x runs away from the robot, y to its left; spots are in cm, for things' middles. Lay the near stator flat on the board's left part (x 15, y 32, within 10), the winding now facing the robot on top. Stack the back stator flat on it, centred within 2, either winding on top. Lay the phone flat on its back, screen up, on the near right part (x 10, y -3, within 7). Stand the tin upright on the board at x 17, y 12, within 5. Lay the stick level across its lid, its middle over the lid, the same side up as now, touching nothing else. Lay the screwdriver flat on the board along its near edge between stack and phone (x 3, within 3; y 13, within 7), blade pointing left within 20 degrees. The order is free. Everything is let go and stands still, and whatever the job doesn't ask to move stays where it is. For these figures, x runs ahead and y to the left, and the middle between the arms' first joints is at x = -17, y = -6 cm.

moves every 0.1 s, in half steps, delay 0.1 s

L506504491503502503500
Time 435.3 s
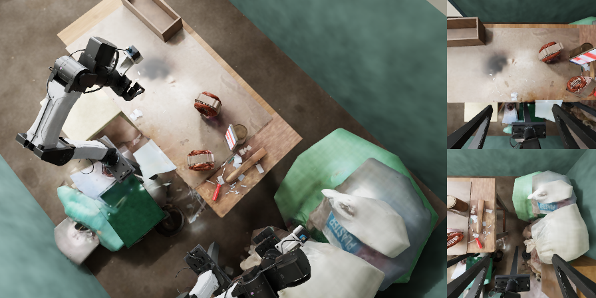C578 R548716224540587531566496425095 L427719355534589531567501426095

L511508482507504504500
L524518460517510508500
L530520445526512510500
L522510458525508506500
L523508464529504507500
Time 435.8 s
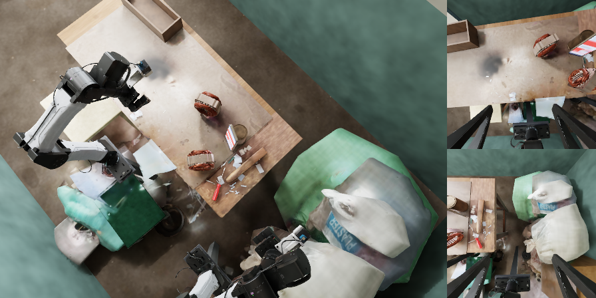C578 R548716224540587531566496425095 L434724345533589533555510417095

L524512469533502508500
L527516465531504509500
L525516463533504508500
L526512467535500506500
L523510471534500506500
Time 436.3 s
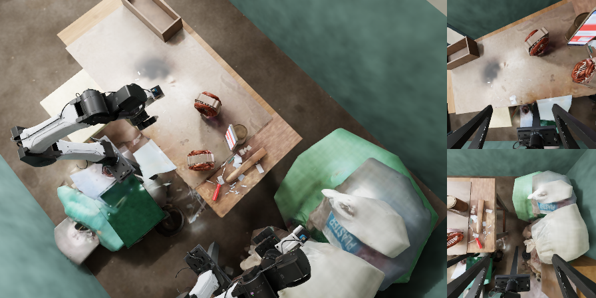C578 R548716224540587531566496425095 L441729334530585544544529415095

L524512467534500506495
L526516467535500508495
L525518471533500508500
L528522468535502510500
L529520466537502509500
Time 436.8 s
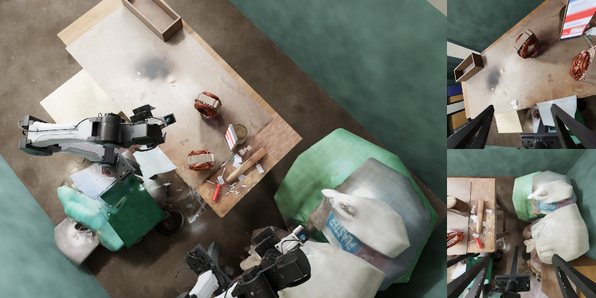C578 R548716224540587531566496425095 L448734323530578555532546417091

L525514471533502508500
L527518465535504510500
L525518463536504511500
L522514470535504508500
L523514462535508510500
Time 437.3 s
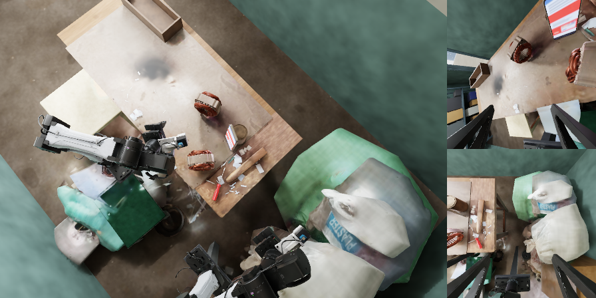C578 R548716224540587531566496425095 L456741311531570565519562424091

L527510463537508509500
L524506469535508508500
L530504460535510508494
L533500458537512507494
L531494464535510506500
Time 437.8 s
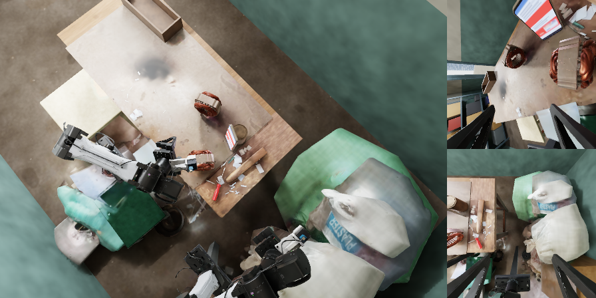C578 R548716224540587531566496425095 L463747300532561573507575434085

L533502458537514509500
L533502458538514511500
L529496464535514508500
L533500457536516511500
L534500455540516512500
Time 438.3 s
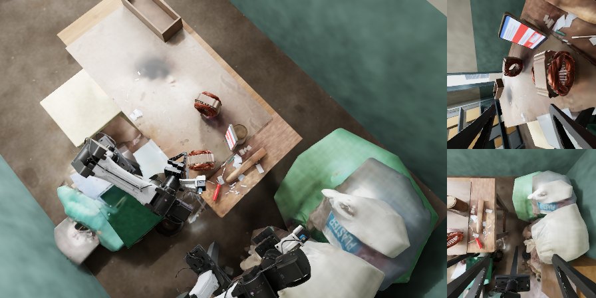C578 R548716224540587531566496425095 L470753289536551579495585447085

L532498460538516511500
L527510463536516513500
L521510474534514512500
L523508475531512509500
L516502483527510507500
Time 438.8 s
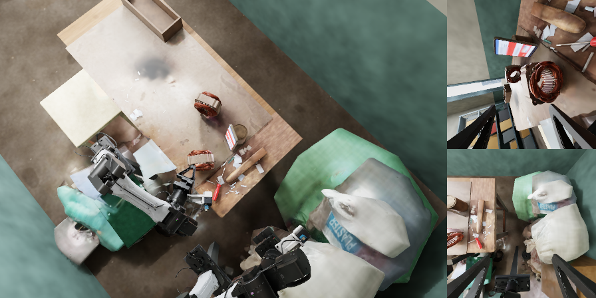C578 R548716224540587531566496425095 L476759280540541582485591462085

L510502500521506505500
L509498514516504504500
L509500521514504501500
L507506520514504503500
L507508524514502503500
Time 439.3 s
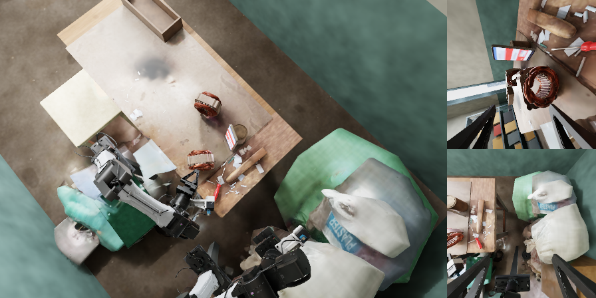C578 R548716224540587531566496425095 L478762279542538583484593466085

L507504522512502503500
L507504522512502503500
L505506522512504503500
L504502519512504503500
L503494515512504503500
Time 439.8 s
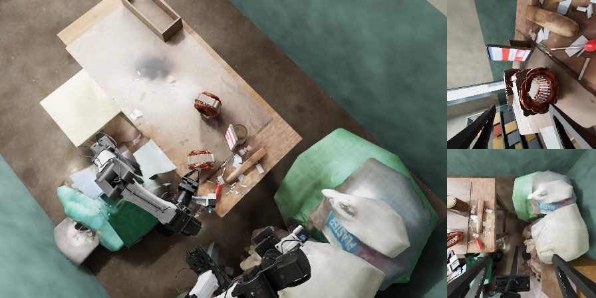C578 R548716224540587531566496425095 L479766281541538583483593466085

L502486511510502502500
L502482511510502502500
L499482512512502503500
L499482512510502502500
L499482512510502500500
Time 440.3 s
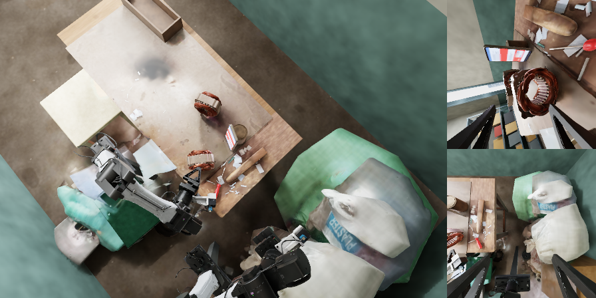C578 R548716224540587531566496425095 L479766281542538583483593466085

L499482512510502500500
L499482512510502500500
L499482512512502503500
L497482512512502503500
L497482514512502503500
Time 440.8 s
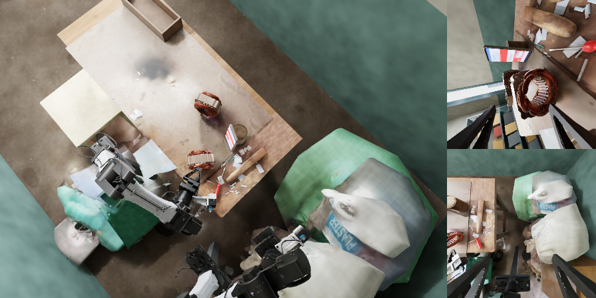C578 R548716224540587531566496425095 L479766281542538582483593466085

L497482514512502503500
L497482514512502503500
L497482514512500503500
L497482514512500503500
L497484512510500502500
L498486510510500502500
L498486510508500502500
L498486510508500502500
L498486510508500502500
L498486510508500502500
L498486510508500502500
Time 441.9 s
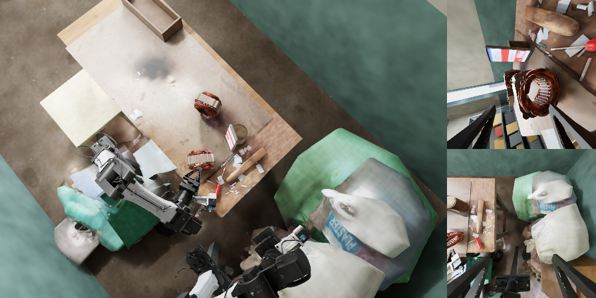C578 R548716224540587531566496425095 L479766281542536583483593468085

L498488508506500501500
L499492506
L500494502
L500496500
hold
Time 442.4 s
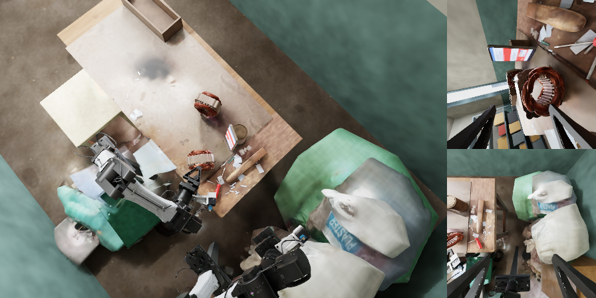C578 R548716224540587531566496425095 L479765283542535584481594471085

L502502507
L505510515500496498500
L509518533500490498500
L512526544500486498500
L514530546500484500500
L513536542500484500500
L512534534500486500500
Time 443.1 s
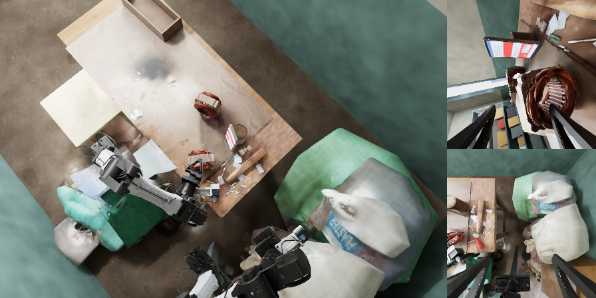C578 R548716224540587531566496425095 L481766291534534588484594470085

L514530528498488500500
L514524528499488498500
L513522530499488498500
L509518521500492500500
L507516512
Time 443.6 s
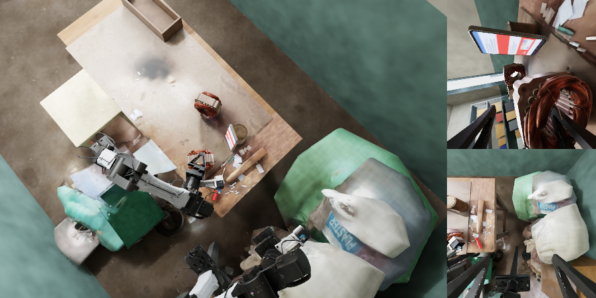C578 R548716224540587531566496425095 L483770297528534590488594468085

L503512503500498502460
L504512499500500502460
L502508500501500504460
L502502500503500505460
L502498500503500503461
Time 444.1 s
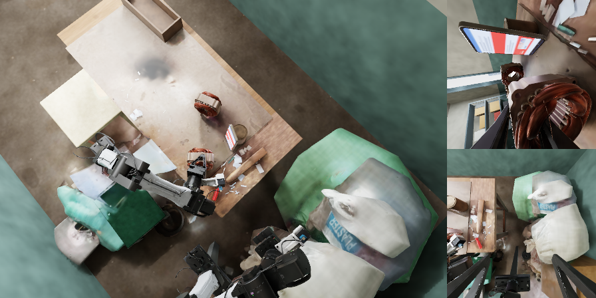C578 R548716224540587531566496425095 L483771298526534590488594468038

L503502495501502502464
L504504491500502502466
L502504490500502502466
L503504488500502502466
L503504495494500501490
L502504500489498502490
L501502515475494500490
L498502524464490497490
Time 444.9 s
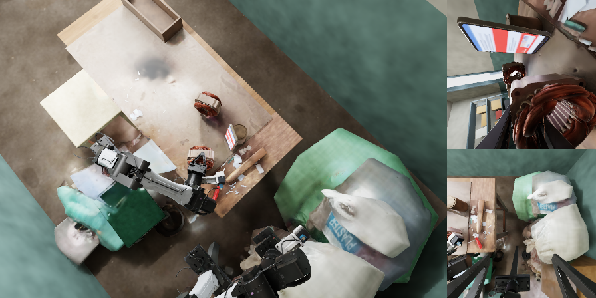C578 R548716224540587531566496425095 L483771300525535590489594467035

L495500538450486496490
L494500544443484497490
L497496536440486494470
L500490535442488492471
L503478532445488489471
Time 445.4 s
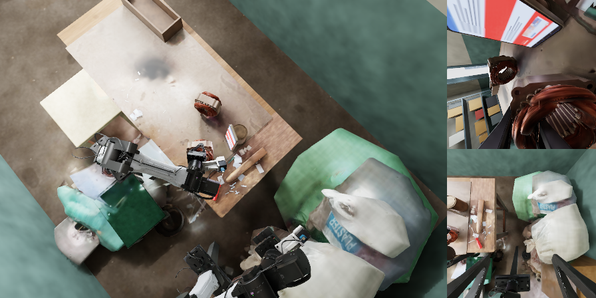C578 R548716224540587531566496425095 L481772310515561578498579439031

L505468532446488485490
L505458530449486480490
L505448530451486474490
L506438526456484469490
L508428527459482464490
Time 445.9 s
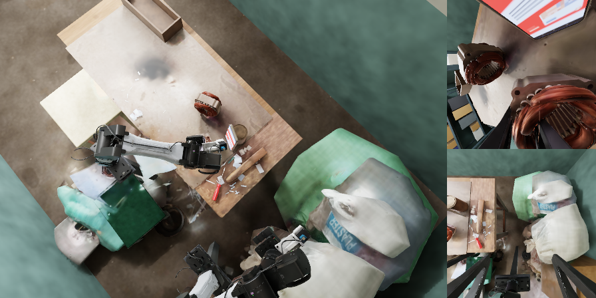C578 R548716224540587531566496425095 L478774318506584554511554416031

L512418528463480456490
L516408528467478451490
L527400523474480446490
L541392518479484442490
L553386513482486438490
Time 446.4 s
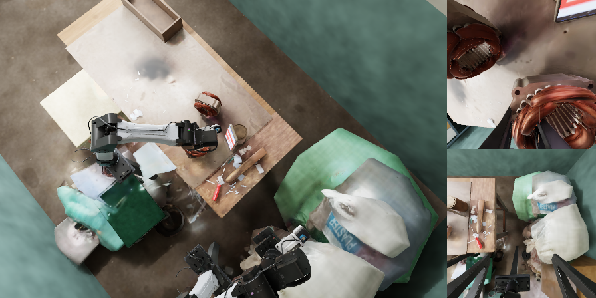C578 R548716224540587531566496425095 L472777325500593536527535410031

L560382508483488434490
L560382516479482431490
L556384524474476428490
L541388535474470430490
L531392542478466431490
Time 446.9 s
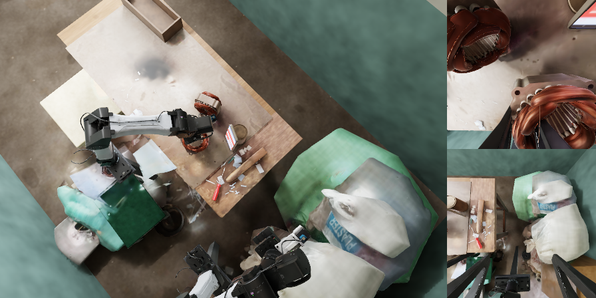C578 R548716224540587531566496425095 L469776329505597523544518412031

L521392548483464434490
L518394552489464436490
L539392536495474437490
L542392539500476438490
L540392547505474437490
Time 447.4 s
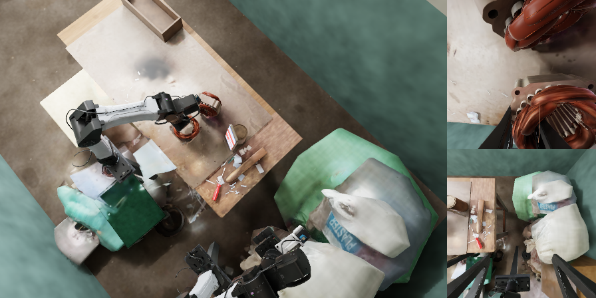C578 R548716224540587531566496425095 L457777340503598518566511426031

L541394545507476438490
L530394556508472440490
L525396568512470443490
L530396565514472444490
L527398568515472444490
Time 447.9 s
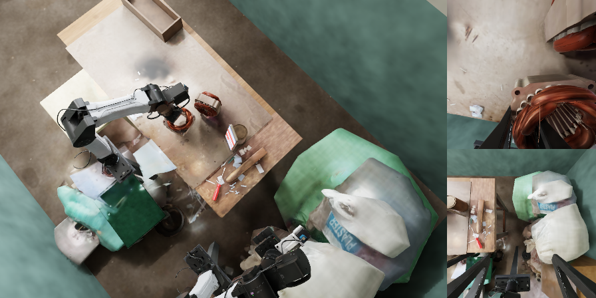C578 R548716224540587531566496425095 L448776348502599517581508441031

L522398571517472445490
L527400568519474445490
L523400575521472445490
L520400581525472446490
L526400578525474446490
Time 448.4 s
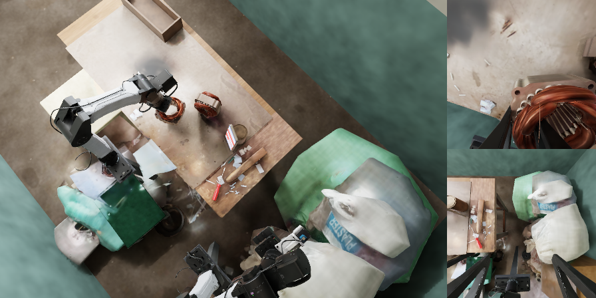C578 R548716224540587531566496425095 L437776357499599516591507460031

L521398585527472447490
L519398591531472450490
L525398586531476450490
L524402588533476450490
L525406592534476451490
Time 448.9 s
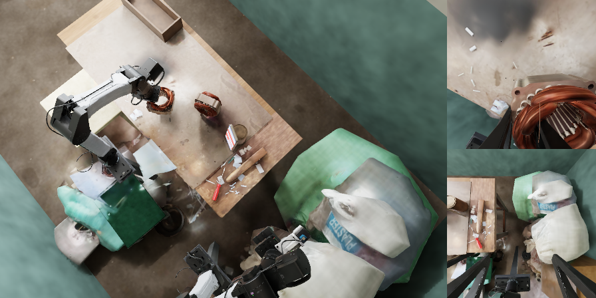C578 R548716224540587531566496425095 L425776365497599516598506480031

L534414588536482453490
L545422585538486454490
L560434574537494457490
L567448565535500459490
L565458555529502464490
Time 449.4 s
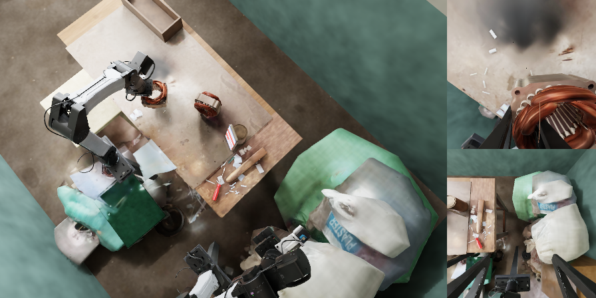C578 R548716224540587531566496425095 L419777370497598517600505492031

L560470549526504467490
L554478542521504472490
L548484538518504476490
L542486533515504481490
L535496525512504484490
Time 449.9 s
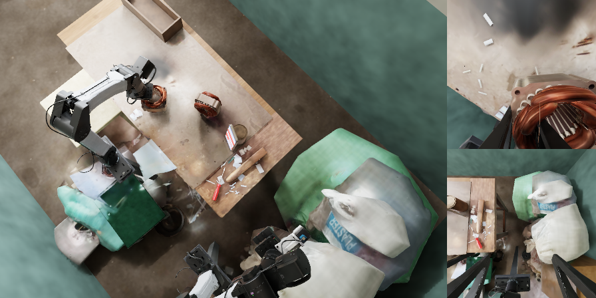C578 R548716224540587531566496425095 L418783367494599513599507492031

L535496525512504484527
L535496525511504482527
L535494525511502482524
L531496516508504485500
L530496511505504487500
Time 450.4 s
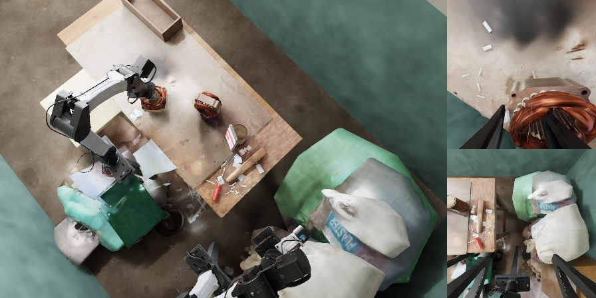C578 R548716224540587531566496425095 L419782369496599516600505492056

L529498509503504486500
L525498508503504488500
L527488508503504488500
L527478508503504488500
L527450508503504486500
L528422511505504487500
L527398508505504487500
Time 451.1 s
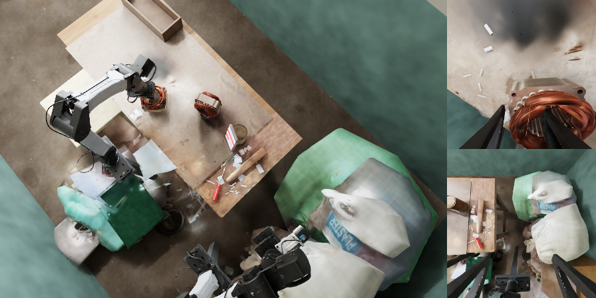C578 R548716224540587531566496425095 L420779370496599517600505492056

L526386504505504487500
L519418496501504488500
L514454491498504491500
L513484487496504493500
L518490492498504491500
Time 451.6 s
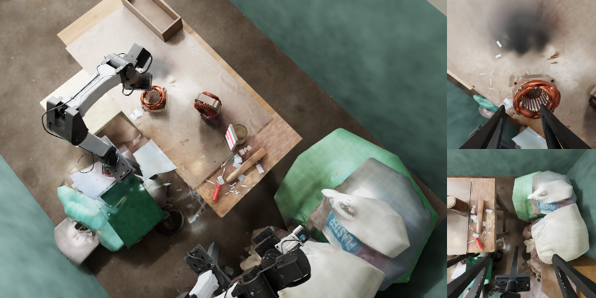C578 R548716224540587531566496425095 L420766371497598518600504492056

L523490499500504490500
L524488504503504488500
L523488506503504488500
L523488506503502488500
L523488506503504488500
L525488506503504486500
L525488508503504486500
L525488506503504486500
L527488507503504486500
L527488507503504486500
L527488507503504486500
L527488507503504486500
L527488507503504486500
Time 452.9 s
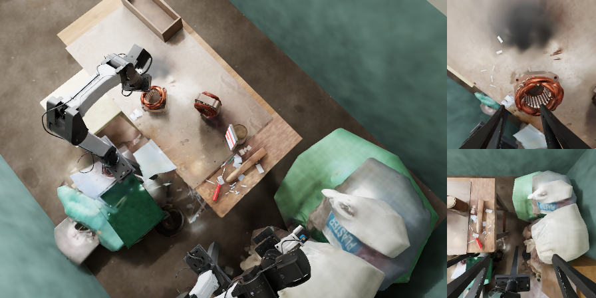C578 R548716224540587531566496425095 L420766370497599516600504492056

L523488508505504489500
L517488508504502493500
L510490509505502495500
L509492506505502497500
L507494506
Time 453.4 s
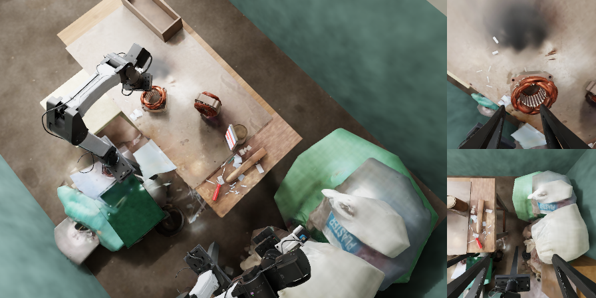C578 R548716224540587531566496425095 L421765370500599516600501492056

L507494506
L507494506
L507494506
R490510506498498501500 L505480505505500495506
R482520514498494501500 L502466507506500493506
R465540525495490505491 L498440508506496491519
R455548534493488502491 L491422504507494489516
R454548536494488501495 L485418501505494489508
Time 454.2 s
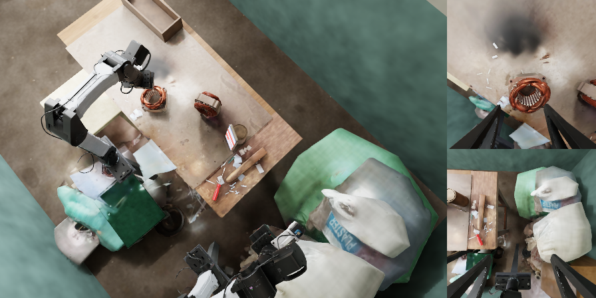C578 R542722227534589529571496429086 L423758372505598521600497492077

R458548539494488501492 L477422494502492490515
R462548538494490501492 L475426492498492489515
R460552540494490501500 L476428490498492489509
R473536528 L480450487498494491500
R473534528498496500493 L476460482500492490500
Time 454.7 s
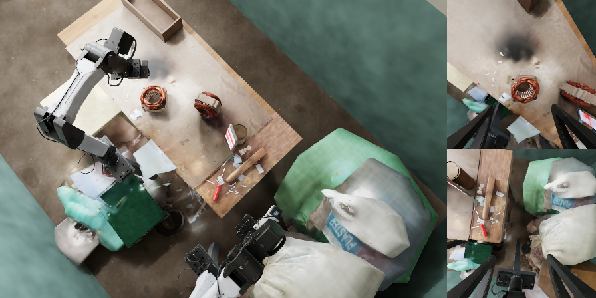C578 R531734235526593527579496439078 L420741374512596527599489497092

R470536532499494498493 L472466481501490486500
R457550541496490501500 L464462485507488481500
R468538529496494501500 L474470490506490485500
R472536530498494500492 L488488491502496490500
R471544536496494501492 L500506492497500495500
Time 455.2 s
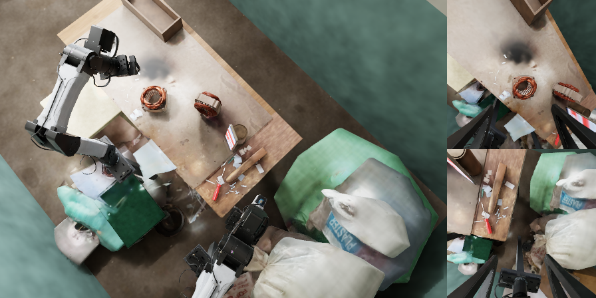C578 R524742241523594526583495445068 L415733372518592534598480503092

R457560541493488502500 L501516496494500499500
R467546533493492502500 L499516496494500499500
R471546534495494503493 L499516498494500501500
R468546538496494501493 L497516497
R457560543493490502500 L497516497
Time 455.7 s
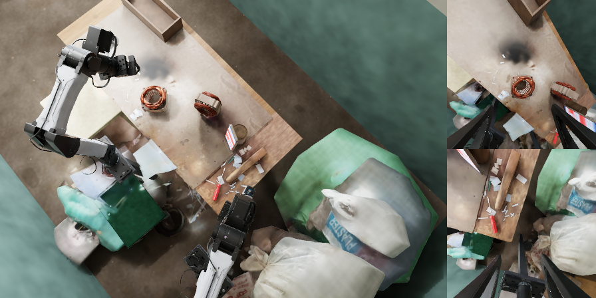C578 R515751247518596524588496453058 L415733372519592533598479502092

R468548531493492502500 L497516497
R470548532493494502492 L497516497
R465548535493492502492 L497516497
R451560542493488504500 L497516497
R461550532493490504500 L497516497
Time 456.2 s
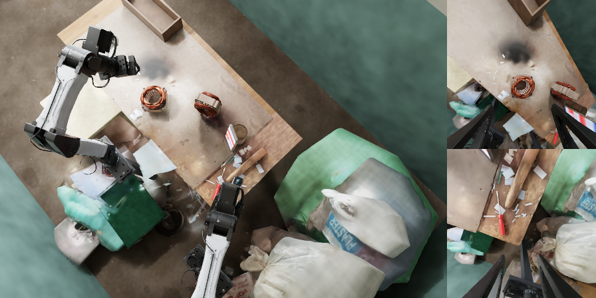C578 R506762254513597519592496461050 L415733372520592533598478502092

R466550531495492505493 L497516497
R465550533495492505493 L498512500
R457556535493490504500 L500508500
R460552528493490504500 L500504502
R474546521495494503500 L501504502
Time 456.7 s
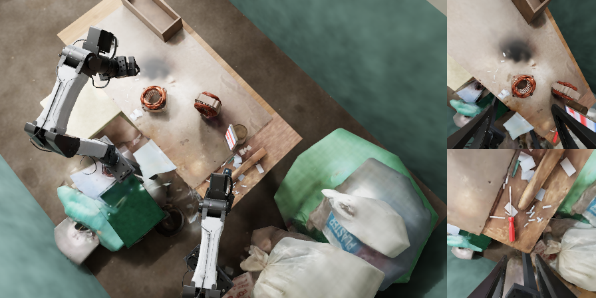C578 R499771260510598515595496468044 L415734372519593532598479503092

R487540513 L501504502
R491538510 L501504502
R490536506497498503500 L500504502
R490532506 L501504502
R491528504 L501504502
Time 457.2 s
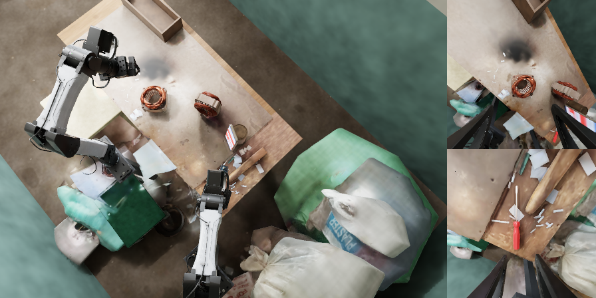C578 R498777263509598515595496469044 L415735372519593531598479503092

R491528502
R491528502
R491528502
R492522500
R492516498
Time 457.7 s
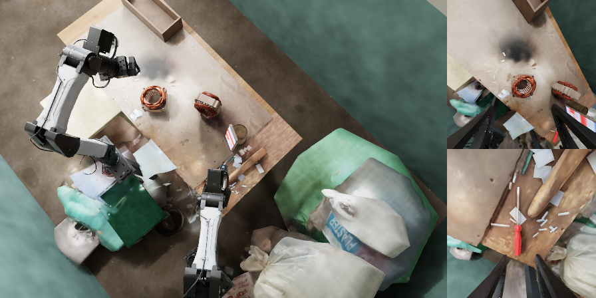C578 R498780264509598516595497470044 L415735372519593531598479503092

R491512496
R491512494
R492512492
R494512492495498503500
R494512492495498503500
R494512492
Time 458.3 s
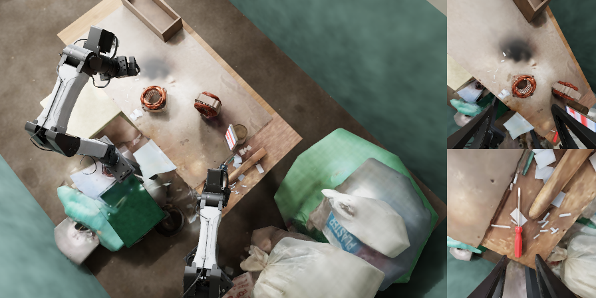C578 R498780265508598516595497470044 L415735372519593531598479503092

R494510492
R494512490
R496512491
R494510492
R496510493
R496510493
R496510493
R496510493
R496510493
R496510493
R496508493
R497504495
R497502495
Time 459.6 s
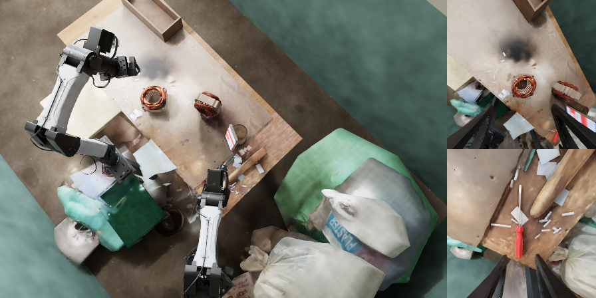C578 R497781264507599515595498470044 L415735372519593531598479503092

R497502497
R497502495
R497502497
R497502497
R497508497500500498500
R495512497503502497500
R494516499503502495500
R495512503507504496500
R498510508510506494500
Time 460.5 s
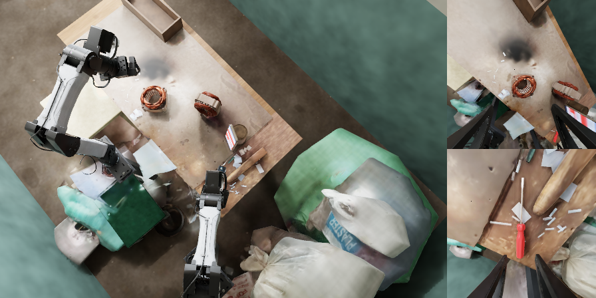C578 R496784263507599515596498470044 L415735372519593531598479503092

R502508509510506494500
R502508511510506492500
R503506513510504492500
R503506513510504492500
R505508512510504494500
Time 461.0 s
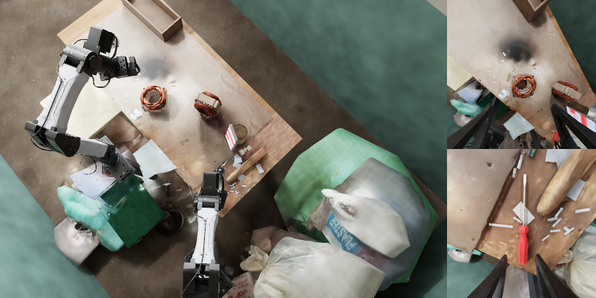C578 R495788263509598518595497469044 L415735372519593531598479503092

R507510512508504494500
R507510512505504495500
R507512512505504495500
R506516510503502495500
R506516508
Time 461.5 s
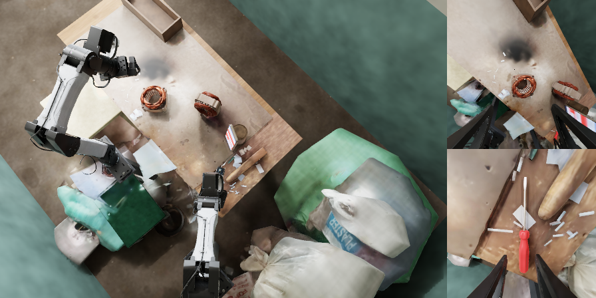C578 R495790264510597520595497468044 L415735372519593531598479503092

R506516508
R506516510
R506516508
R506516508
R507516506
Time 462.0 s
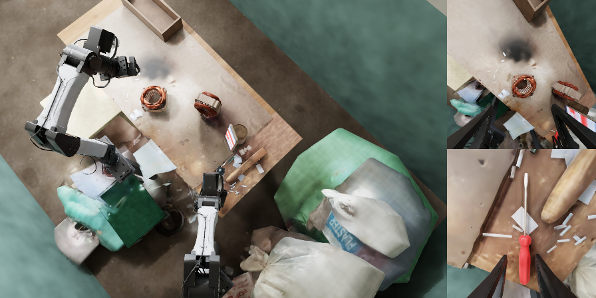C578 R495794265510597520595497468044 L415735372519593531598479503092

R507516506
R507516504
R500500500500500500500
hold
R500498500
R500496500
R500494498
R500492498
R500492498
R503490497
R503488497
R503488497
R503488497500500500460
R501488496500500500460
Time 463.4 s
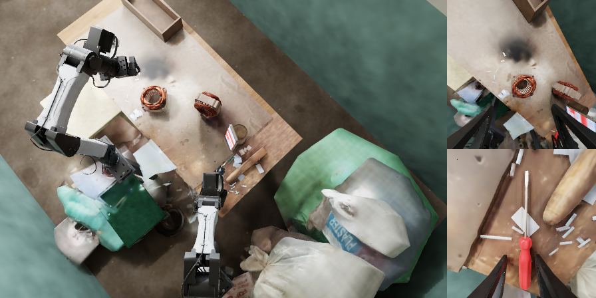C578 R495795265510597520595497468022 L415735372519593531598479503092

R502488499500500498478
R502488499500500498483
R502488499500500498483
R502488499500500500483
R502478499
R505468497
R502444500500498498490
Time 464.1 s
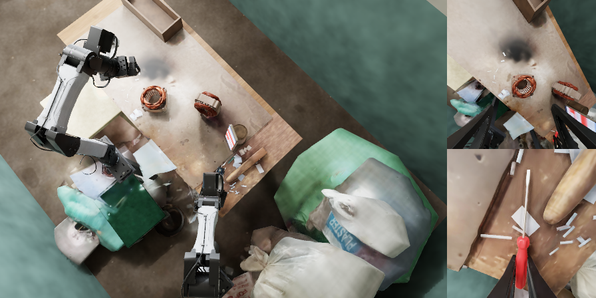C578 R495795264510598519595497468017 L415735372519593531598479503092

R502420507
R489410528505488495490
R477416538505480497490
R456442547501468496490
R443464550497460497490
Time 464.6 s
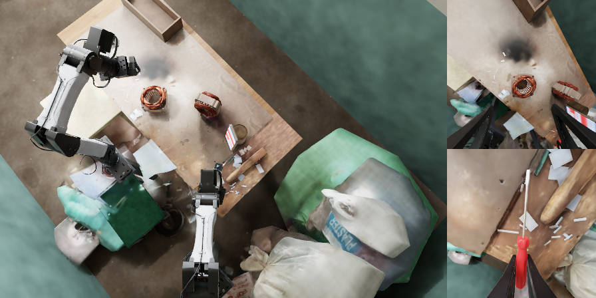C578 R492782269509597521597497474017 L415735372519593531598479503092

R454484538495466497490
R453492540494464499490
R450490546496462499490
R456486547500466500490
R446486553502462500490
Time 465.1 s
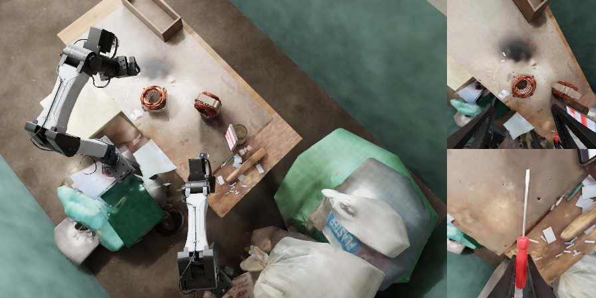C578 R482782278505598520600496497017 L415735372519593531598479503092

R442486552500460500490
R449486549500464500490
R444488552500462500490
R443488550498458500490
R452488544498464500490
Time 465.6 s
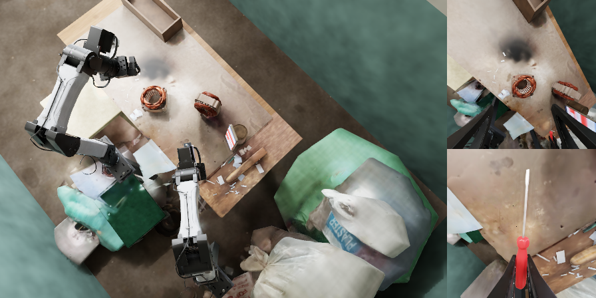C578 R472782288501598520598496519017 L415735372519593531598479503092

R446490547498460500490
R442490546496458499490
R449490541496464499490
R442492544496460501490
R441494539494458501490
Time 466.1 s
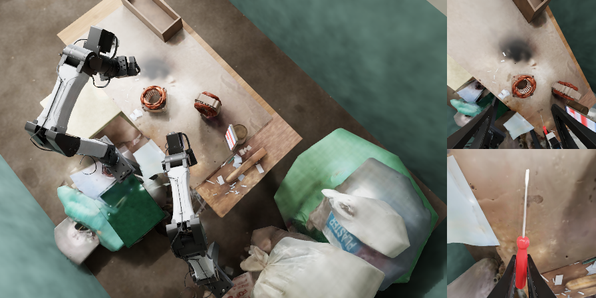C578 R461782298496598519591496540017 L415735372519593531598479503092

R453494534496466501490
R454500528496466501490
R456506522494466501490
R456512529496466501490
R459522525496470501490
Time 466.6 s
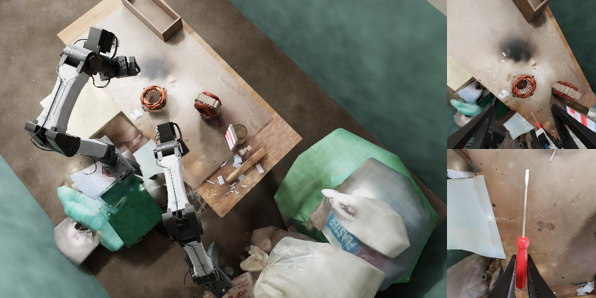C578 R452783308493598517582496558017 L415735372519593531598479503092

R474518506494478501490
R483518502496484501490
R488518499498490501490
R487518503500492502490
R489522504500494502490
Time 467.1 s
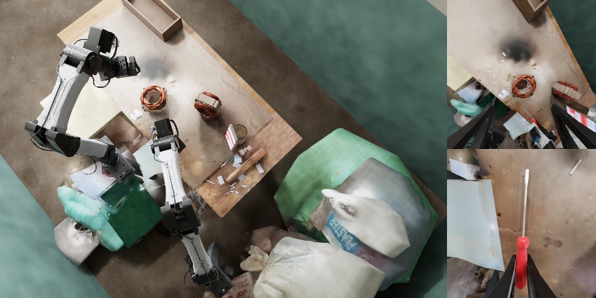C578 R449787309492599514576497564017 L415735372519593531598479503092

R489526502500494502490
R490526500
R490526500
R490526500
R490524500
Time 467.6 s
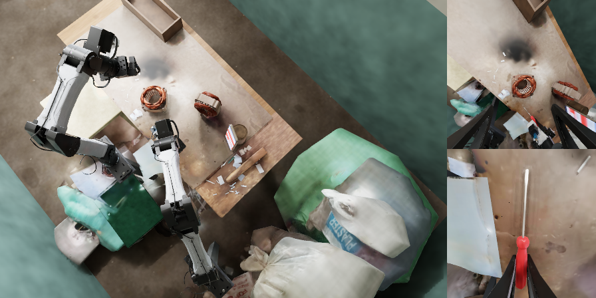C578 R449790309492599515576497565017 L415735372519593531598479503092

R490520498
R492514498
R492510498
R492510498
R491508496
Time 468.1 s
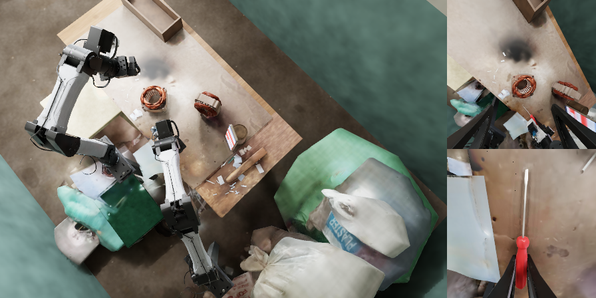C578 R449792309491599515576497565017 L415735372519593531598479503092

R493510496
R493508496
R493508496
R491508496
R493508496
R493508496
R493508496
R493508496
R493508496
R493508496
R492506498
R496504499
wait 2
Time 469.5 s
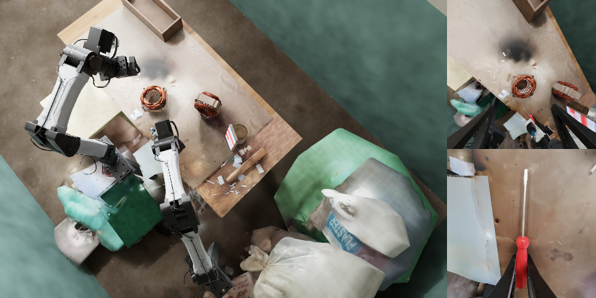C578 R448793309490599514575498566017 L415735372519593531598479503092

hold
R500500500498500500514
R500500500498500500512
R500500498498500500510
R500494500
R500494500
R500494500
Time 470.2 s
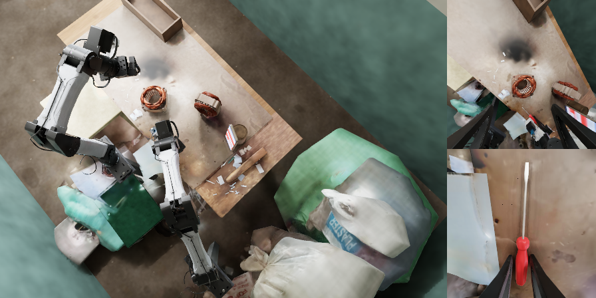C578 R448794309490599513575498567028 L415735372519593531598479503092

R502484500
R500474500
R502446500502502499500
R501422502
R508414502509508498500
R514410501513514497500
R527422498520526494506
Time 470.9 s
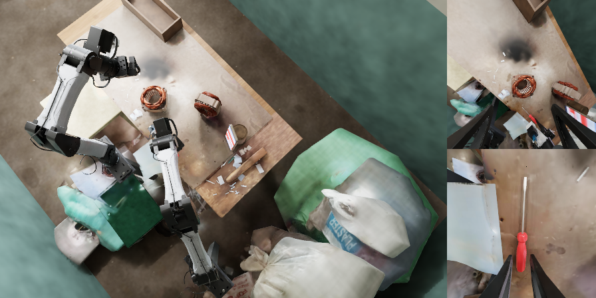C578 R448787309491599514575498566028 L415735372519593531598479503092

R534422502529534492506
R539426509537542490508
R537430525546546490505
R537436534549548491507
R537438536551550492500
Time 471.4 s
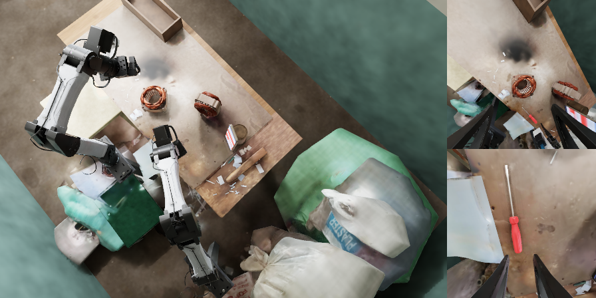C578 R453783305501597525586486550040 L415735372519593531598479503092

R540436538553552492507
R542432539555552493500
R542428539558552491507
R544424537558552491500
R544424537558554491506
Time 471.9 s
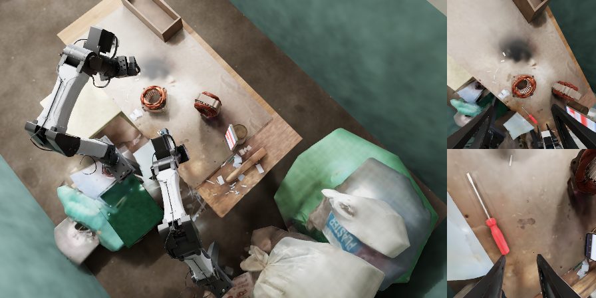C578 R460782306516589543593472523051 L415735372519593531598479503092

R545424535558554491500
R548424532558554491507
R549424528558554491505
R551422527560554492507
R552418525560554492505
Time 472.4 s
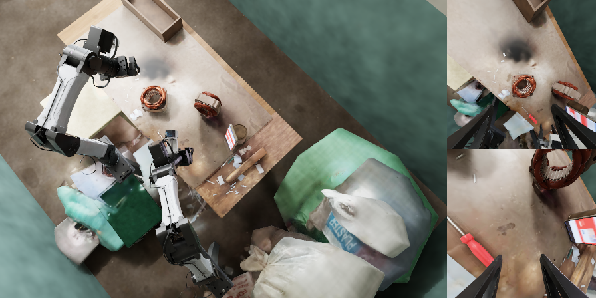C578 R466780308535577554593463492061 L415735372519593531598479503092

R552418523560556492507
R551416520560556492505
R552420516560556492507
R553432511558554491505
R554442507554554490507
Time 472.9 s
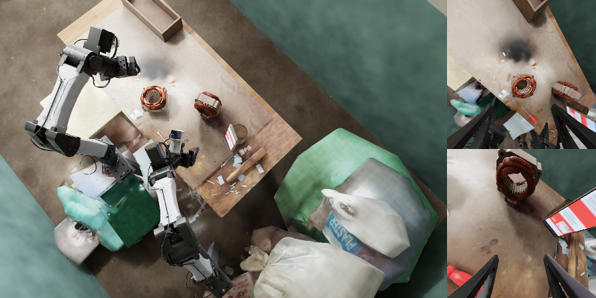C578 R472773311554560560584465459072 L415735372519593531598479503092

R554450505552556488500
R555458503550556487507
R550454504550554487500
R549444503552554488507
R550438504553554486500
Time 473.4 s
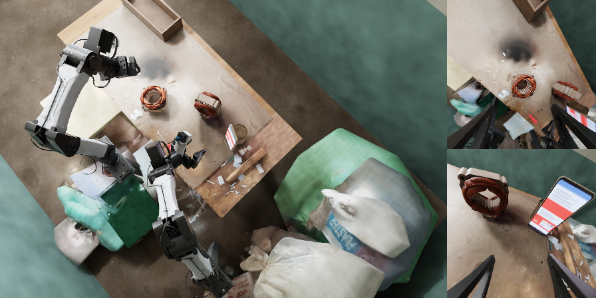C578 R479772311572544554568473432083 L415735372519593531598479503092

R551442500553554486506
R555448493549554483500
R558454489545554482507
R561454486543552482505
R567458485533542481500
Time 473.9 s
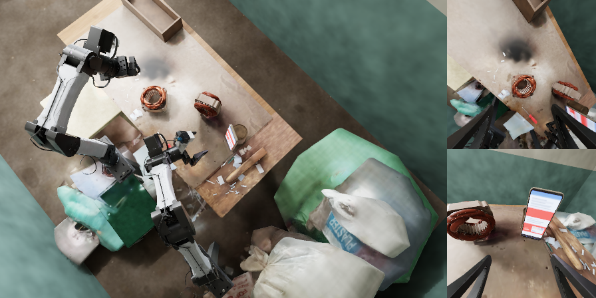C578 R483768314586530541545491411093 L415735372519593531598479503092

R568462481523528483500
R561464484514518483500
R549464493512512484500
R541458502513510487500
R536456503513508487500
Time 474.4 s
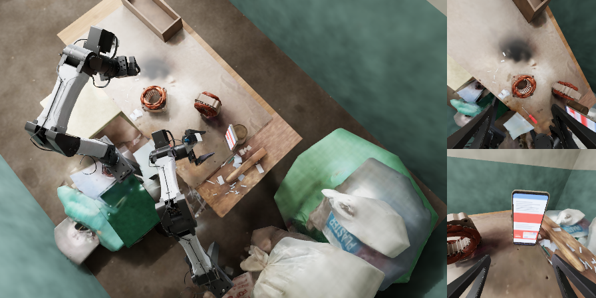C578 R490770313591526533535495407093 L415735372519593531598479503092

R536456503513508487500
R539456501511508488500
R533448502513508489500
R527446500513508489500
R523444497513506489500
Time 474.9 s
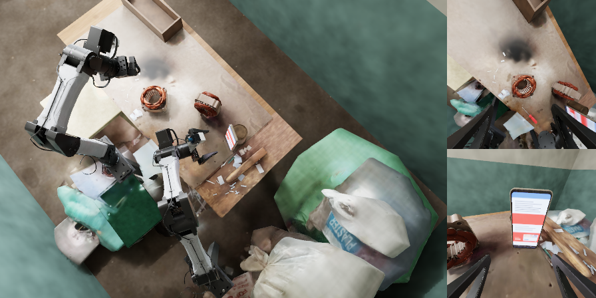C578 R493771314591525532535495406093 L415735372519593531598479503092

R522446495511506488500
R522444495511506488500
R521438497513508489500
R522436495515508489500
R522438495515508489500
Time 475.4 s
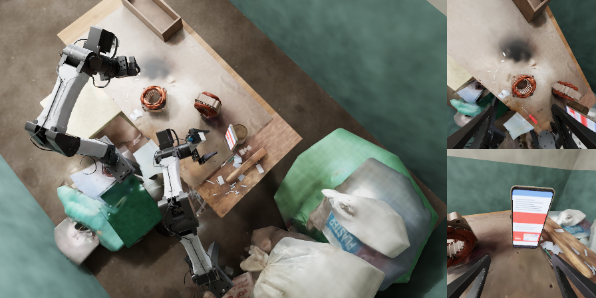C578 R493772314591525533535494407093 L415735372519593531598479503092

R522438495515508489500
R522438495515508489500
R522438495513508489500
R522438495513508491500
R522438495513508491500
R522438495513508491500
R522438495513508491500
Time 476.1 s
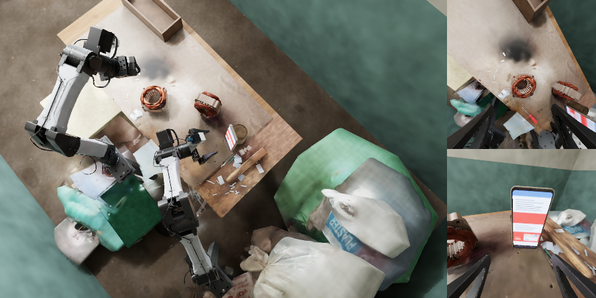C578 R493772314591525533535494407093 L415735372519593531598479503092

R520438494513508491500
R519440496514508491500
R515444497514506493500
R513444499514506493500
R513444499514506493500
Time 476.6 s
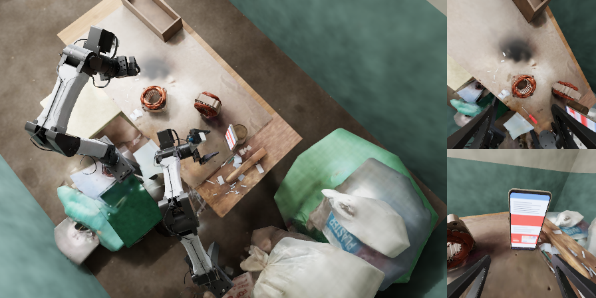C578 R494771313592524532534493406093 L415735372519593531598479503092

R513446499514506493500
R512446501514506493500
R512446501516504494500
R512446501516504494500
R512448501514504495500
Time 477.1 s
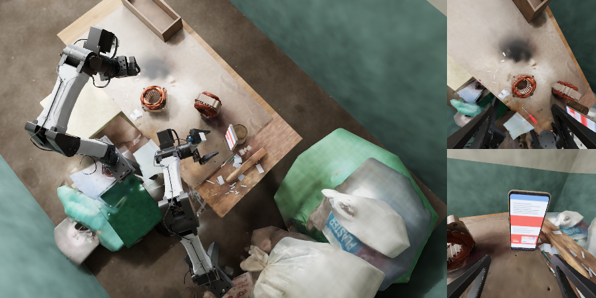C578 R494771313592523532534494406093 L415735372519593531598479503092

R513452499512506493500
R513456497510506492500
R513456497510506492500
R513456499512506495500
R512456501512506495500
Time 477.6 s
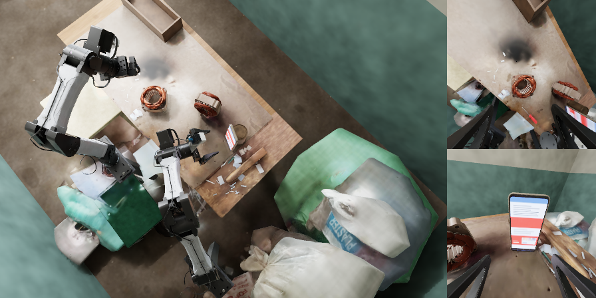C578 R494770313592523532534494406093 L415735372519593531598479503092

R512456501512506495500
R512458501512504495500
R513462499510504494500
R513462499510504494500
R513462497510506494500
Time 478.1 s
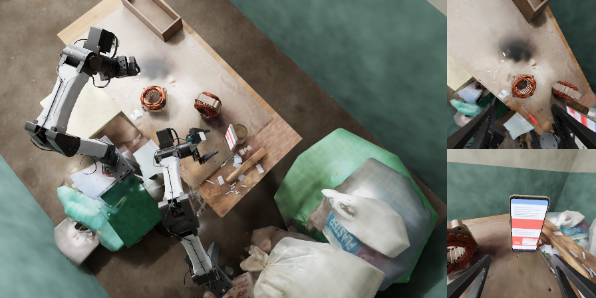C578 R494769314592523532534495406093 L415735372519593531598479503092

R514462495510506494500
R521462497510504494500
R529460499512504495500
R551458500511504496500
R567454506515504497500
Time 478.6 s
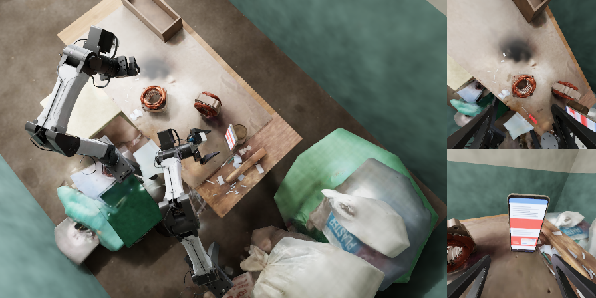C578 R496770313592523532534494406093 L415735372519593531598479503092

R575454514516504500500
R573460524516502500500
R560466531516500502500
R550472531512498501500
R539470526512498501500
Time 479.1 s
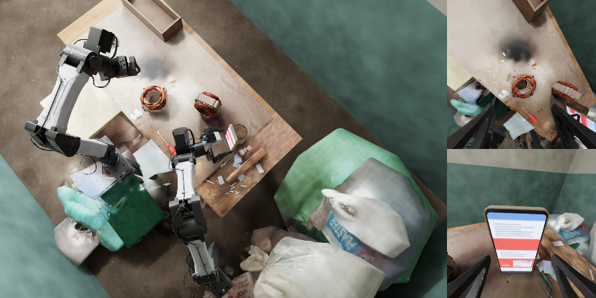C578 R510769315593522531532496405093 L415735372519593531598479503092

R534474522512500501500
R523476514510500500500
R515480508508500500500
R509482504508500500500
R508484502508502500500
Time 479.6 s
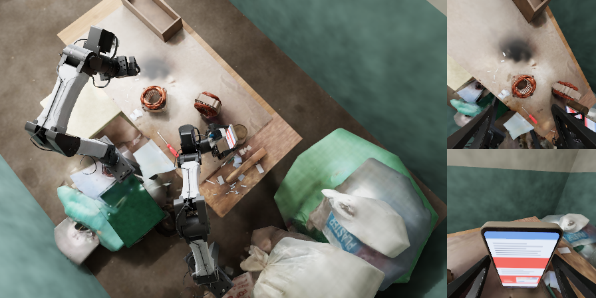C578 R513768318592522532533498406093 L415735372519593531598479503092

R508484500506502499460
R508484500506502499460
R508484500506502499460
R509484498508504500460
R509484498508504500460
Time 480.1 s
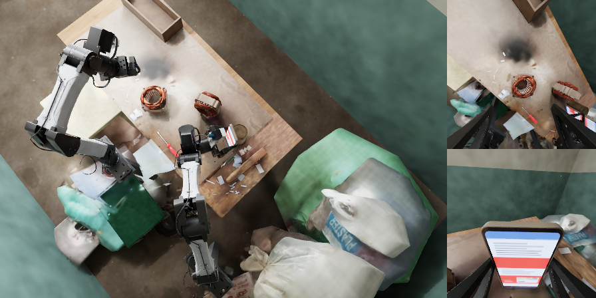C578 R513768318592522532534497406077 L415735372519593531598479503092

R505474497508504500490
R499464496506504499490
R488442491506502499490
R477420486506502501490
R469412482502502507490
R461406482503500515490
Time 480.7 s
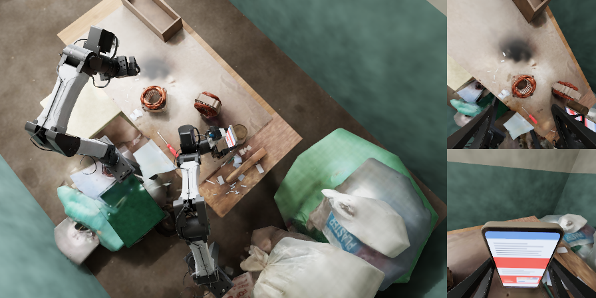C578 R512767316592525531534492406077 L415735372519593531598479503092

R462420479502498525490
R468440470496498534490
R475464465489496538490
R475480465486496542490
R473486465483494543490
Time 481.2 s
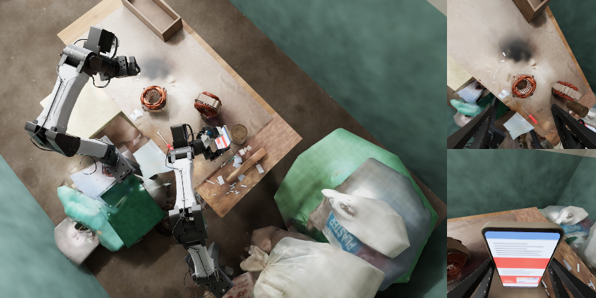C578 R505765313583546531540490409077 L415735372519593531598479503092

R473482469485494546490
R472476473487494546490
R471472475487494546490
R473472475487494544490
R477476476487496546490
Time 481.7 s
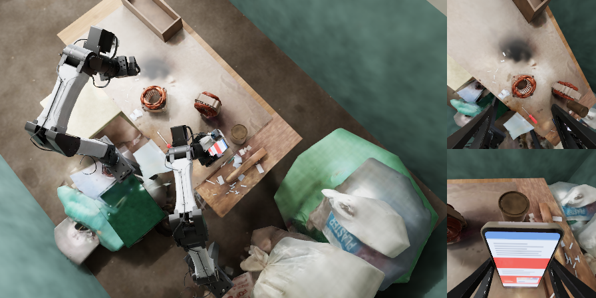C578 R497771307564573524549486414077 L415735372519593531598479503092

R479478474485494546490
R479478476485492546490
R475480477483490545490
R473480477483490545490
R470482478483490545490
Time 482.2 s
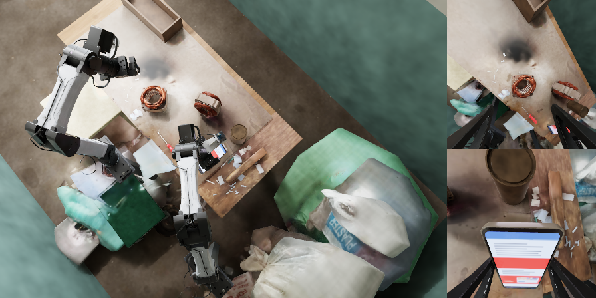C578 R493775301539591513556488418077 L415735372519593531598479503092

R471490477479488546490
R471500475477488546490
R471512475475488543490
R472526473476488540490
R474534473477488536490
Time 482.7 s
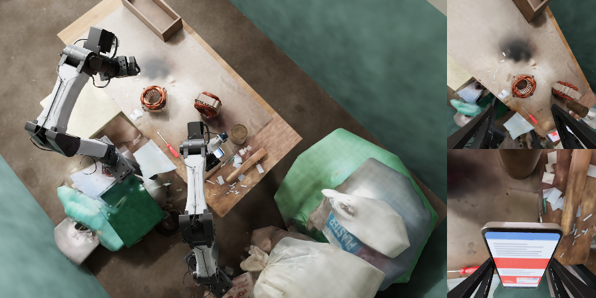C578 R488777298512599502563494422077 L415735372519593531598479503092

R478534480480490530490
R483534486486492525490
R490534491489496518490
R493530494495498513490
R497530495496498507490
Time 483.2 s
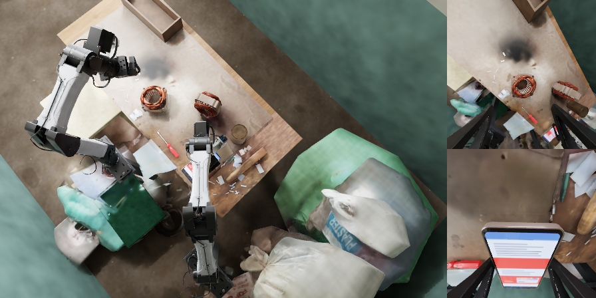C578 R484784295499600493567496426077 L415735372519593531598479503092

R501524494
R503522497
R505520497
R505522497
R505524495
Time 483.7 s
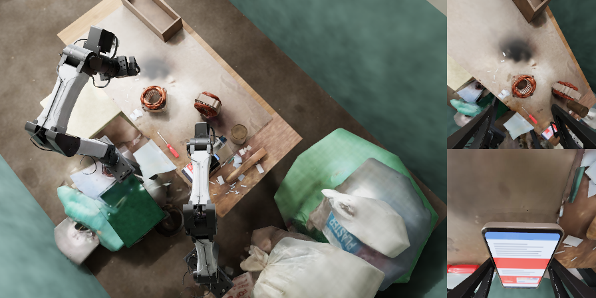C578 R484788295498600493568497427077 L415735372519593531598479503092

R505526495
R505524495
R505518495
R505512497
R505506495
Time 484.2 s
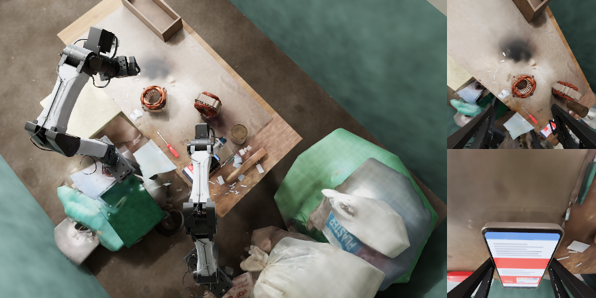C578 R484791295498600493568497427077 L415735372519593531598479503092

R505506495
R506506493
R506506493
R506506493
R506506493
R506506493
R504506493
R503504495
R499502494
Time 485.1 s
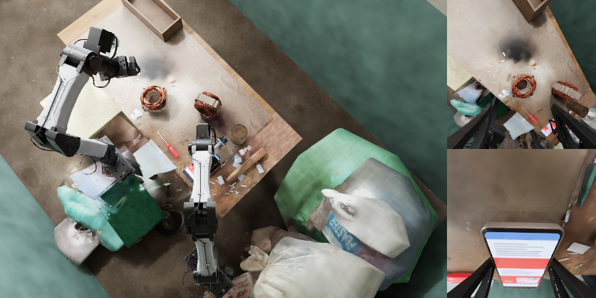C578 R484791295497600493567497426077 L415735372519593531598479503093

R499500496
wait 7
R500504498 L505502495503504503500
R500510498 L510504492505506505500
R500512498 L520510484513516513500
R500514500 L528516476520524519500
R499510506502500500519 L534520469526530527500
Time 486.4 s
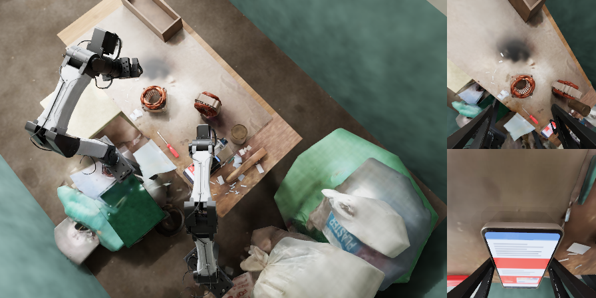C578 R484793294497600491568495426077 L419737369518593532598483495093

R500506508504500501518 L533516473532530528500
R500504508504500501517 L532516479536530531500
R500504508 L529518482536530531500
R502494507 L528516486538530532500
R502484507 L530514487538530532500
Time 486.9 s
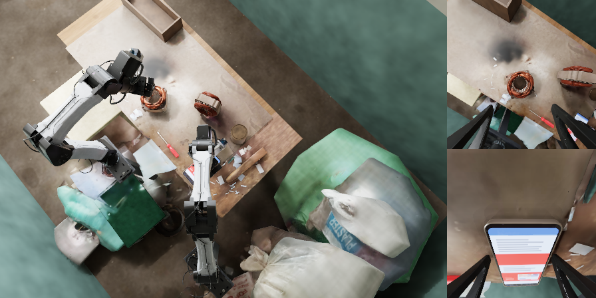C578 R484793294496599491568496426094 L429741361512589544595502469093

R504456507 L530512487540530532500
R504428507 L530512487540530532500
R511404505511504498500 L528512486540528530500
R519394496516506500500 L528510488540528530500
R517414490515506499500 L515502497532518522500
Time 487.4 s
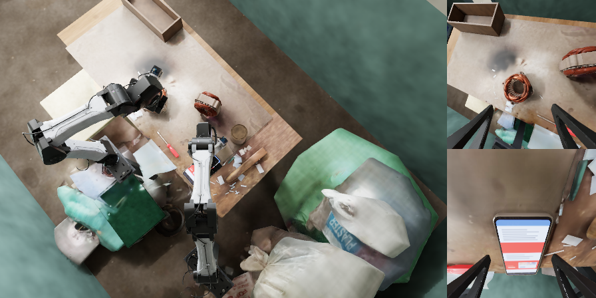C578 R485785294495600491567496426094 L439745355509581557582526449093

R527414482522510501500 L515502499530518522500
R535422473528514503500 L519506496530520522500
R533436475526512502500 L515512495525516523500
R538428487539516501500 L521516491527520525495
R541426493547516501500 L520516493529520525495
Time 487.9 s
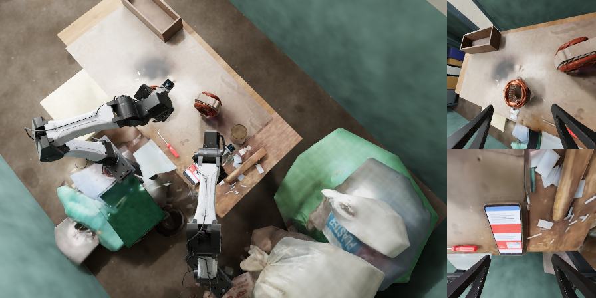C578 R491773286494600501562504421094 L444746352511574567571541443091

R537438490543516502500 L516518494527518525500
R543428494545516502500 L521518491527520525500
R546426499549518501500 L525516492529520525500
R538436495543516500500 L521514491527518523500
R541430491545516501500 L523516489527520525500
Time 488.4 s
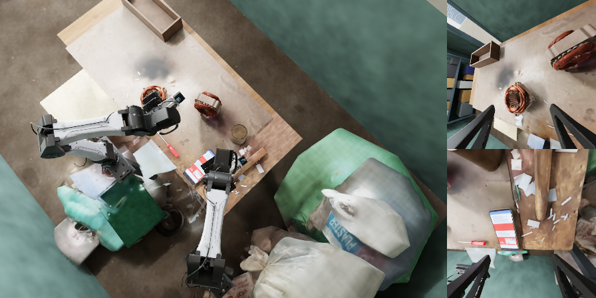C578 R500764277493598520552521417094 L451749347514566574555557439088

R545426492549516501500 L523514491529522525500
R541434493545514502500 L520514493527520523500
R527448507535510500500 L526516488531522526500
R509462523525502498500 L532516485532526528500
R502478527519498496500 L538520480536530531500
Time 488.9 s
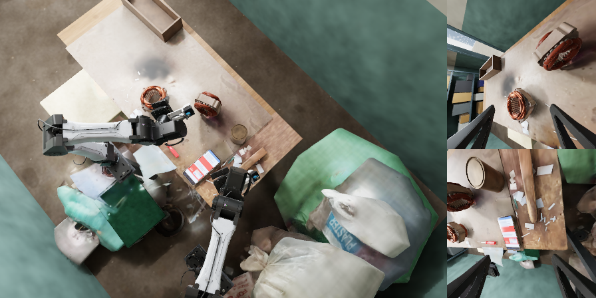C578 R506755272494593537544536418094 L458751343519558579536571440088

R501484523515498497500 L540520479538532532500
R501484521513498497500 L540518479540532532495
R501482521513498497500 L544514478540532530495
R501482521514498495500 L544514478540532530500
R501482521514498495500 L544514478540532530500
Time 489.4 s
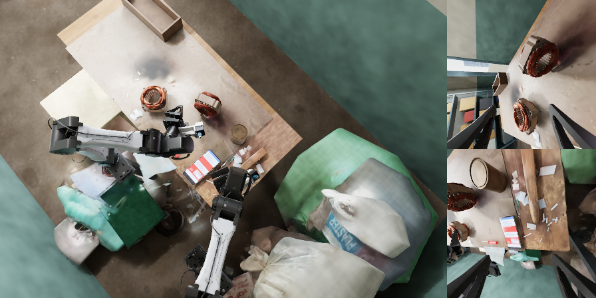C578 R506755272493592538544537418094 L467756336529547583508586449084

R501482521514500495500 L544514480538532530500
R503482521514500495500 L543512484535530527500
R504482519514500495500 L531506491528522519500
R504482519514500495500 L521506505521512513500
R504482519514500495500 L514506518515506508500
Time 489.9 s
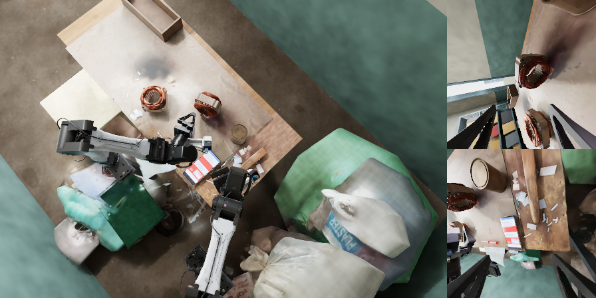C578 R506755273493592538544537418094 L475759332539539584486592464084

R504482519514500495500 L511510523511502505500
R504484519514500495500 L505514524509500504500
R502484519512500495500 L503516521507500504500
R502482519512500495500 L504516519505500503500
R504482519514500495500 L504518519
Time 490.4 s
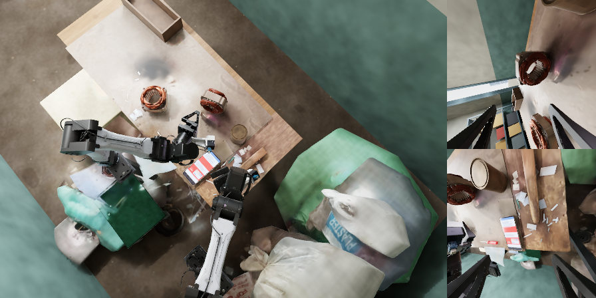C578 R506756273493592538544537418094 L478759335540535585483594469084

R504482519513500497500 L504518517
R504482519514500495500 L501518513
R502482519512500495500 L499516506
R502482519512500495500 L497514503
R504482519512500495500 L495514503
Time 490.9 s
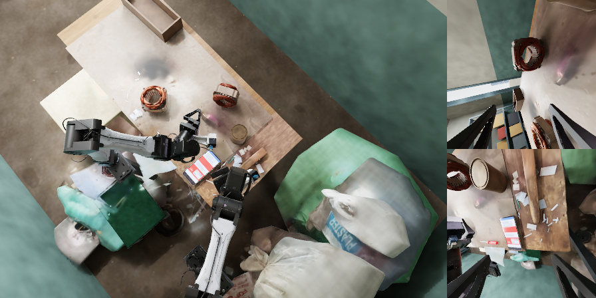C578 R506756273493592538544537418094 L479760337540535585483594470084

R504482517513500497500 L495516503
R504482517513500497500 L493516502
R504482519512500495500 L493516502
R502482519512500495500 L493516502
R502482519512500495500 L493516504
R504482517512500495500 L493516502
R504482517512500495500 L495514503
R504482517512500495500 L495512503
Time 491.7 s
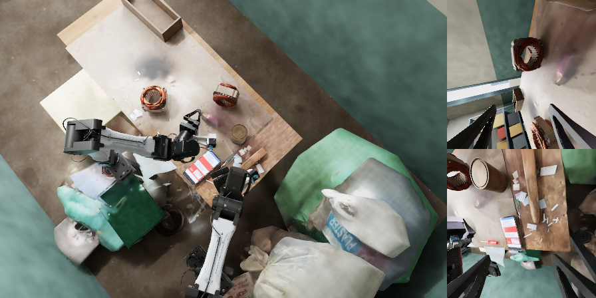C578 R506756273493592538544537418094 L479760337540535585483594470084

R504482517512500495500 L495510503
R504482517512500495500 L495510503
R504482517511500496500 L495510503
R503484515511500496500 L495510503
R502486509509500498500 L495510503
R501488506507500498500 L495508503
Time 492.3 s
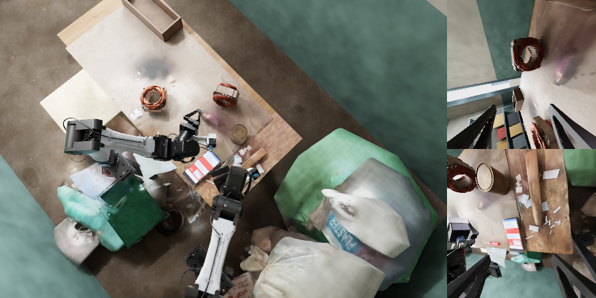C578 R506754275494591542544540420094 L479761337540535585483594470084

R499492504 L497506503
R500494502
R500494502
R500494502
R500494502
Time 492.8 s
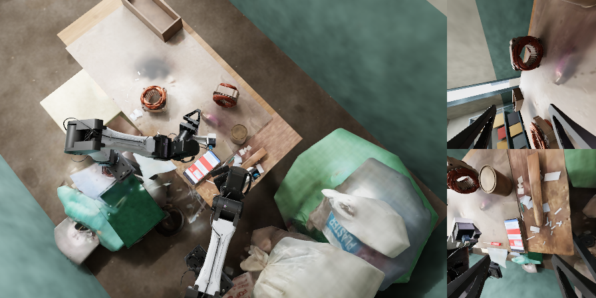C578 R506754275494590543545541420094 L478762337539535585483594470084

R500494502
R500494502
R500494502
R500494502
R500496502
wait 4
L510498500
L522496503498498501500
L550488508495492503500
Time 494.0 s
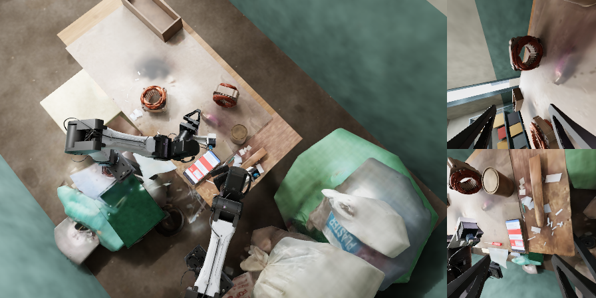C578 R506753275495590544545541421094 L479763337539536585481593470084

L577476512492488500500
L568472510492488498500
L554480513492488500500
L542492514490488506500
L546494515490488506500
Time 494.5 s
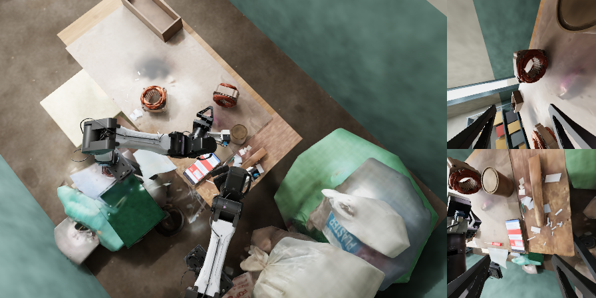C578 R506753275495590544545541421094 L493760340533539586483592465084

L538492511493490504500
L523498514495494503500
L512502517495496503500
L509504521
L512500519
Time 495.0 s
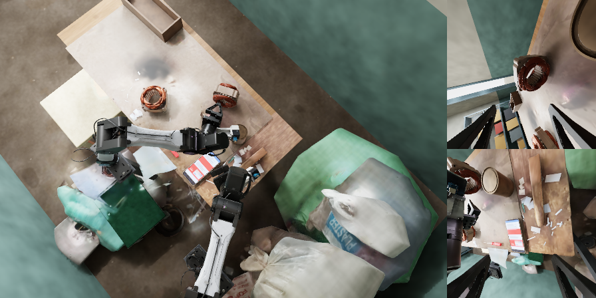C578 R506753275495590544545541421094 L498761344529542586483591461084

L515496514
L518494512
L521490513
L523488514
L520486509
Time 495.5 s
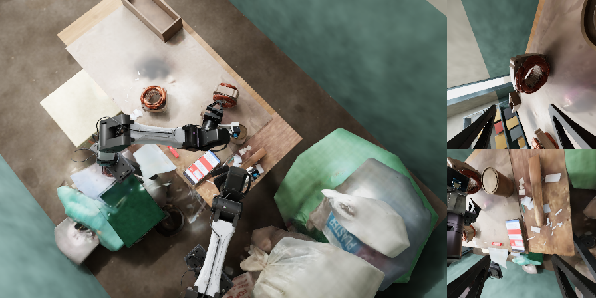C578 R506753275495590544545541421094 L498763347528544586481590460084

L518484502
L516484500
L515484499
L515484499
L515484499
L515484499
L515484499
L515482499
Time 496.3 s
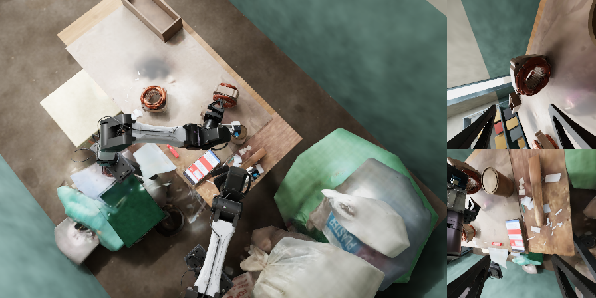C578 R506753275495590544545541421094 L499763347528544586482590460084

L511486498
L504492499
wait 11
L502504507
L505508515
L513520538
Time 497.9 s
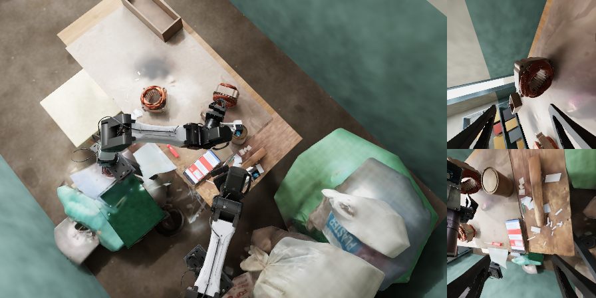C578 R506753275495590544545541421094 L501761347529543586483590461084

L520530560
L524534570
L525530566
L527520552
L528512540501504494500
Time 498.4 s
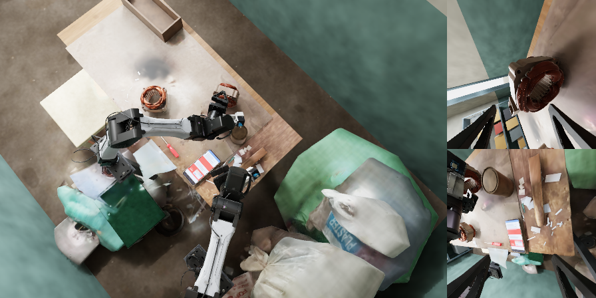C578 R506753275495590544545541421094 L503768360526544586481590460084

L527508535501502494500
L523510532501502494500
L519512533
L515514532
L513510524
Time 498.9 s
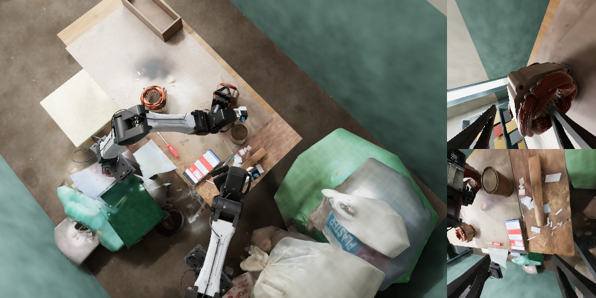C578 R506753275495590544545541421094 L506771366527544586481590460084

L511504515
L509500506499502496460
L509498504499502496460
L507498504499500496460
L505498505501500496460
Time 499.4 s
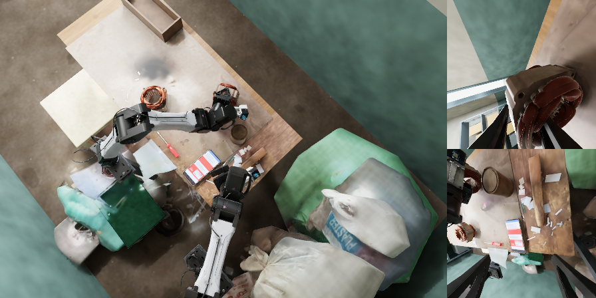C578 R506753275495590544545541421094 L507772367528544585481590460043

L503498503501500496460
L500504498499500498462
L499504498499500498463
L499504498499500498464
L499504498499500498464
L500504500494500501490
L501504504489500502490
L507494514474500504490
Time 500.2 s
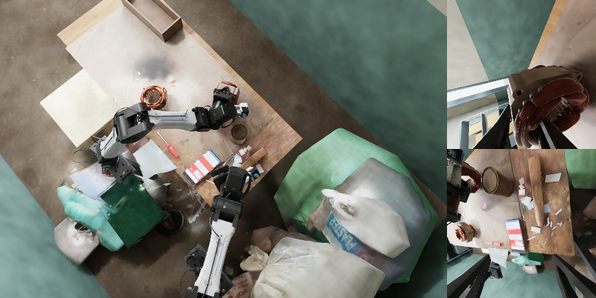C578 R506753275495590544545541421094 L507771369528544585482590460038

L512484519464500506490
L517468523453502505490
L518454521452502503466
L514436518451502500469
L515418516453502497469
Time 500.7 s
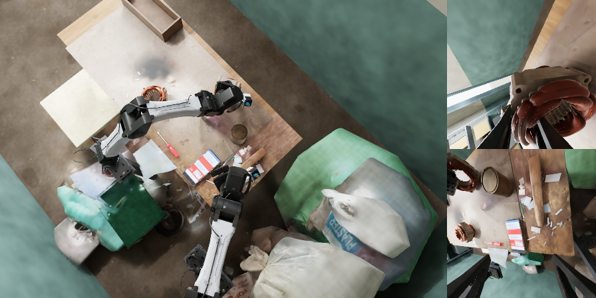C578 R506753275495590544545541421094 L510771376522568570476574437032

L511416507469502493469
L507414496486500488490
L505412489500500484490
L510412492506500483490
L515410497509500481490
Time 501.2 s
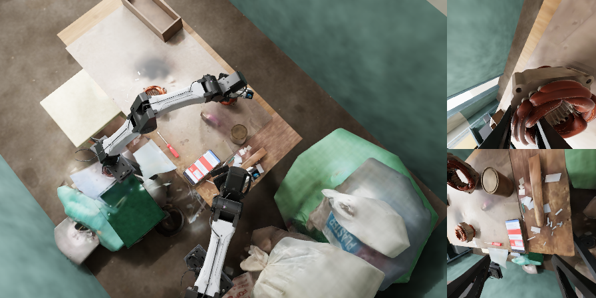C578 R506753275495590544545541421094 L509772377519580557473560425031

L515410497509500481490
L515410497509500481490
L515410499511498480490
L516408500511498480490
L516410502511498480490
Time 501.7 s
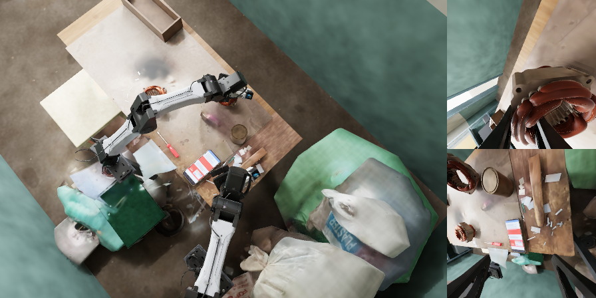C578 R506753275495590544545541421094 L509772377518581556472559424031

L516410502511498480490
L518410504513498479490
L519410507513498479490
L519410507513498479490
L519410507513498479490
L519410507513498479490
L519410507513498479490
L519410507513498479490
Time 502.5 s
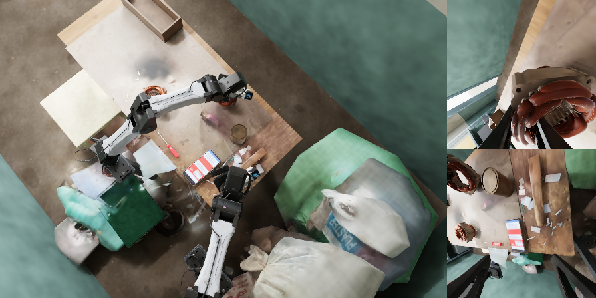C578 R506753275495590544545541421094 L509772376517581555472558424031

L519412509513498479490
L520412513513498479490
L519412517516498477490
L520412521516496477490
L519412523516496475490
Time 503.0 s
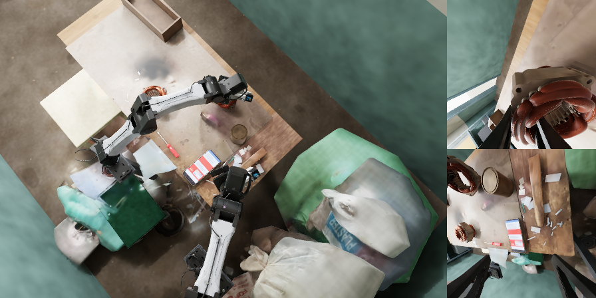C578 R506753275495590544545541421094 L509773374517582554470556423031

L519412523516496475490
L512418519508496477490
L503424513499494479490
L497428512491492477490
L493432513487490476490
L493432519488488474490
L490434524487486476490
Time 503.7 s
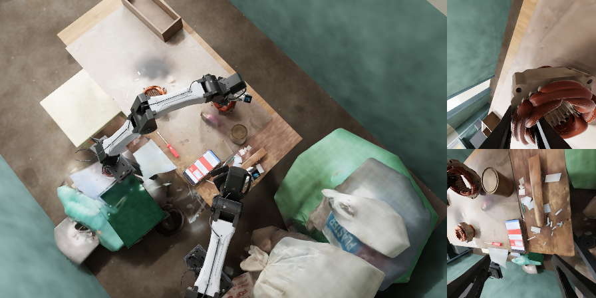C578 R506753275495590544545541421094 L507773370516588545472547417031

L490434526485486476490
L490436524485484476490
L496440526484484473490
L498446524482484473490
L494450523476480470490
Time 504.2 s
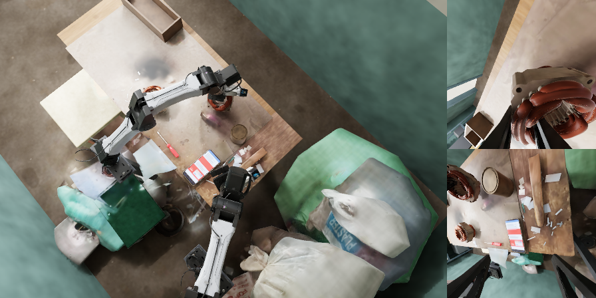C578 R506753275495590544545541421094 L501772371515593533480536409031

L488456524468476470490
L477460519464470471490
L468454515463468473490
L465450510464464471490
L464440497465462467490
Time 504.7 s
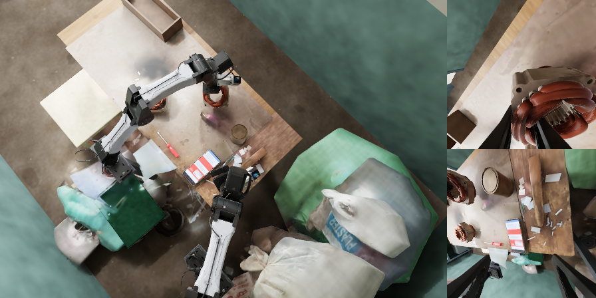C578 R506753275495590544545541421094 L493772376515597520500520402031

L457428481465460467490
L448408467465460467490
L446382460466458463490
L442366457466456461490
L464376463474468463490
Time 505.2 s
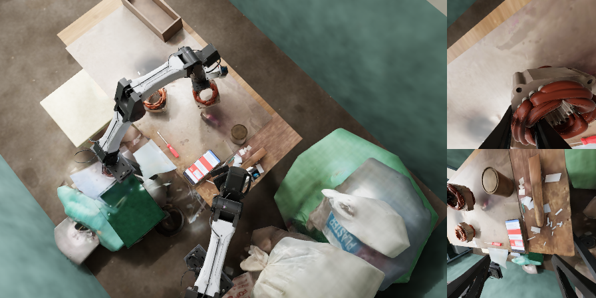C578 R506753275495590544545541421094 L480771376513599509527505404031

L459390457471468468490
L452410450466466471490
L462432446463472475490
L448434440460470478490
L440428440460468478490
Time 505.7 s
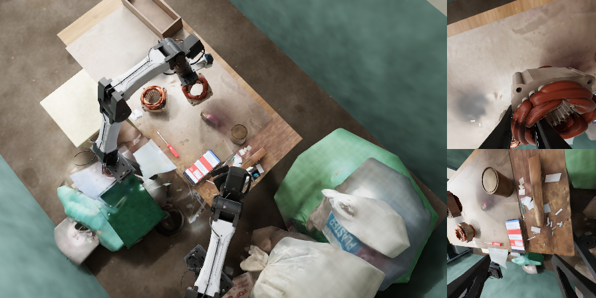C578 R506753275495590544545541421094 L469762375513599505546498411031

L454428444465472475490
L444424441465470475490
L439424438462468477490
L453436437463474475490
L444444433462474477490
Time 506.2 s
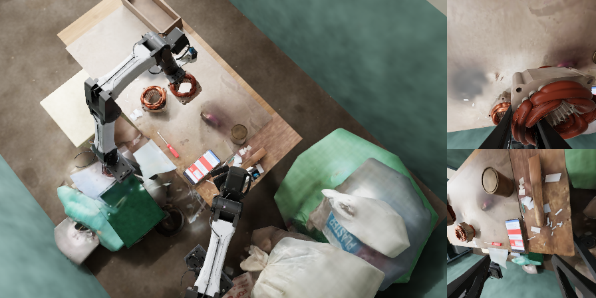C578 R506753275495590544545541421094 L455756374512599500563492423031

L438452434462472477490
L454458433464478477490
L449458436467476476490
L445462437469474476490
L459466439471478475490
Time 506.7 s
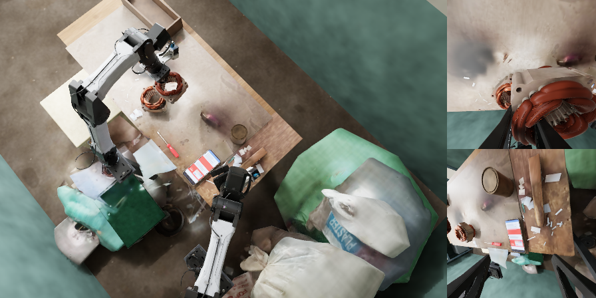C578 R506753275495590544545541421094 L441754373511599497575489435031

L454470442471478475490
L458474443471480475490
L460478443472482473490
L468484445474482473490
L481486444474486473490
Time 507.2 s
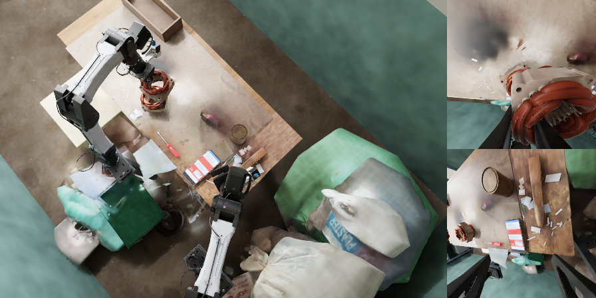C578 R506753275495590544545541421094 L427753372511599496584489447031

L495488443476490472490
L503490445476492472490
L513488446476496470490
L518490449476496470490
L522494450478498470490
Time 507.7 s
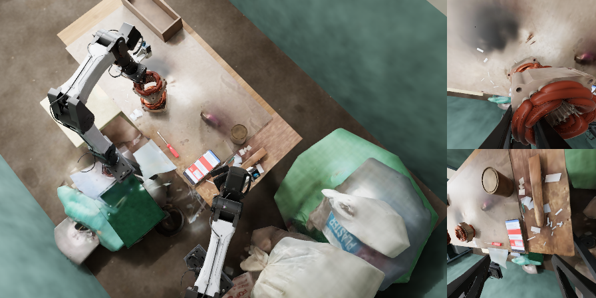C578 R506753275495590544545541421094 L421754371510599496587489451031

L527498449478500470490
L527502449478500470490
L525500448478498470490
L526494451478498470490
L526486451478498470490
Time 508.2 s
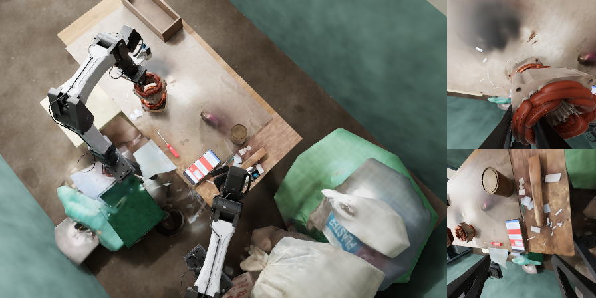C578 R506753275495590544545541421094 L421757371510599495587489451031

L528482451478500470490
L526482451478500470490
L526482451478500470490
L527482449478500470490
L527482449478500470490
L527482449478500470490
L525486446476500470490
L524490444476500470490
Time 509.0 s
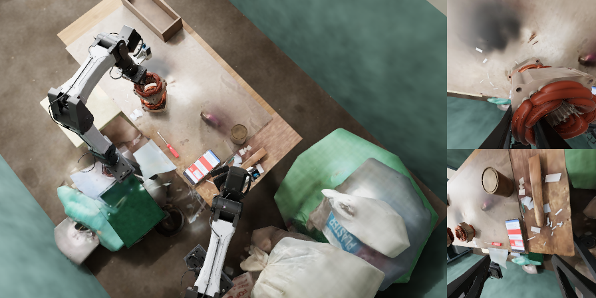C578 R506753275495590544545541421094 L421757371511599496587488452031

L524500444476500470490
L526508444478500470490
L529514447479500468490
L530514452479500468490
L533510458481500469490
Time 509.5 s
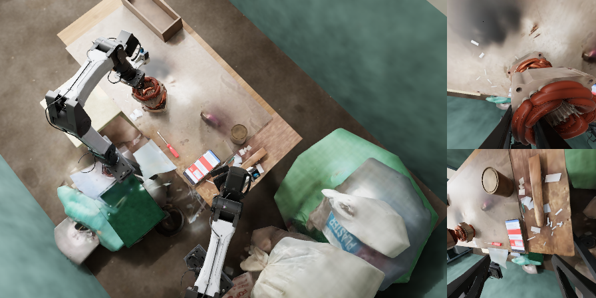C578 R506753275495590544545541421094 L418761367511599494587487452031

L536508463481500469490
L536508463482500471490
L532510462480500473490
L525514457477500476490
L519516455474500481490
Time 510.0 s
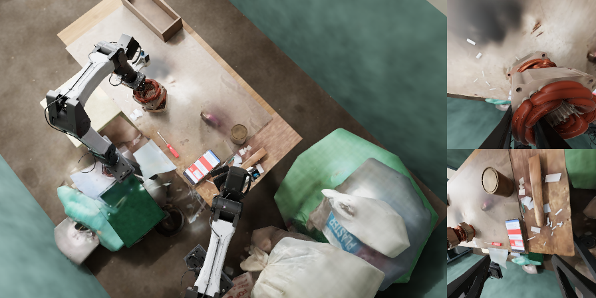C578 R506753275495590544545541421094 L418764368512599494587487452031

L514524452473500485490
L508534450469500491490
L500542449466500494490
L495552445465500500490
L495550445465500500527
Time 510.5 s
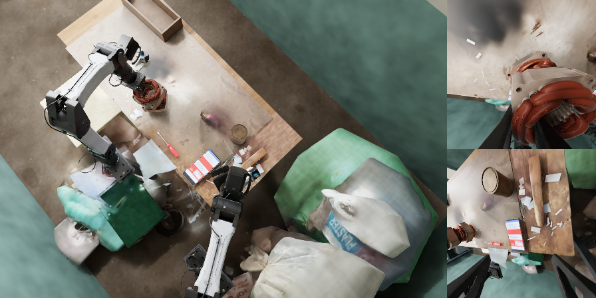C578 R506753275495590544545541421094 L418764368512599495587487452031

L495550445466500498527
L495552445465500500524
L490558448464500504500
L487564450462500505500
L485564449461500507500
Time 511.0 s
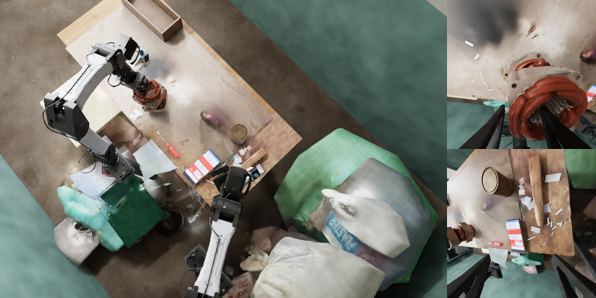C578 R506753275495590544545541421094 L420762367516599496586484452057

L485564449463500508500
L485556451464500506500
L485546451466500506500
L485522451470500503500
L485496451475502500500
L486470456482502498500
L489458458484502496500
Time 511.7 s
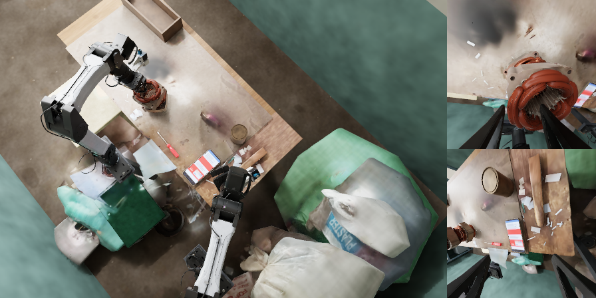C578 R506753275495590544545541421094 L419755366519598500586484451057

L489460458482502498500
L489468458480502499500
L490502463471502501500
L492534465466502504500
L491558467461502507500
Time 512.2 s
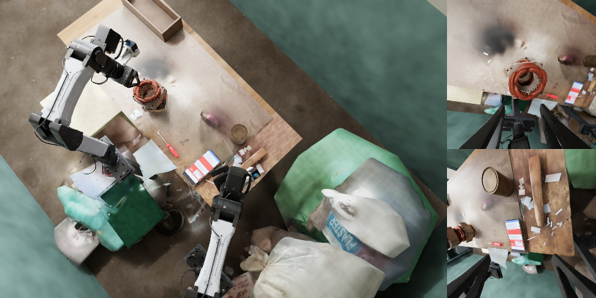C578 R506753275495590544545541421094 L419738365524596511585484449057

L494564472463502508500
L496564474463500508500
L497564477466500506500
L497564477466500506500
L497564477466500506500
L497564477466500506500
L497564477466500506500
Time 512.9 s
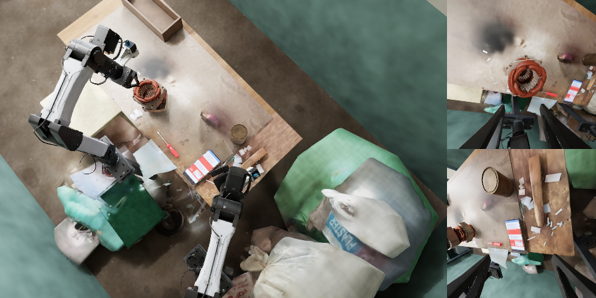C578 R506753275495590544545541421094 L418739364524597509584483449057

L496560481468500507500
L497552487471500508500
L498532493482502506500
L499520494489502504500
L499518494491502502500
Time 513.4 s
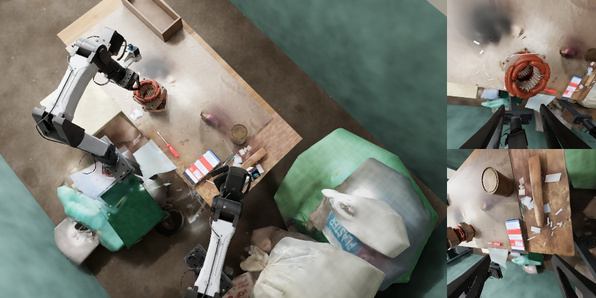C578 R506753275495590544545541421094 L418744362522597499585480451057

L499518496491502502500
L499518496491502502500
L499516496491502502500
L499516496491502504500
L499516498491502504500
L497516497491500504500
L499516498491500502500
L499516498493500502500
L499516498493502502500
L499518498493502502500
R501500506499498496500 L498512501495500503500
R503502515500496492500 L497508505499500504500
R507502539498488481500 L494496517511500505514
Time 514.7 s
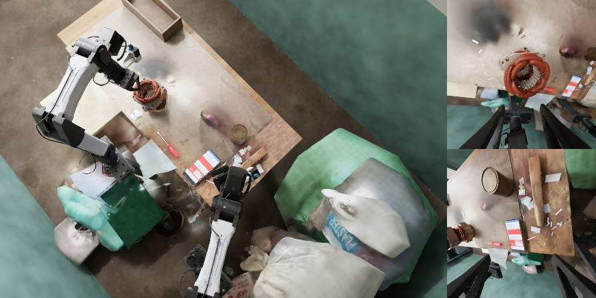C578 R506754275495590543545540421094 L418744362523597498585479451057

R512502561499482471500 L491484529521498505514
R520496581501476461500 L486470540536498505520
R523494586502474455500 L484460550544496504513
R527494587503474451500 L483454555548496505519
R530494589502474449500 L484458560548494507513
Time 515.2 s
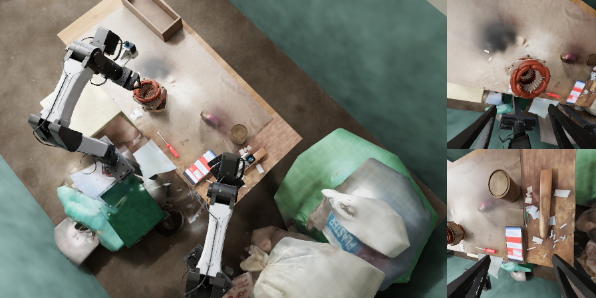C578 R507756288506591541563528427094 L417738366523596516585488449088

R530494589502474447500 L486476550535496508507
R532494590502474447500 L491490539521496507500
R531494586504476450500 L494502525511498507500
R531494577502478455500 L495508519507498506500
R528492564503482462500 L498508518505500505500
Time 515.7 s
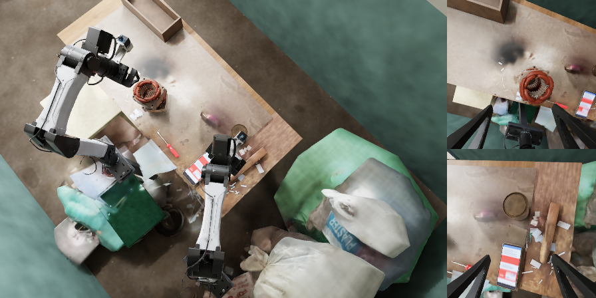C578 R510758303524588542579508439094 L416734370522593529586496449094

R525498551505488472500 L498508516
R522504538505494481500 L499508514
R519508533505496487500 L497508514
R517508533504498491500 L497508514
R515506530504498493500 L499508514
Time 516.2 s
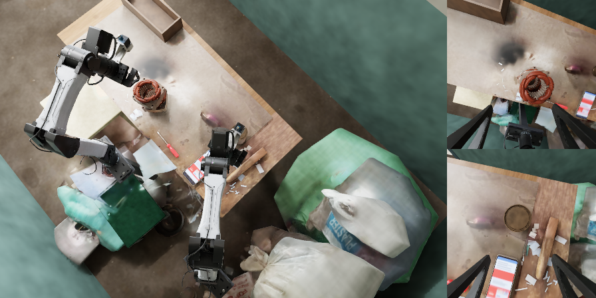C578 R512760309530585543583499444094 L416734370522593529586496449094

R516504528506500493500 L497508514
R516502527506500493500 L497508514
R518502527506500493500 L499508514
R517502525506500493500 L497508514
R514500520505500495500 L497508514
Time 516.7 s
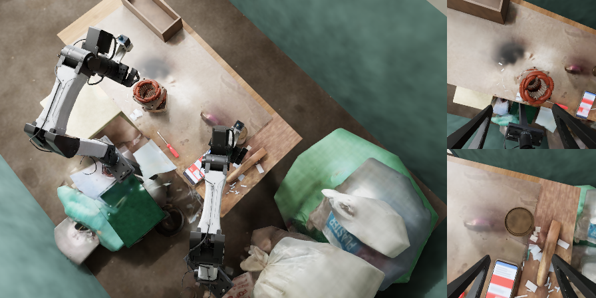C578 R513763311530585543584498445094 L416734370522593529586496449094

R512494517505502495500 L499508514
R511494515505502495500 L497508514
R511494515505502495500 L497508514
R511494513505502495500 L497508514
R511494513 L497508514
R512496511 L497508514
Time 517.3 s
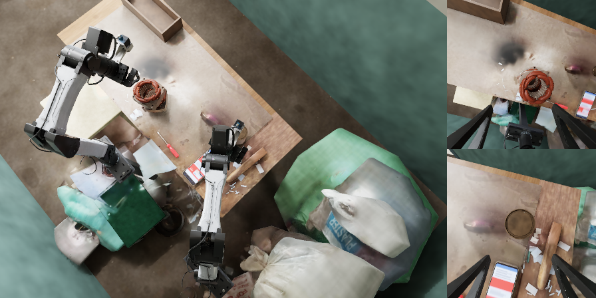C578 R513763312531584544584498445094 L415734370522593530586496449094

R512496511 L499508512
R512496511 L500508510
R512496511 L501506506
R512496511 L501506504
R512496511 L501508504
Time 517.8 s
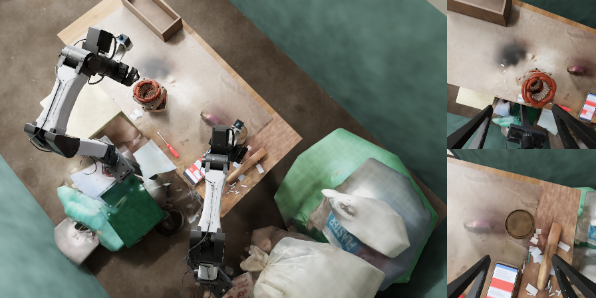C578 R513763312531584545584498445094 L415734371520593531586498449094

R508496510 L501508502
R506496508 L501508502
R505496505 L501508502
R503496505 L501506502
R503496505 L501506502
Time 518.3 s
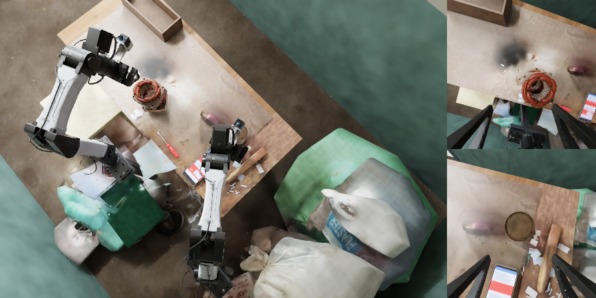C578 R514763313533583545583497445094 L415734371520593531586498449094

R503496503 L501506502
R503496503 L501506502
R503496503 L501506502
R501496502 L501506502
R503496503 L501506502
R501496502
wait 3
R505504505
R506510510
R509528521
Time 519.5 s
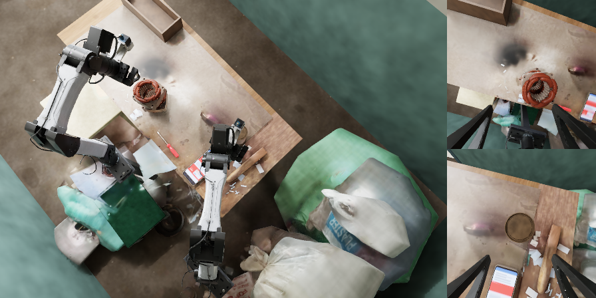C578 R514763314533583546583497445094 L415735372520593531586498449094

R513544530
R518554535
R524556537
R524550537
R524544537
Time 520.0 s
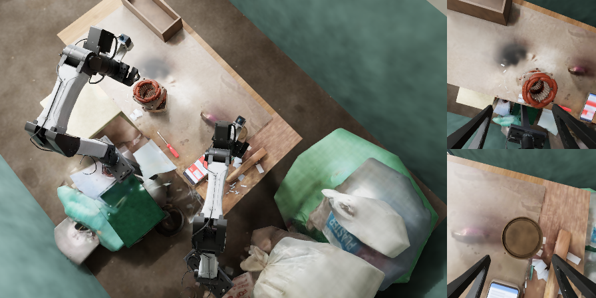C578 R517774319533584544583496445094 L415735372520593531586498449094

R521536534
R517536531
R514530526
R513526524
R506516516
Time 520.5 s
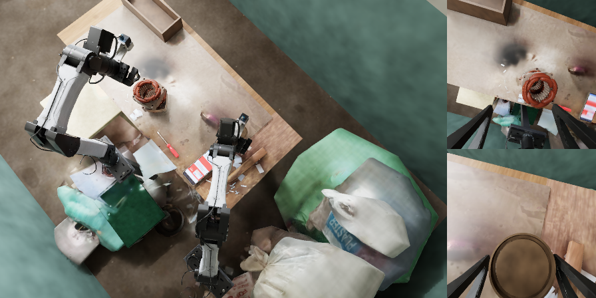C578 R520781324534583544583495444094 L415735372520593531586498449094

R504506511
R501500504501498504460
R499500504501498504460
R500502502501498504460
R500502502501498504460
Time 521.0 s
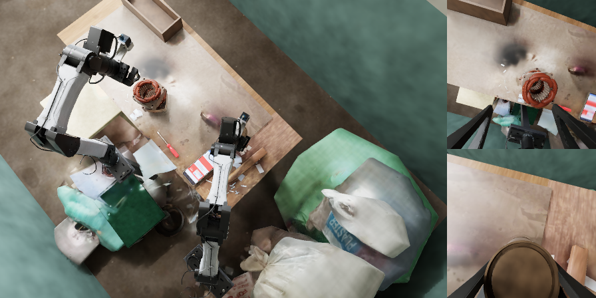C578 R521782326534583545583496444070 L415735372520593531586498449094

R500502502501498504460
R500502502501498504460
R500492502
R500484502
R498456500
R498428500
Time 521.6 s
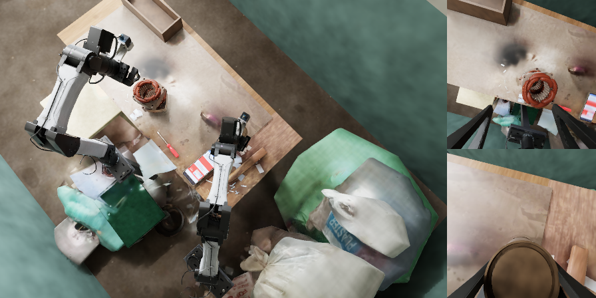C578 R521782325533583544583496445070 L415735372520593531586498449094

R491404502
R487382511508500500490
R463386518513502499490
R436398518513502499490
R441424513511502498490
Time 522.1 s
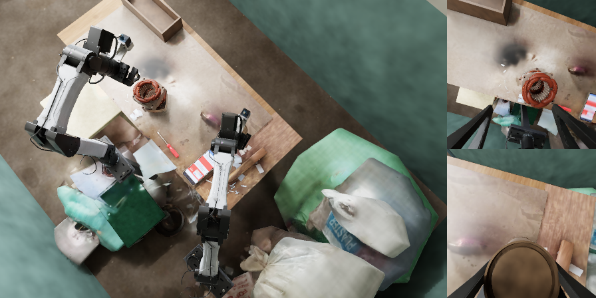C578 R518771325532585541583496445070 L415735372520593531586498449094

R425440513511502498490
R424450515511504496490
R424452519514508495490
R416454523515508495490
R414456525515508495490
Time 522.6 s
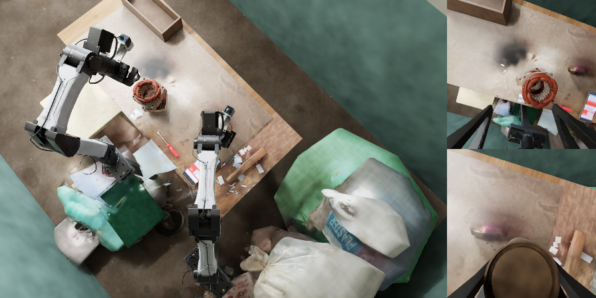C578 R501770326530586541585495448070 L415735372520593531586498449094

R414460523513508497490
R446458518513510497490
R449460515514510495490
R446462512514510495490
R449462515514510495490
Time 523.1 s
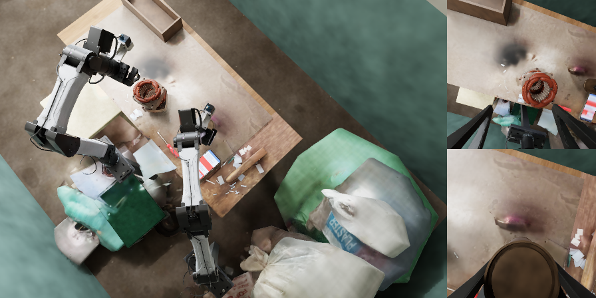C578 R486771328529586541585495448070 L415735372520593531586498449094

R440470517514510495490
R432476517514508495490
R454472512514508495490
R465480510513508497490
R477482509514510495490
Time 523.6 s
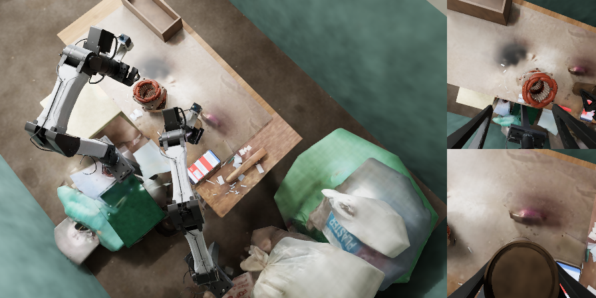C578 R472774330529586541586495449070 L415735372520593531586498449094

R489476512514510495490
R499484514514510495490
R501486515515508495490
R498482516517506496490
R498478516517506496490
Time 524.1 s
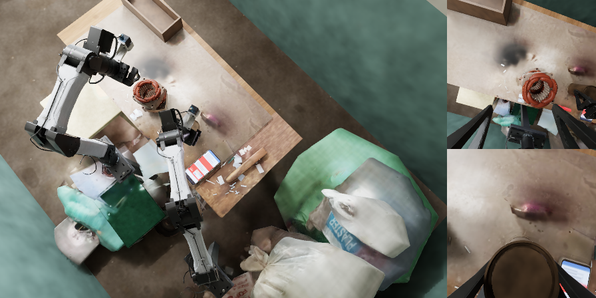C578 R472780330530587540585495447070 L415735372520593531586498449094

R497474514515506495490
R498468516517506496490
R498474516517506496490
R499482512515506495490
R500482510514506495490
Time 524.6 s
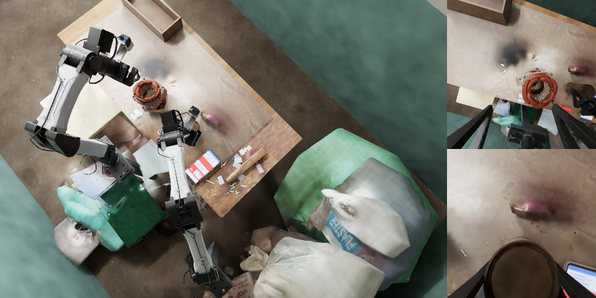C578 R472782330531586541584495446070 L415735372520593531586498449094

R498482508513504497490
R499482504509504496490
R500482502509504498490
R499482498507504498490
R499482498507504498490
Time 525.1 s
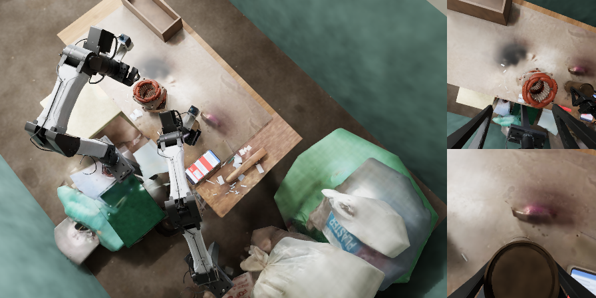C578 R472782332532584544584496446070 L415735372520593531586498449094

R499480496504504499490
R499480496
R499480496
R499480496
R499480496
R499480496
R499482496
R499482496
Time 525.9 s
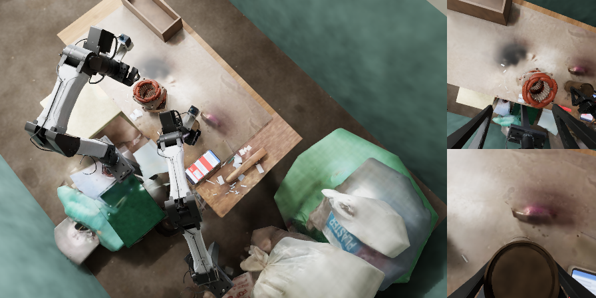C578 R472782332532584544583497445070 L415735372520593531586498449094

R499482496
R499482496
R499482496
R499482496
R499482496
R499482496
R499482496
R499482496
R499482498
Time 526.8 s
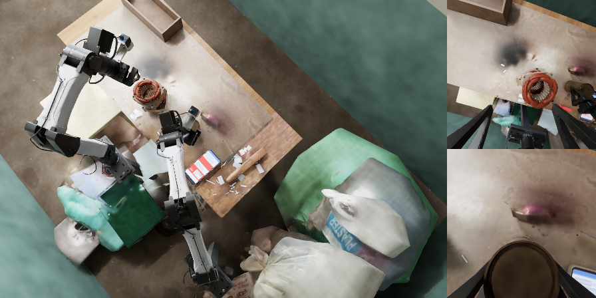C578 R472782331533584544583496444070 L415735372520593531586498449094

R500482500
R500484500
R500484502
R500484502
R500482502
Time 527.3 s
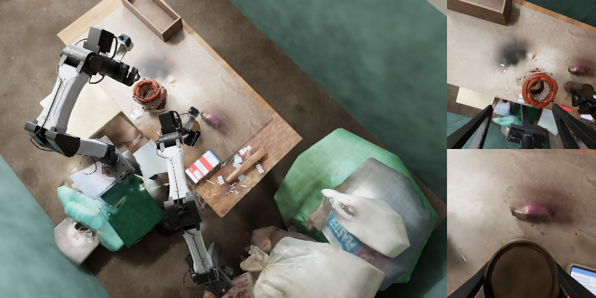C578 R472782331533584543583496444070 L415735372520593531586498449094

R500482502
R500484502504498499525
R499482504504498499525
R499484504504498499522
R499494506
R497510503
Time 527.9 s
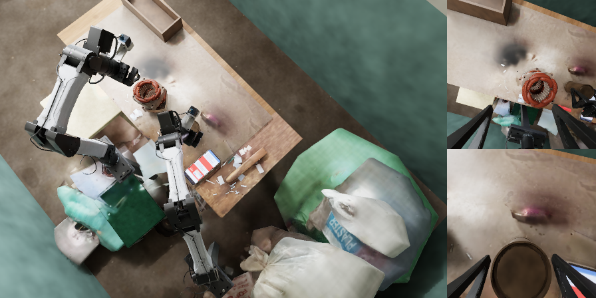C578 R472777331534582546583497444093 L415735372520593531586498449094

R498518501
R496508499
R495498497
R492468492
R491440487
R500416482498500501500
R510408474
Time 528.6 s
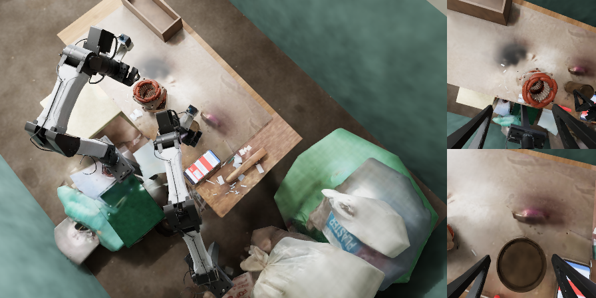C578 R471770331534582546583498444093 L415735372520593531586498449094

R538430462496506501488
R562456455492510500488
R566484458490510500494
R584508460488512499488
R590520460487512501488
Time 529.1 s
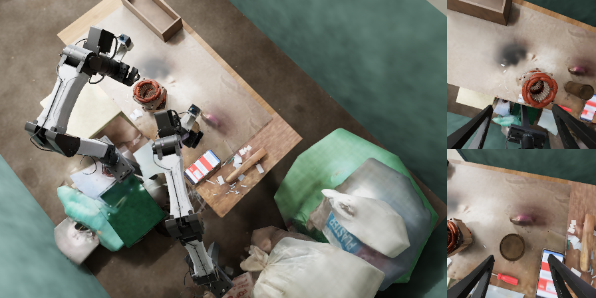C578 R478755324535581546580499441077 L415735372520593531586498449094

R590520460489512502493
R563512478495508503500
R557512479497506503492
R556520472497504503492
R565530460495506503500
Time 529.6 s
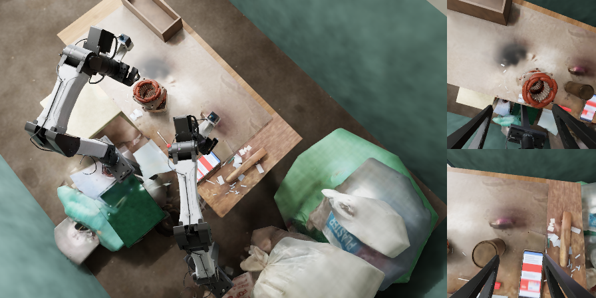C578 R492755315540583540575497434063 L415735372520593531586498449094

R572536458497508505500
R569538459499508506500
R562544457499506506500
R553552457499504506500
R550556456501504506500
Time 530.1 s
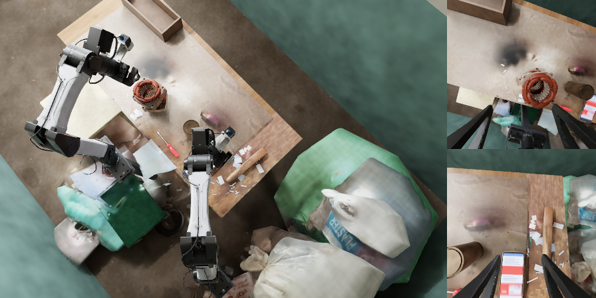C578 R507760302543583535568495427063 L415735372520593531586498449094

R548558456501504506500
R535546475501502506500
R536546478502502507500
R536548478502502507500
R537556466499502506500
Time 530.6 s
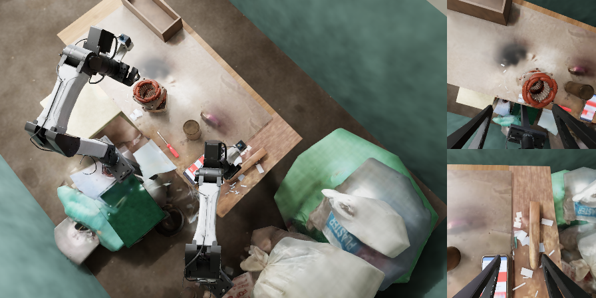C578 R515767293544584533564496423063 L415735372520593531586498449094

R536550472
R527546492501498504500
R519544505501496504500
R516542512501496506500
R514544512499496506500
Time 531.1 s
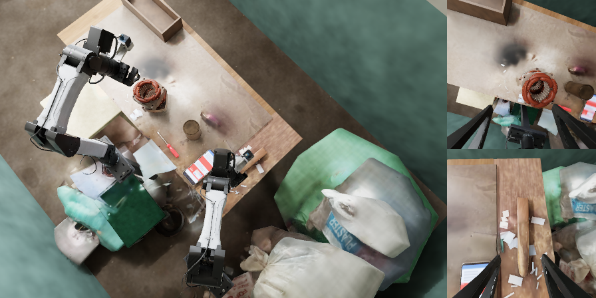C578 R521772289546583532562497421063 L415735372520593531586498449094

R513548507497496505500
R511554505494496507500
R510558502492496506500
R512560503490496508500
R508564502490496508500
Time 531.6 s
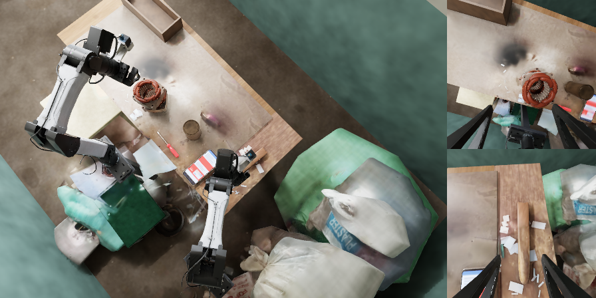C578 R523773290546582535561499421063 L415735372520593531586498449094

R504562499488496507500
R502556499488494507500
R500552498488494507500
R500552498488494507500
R500550498490496508500
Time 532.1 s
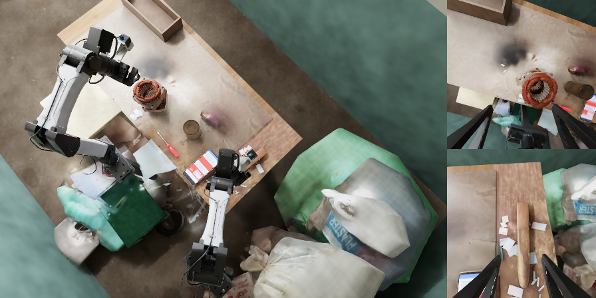C578 R524774290546582535562499421063 L415735372520593531586498449094

R500552498490496508500
R500550498490496506500
R501552496488496507500
R501552496488496507500
R501550496488496507500
R501550496488496507500
R501550496488496507500
R501550496488496507500
R501550496488496507500
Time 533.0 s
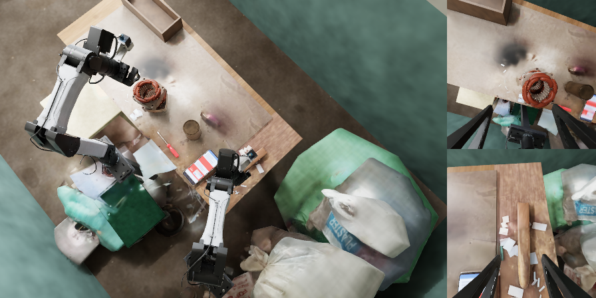C578 R524775290545582535562499421063 L415735372520593531586498449094

R501544496490496506500
R499528498493498502500
R498510501
R497502503
R499502504
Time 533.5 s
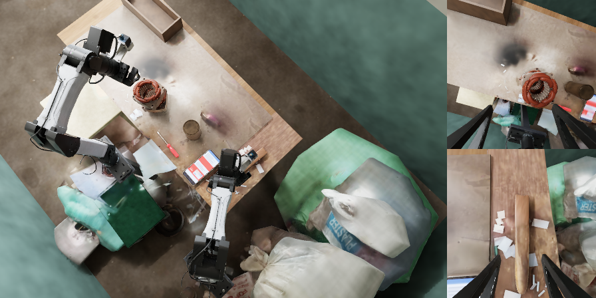C578 R524780289543585531563497422063 L415735372520593531586498449094

R500502502
R498502501
R497502503
R499502504
R500502502
R499502504
R501508504
R504512507
R508514508
R510514509
R512514511
R512512511
R511512513
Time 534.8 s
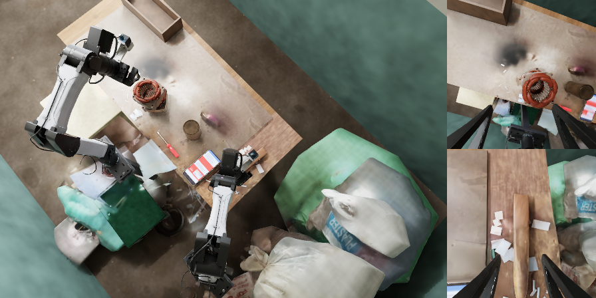C578 R526783290543585530562496422063 L415735372520593531586498449094

R511512513
R509512514
R509512514
R509512514
R511510515
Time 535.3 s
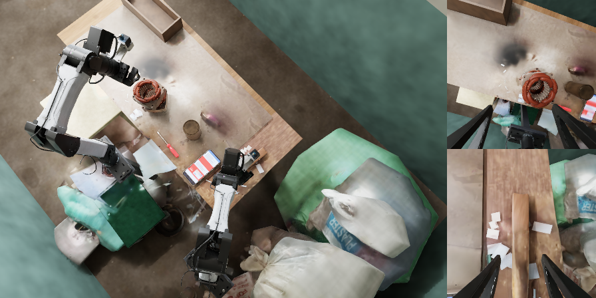C578 R527786291543585530563496422063 L415735372520593531586498449094

R511510515
R511512515
R511510515
R511512515
R509512514
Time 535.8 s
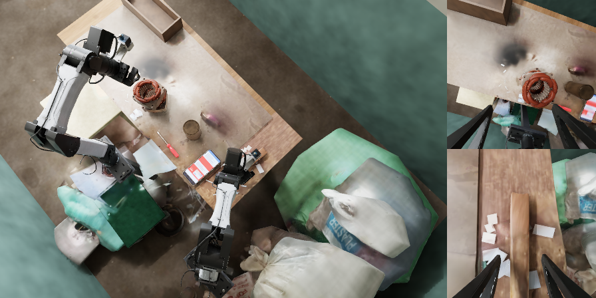C578 R529789291543585530562496422063 L415735372520593531586498449094

R508510516
R507512514
R509514514
R509512514
R507514514
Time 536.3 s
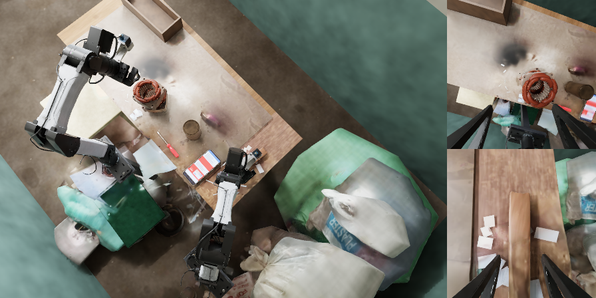C578 R530792292543585530563496422063 L415735372520593531586498449094

R505514514
R503514513
R504516511
R502522507
R501526504
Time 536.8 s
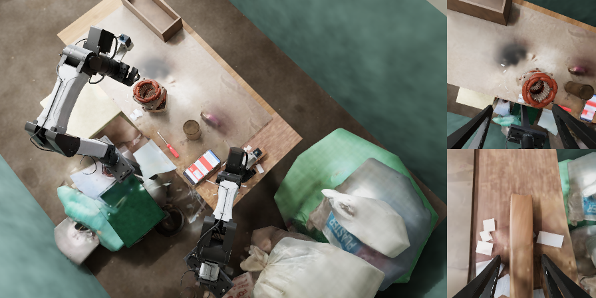C578 R531793294544584532562497422063 L415735372520593531586498449094

R500500500500500500500
R500500500500500500500
hold
hold
hold
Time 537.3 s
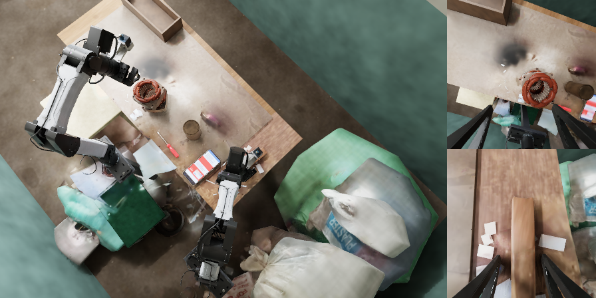C578 R531794295544583533562498422063 L415735372520593531586498449094

hold
R499500498498500500460
R499500498498500500460
R499500498498500500460
R499500498500500500469
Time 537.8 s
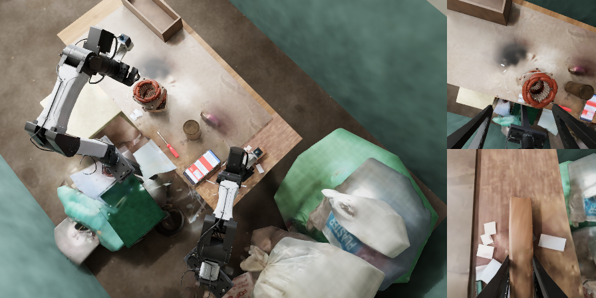C578 R531794295544584533562498422032 L415735372520593531586498449094

R499500498500500500469
R498500500500500500469
R498488500
R499478498
R494450501498498500490
R488422505498496500490
R465402525500488498490
R446388547507482498490
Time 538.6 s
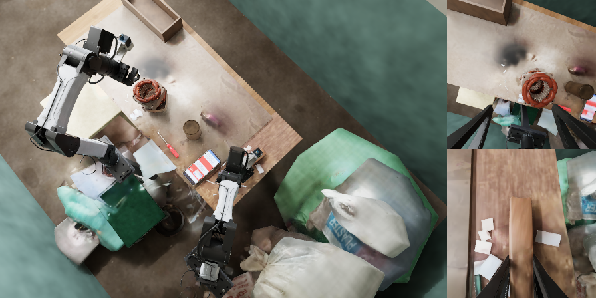C578 R531790294543586529563495422032 L415735372520593531586498449094

R424400560509478498490
R414422560507476498490
R416440552504478499490
R440454535502484499490
R442460537502484499490
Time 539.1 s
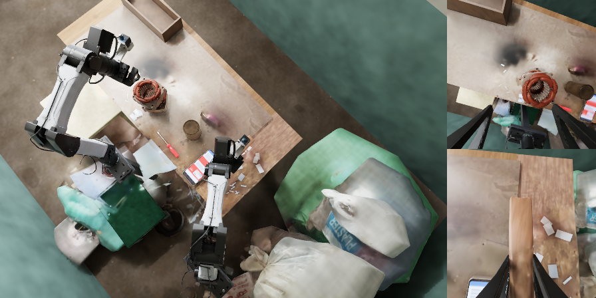C578 R516778304539584538573497432032 L415735372520593531586498449094

R438464543502484500490
R426464552502480500490
R433472546502482500490
R432476541500482500490
R432478541500482500490
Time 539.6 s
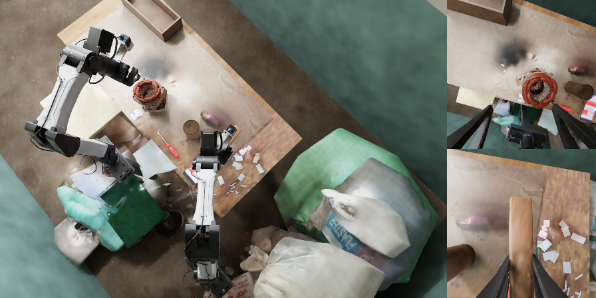C578 R504772312535584542580497440032 L415735372520593531586498449094

R424474550500480500490
R432476541502482500490
R431474539500480500490
R431474539500480500490
R422470549500478500490
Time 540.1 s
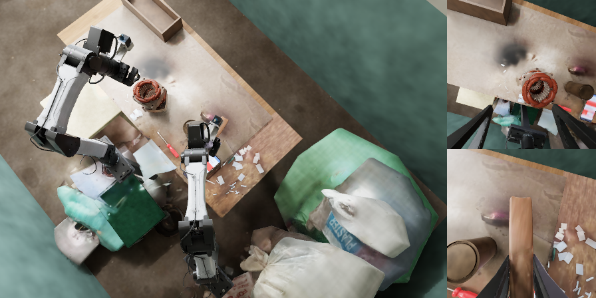C578 R493768320530584546586497449032 L415735372520593531586498449094

R433476539500482500490
R430482537500482500490
R428486536498480500490
R434488536500482500490
R432494535500482500490
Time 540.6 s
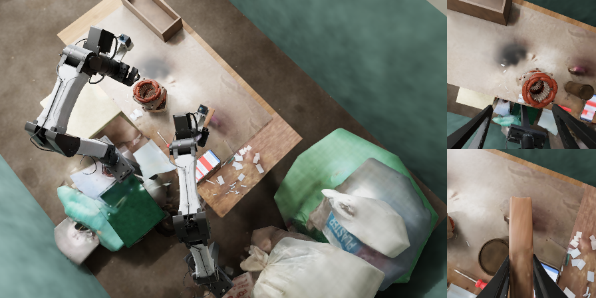C578 R480765329524583550591497460032 L415735372520593531586498449094

R438502526498484500490
R454502522500488500490
R465514516500490500490
R473520510500492502490
R476518513502494500490
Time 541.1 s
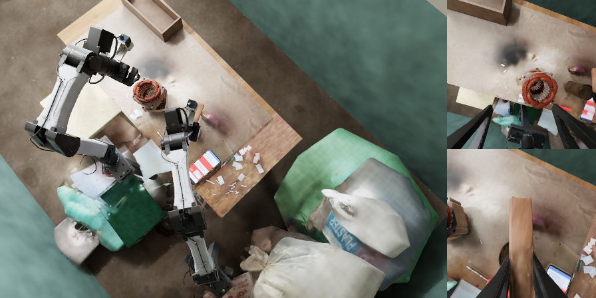C578 R473767331521584549594496466032 L415735372520593531586498449094

R478520513504494501490
R480518514504496501490
R481520512504496501490
R483522510504496501490
R483524510
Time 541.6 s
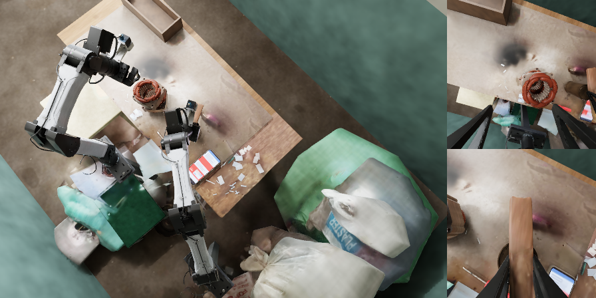C578 R473770332521585549594496467032 L415735372520593531586498449094

R483524510
R483512512506498501490
R483506512508498502490
R483504510506498501490
R484504508
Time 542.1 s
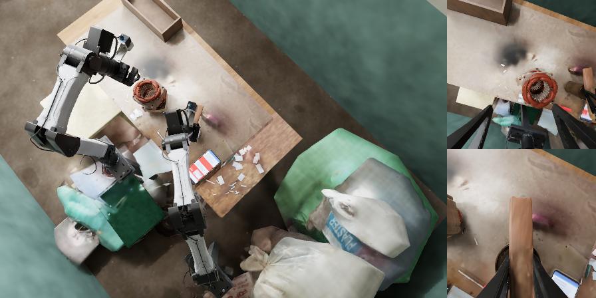C578 R472772332521584550594496467032 L415735372520593531586498449094

R485504505
R485504505
R485504505
R485504505
R485504505
R485504505
R486504505
R491504504
R495504503
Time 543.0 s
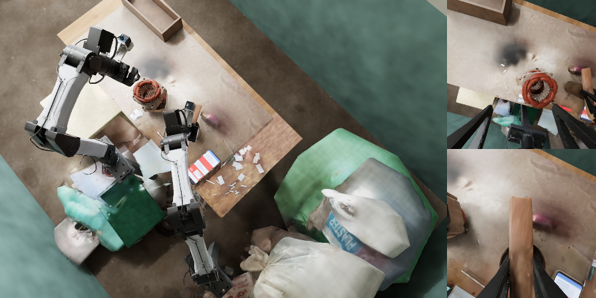C578 R470772333520584551595497468032 L415735372520593531586498449094

R501504504
R501504502
R501504502
R501504502
R501504502
R501504502
R501504502
R501504502
R501504502
R501504502
R501504502
R502504500
R502504500500500502524
R502504500500500502524
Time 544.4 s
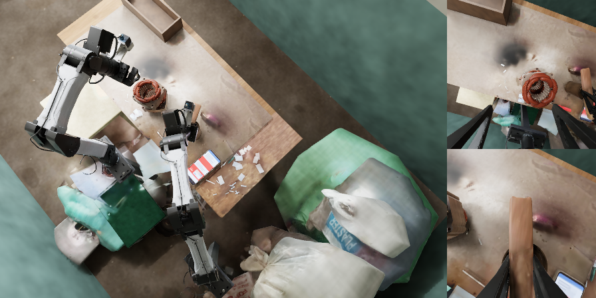C578 R470772333520584551595497468033 L415735372520593531586498449094

R502504500500500502521
R502504499
R502504499
R502504499
R503492497
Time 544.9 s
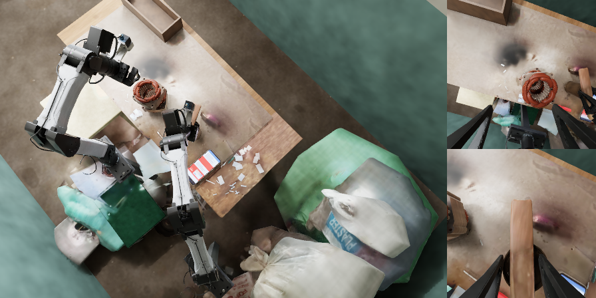C578 R470772333519584552595498469054 L415735372520593531586498449094

R503482497
R502452492
R501424486
R505402464500500500517
R509398436498500500517
R515394397496500499532
R516376374500500500523
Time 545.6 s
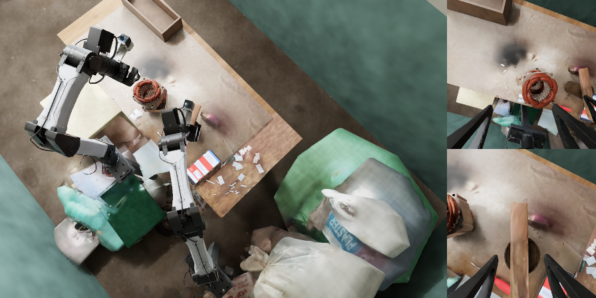C578 R471764327520585548595496469082 L415735372520593531586498449095

R510388406506500501512
R504414450510502502500
R500454482506502501500
R501486486
R501490486
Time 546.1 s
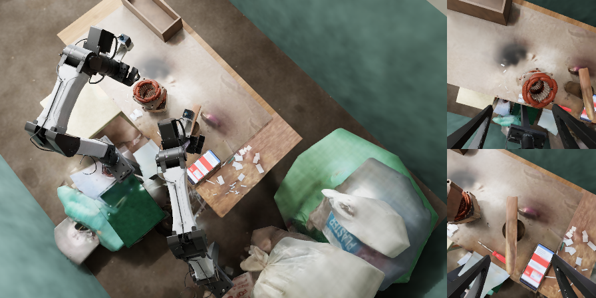C578 R472751317519584551595498469093 L415735372520593531586498449095

R501490488
R501490488
R501490488
R501490488
R501490488
R501488488
R500488492
R501486494
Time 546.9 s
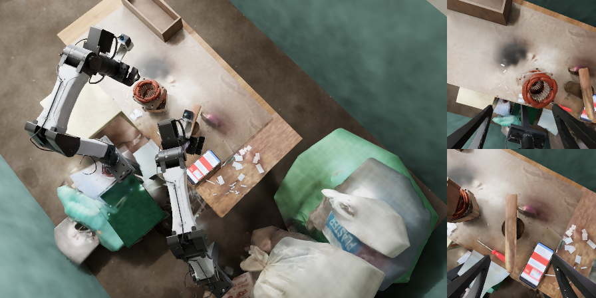C578 R472752316519585550595497469093 L415735372520593531586498449095

R503484497
R503484497
R502484499
R502484499
R502484499
R502484499
R502484499
R502484499
R502484499
R502484499
R502484499
R502486499
R502486499
R502486500
R502488500
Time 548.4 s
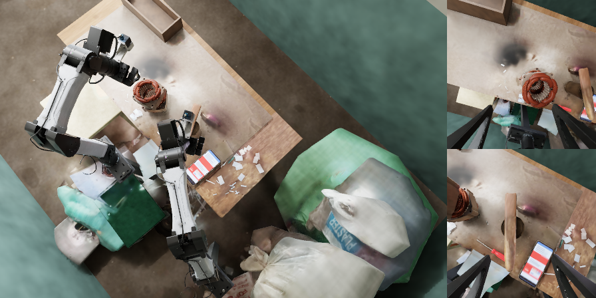C578 R472751316519585549595497468093 L415735372520593531586498449095

R502488500
R502488500
R502488500
R502488500
R502488500
R502488500
R500490500
R500492500
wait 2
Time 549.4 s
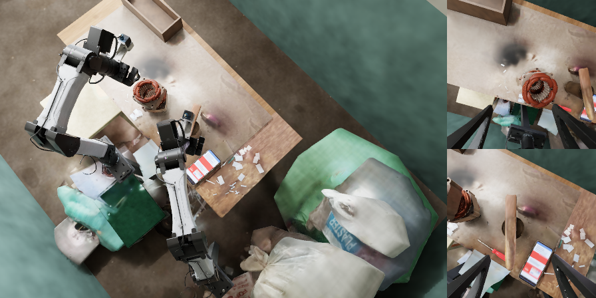C578 R472750315519584550595497468093 L415735372520593531586498449095

hold
hold
hold
hold
hold
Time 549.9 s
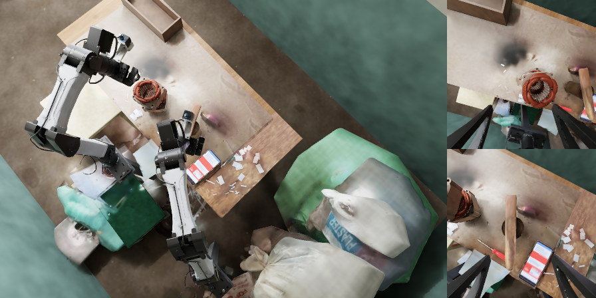C578 R472750315519584550595497468093 L415735372520593531586498449095

done
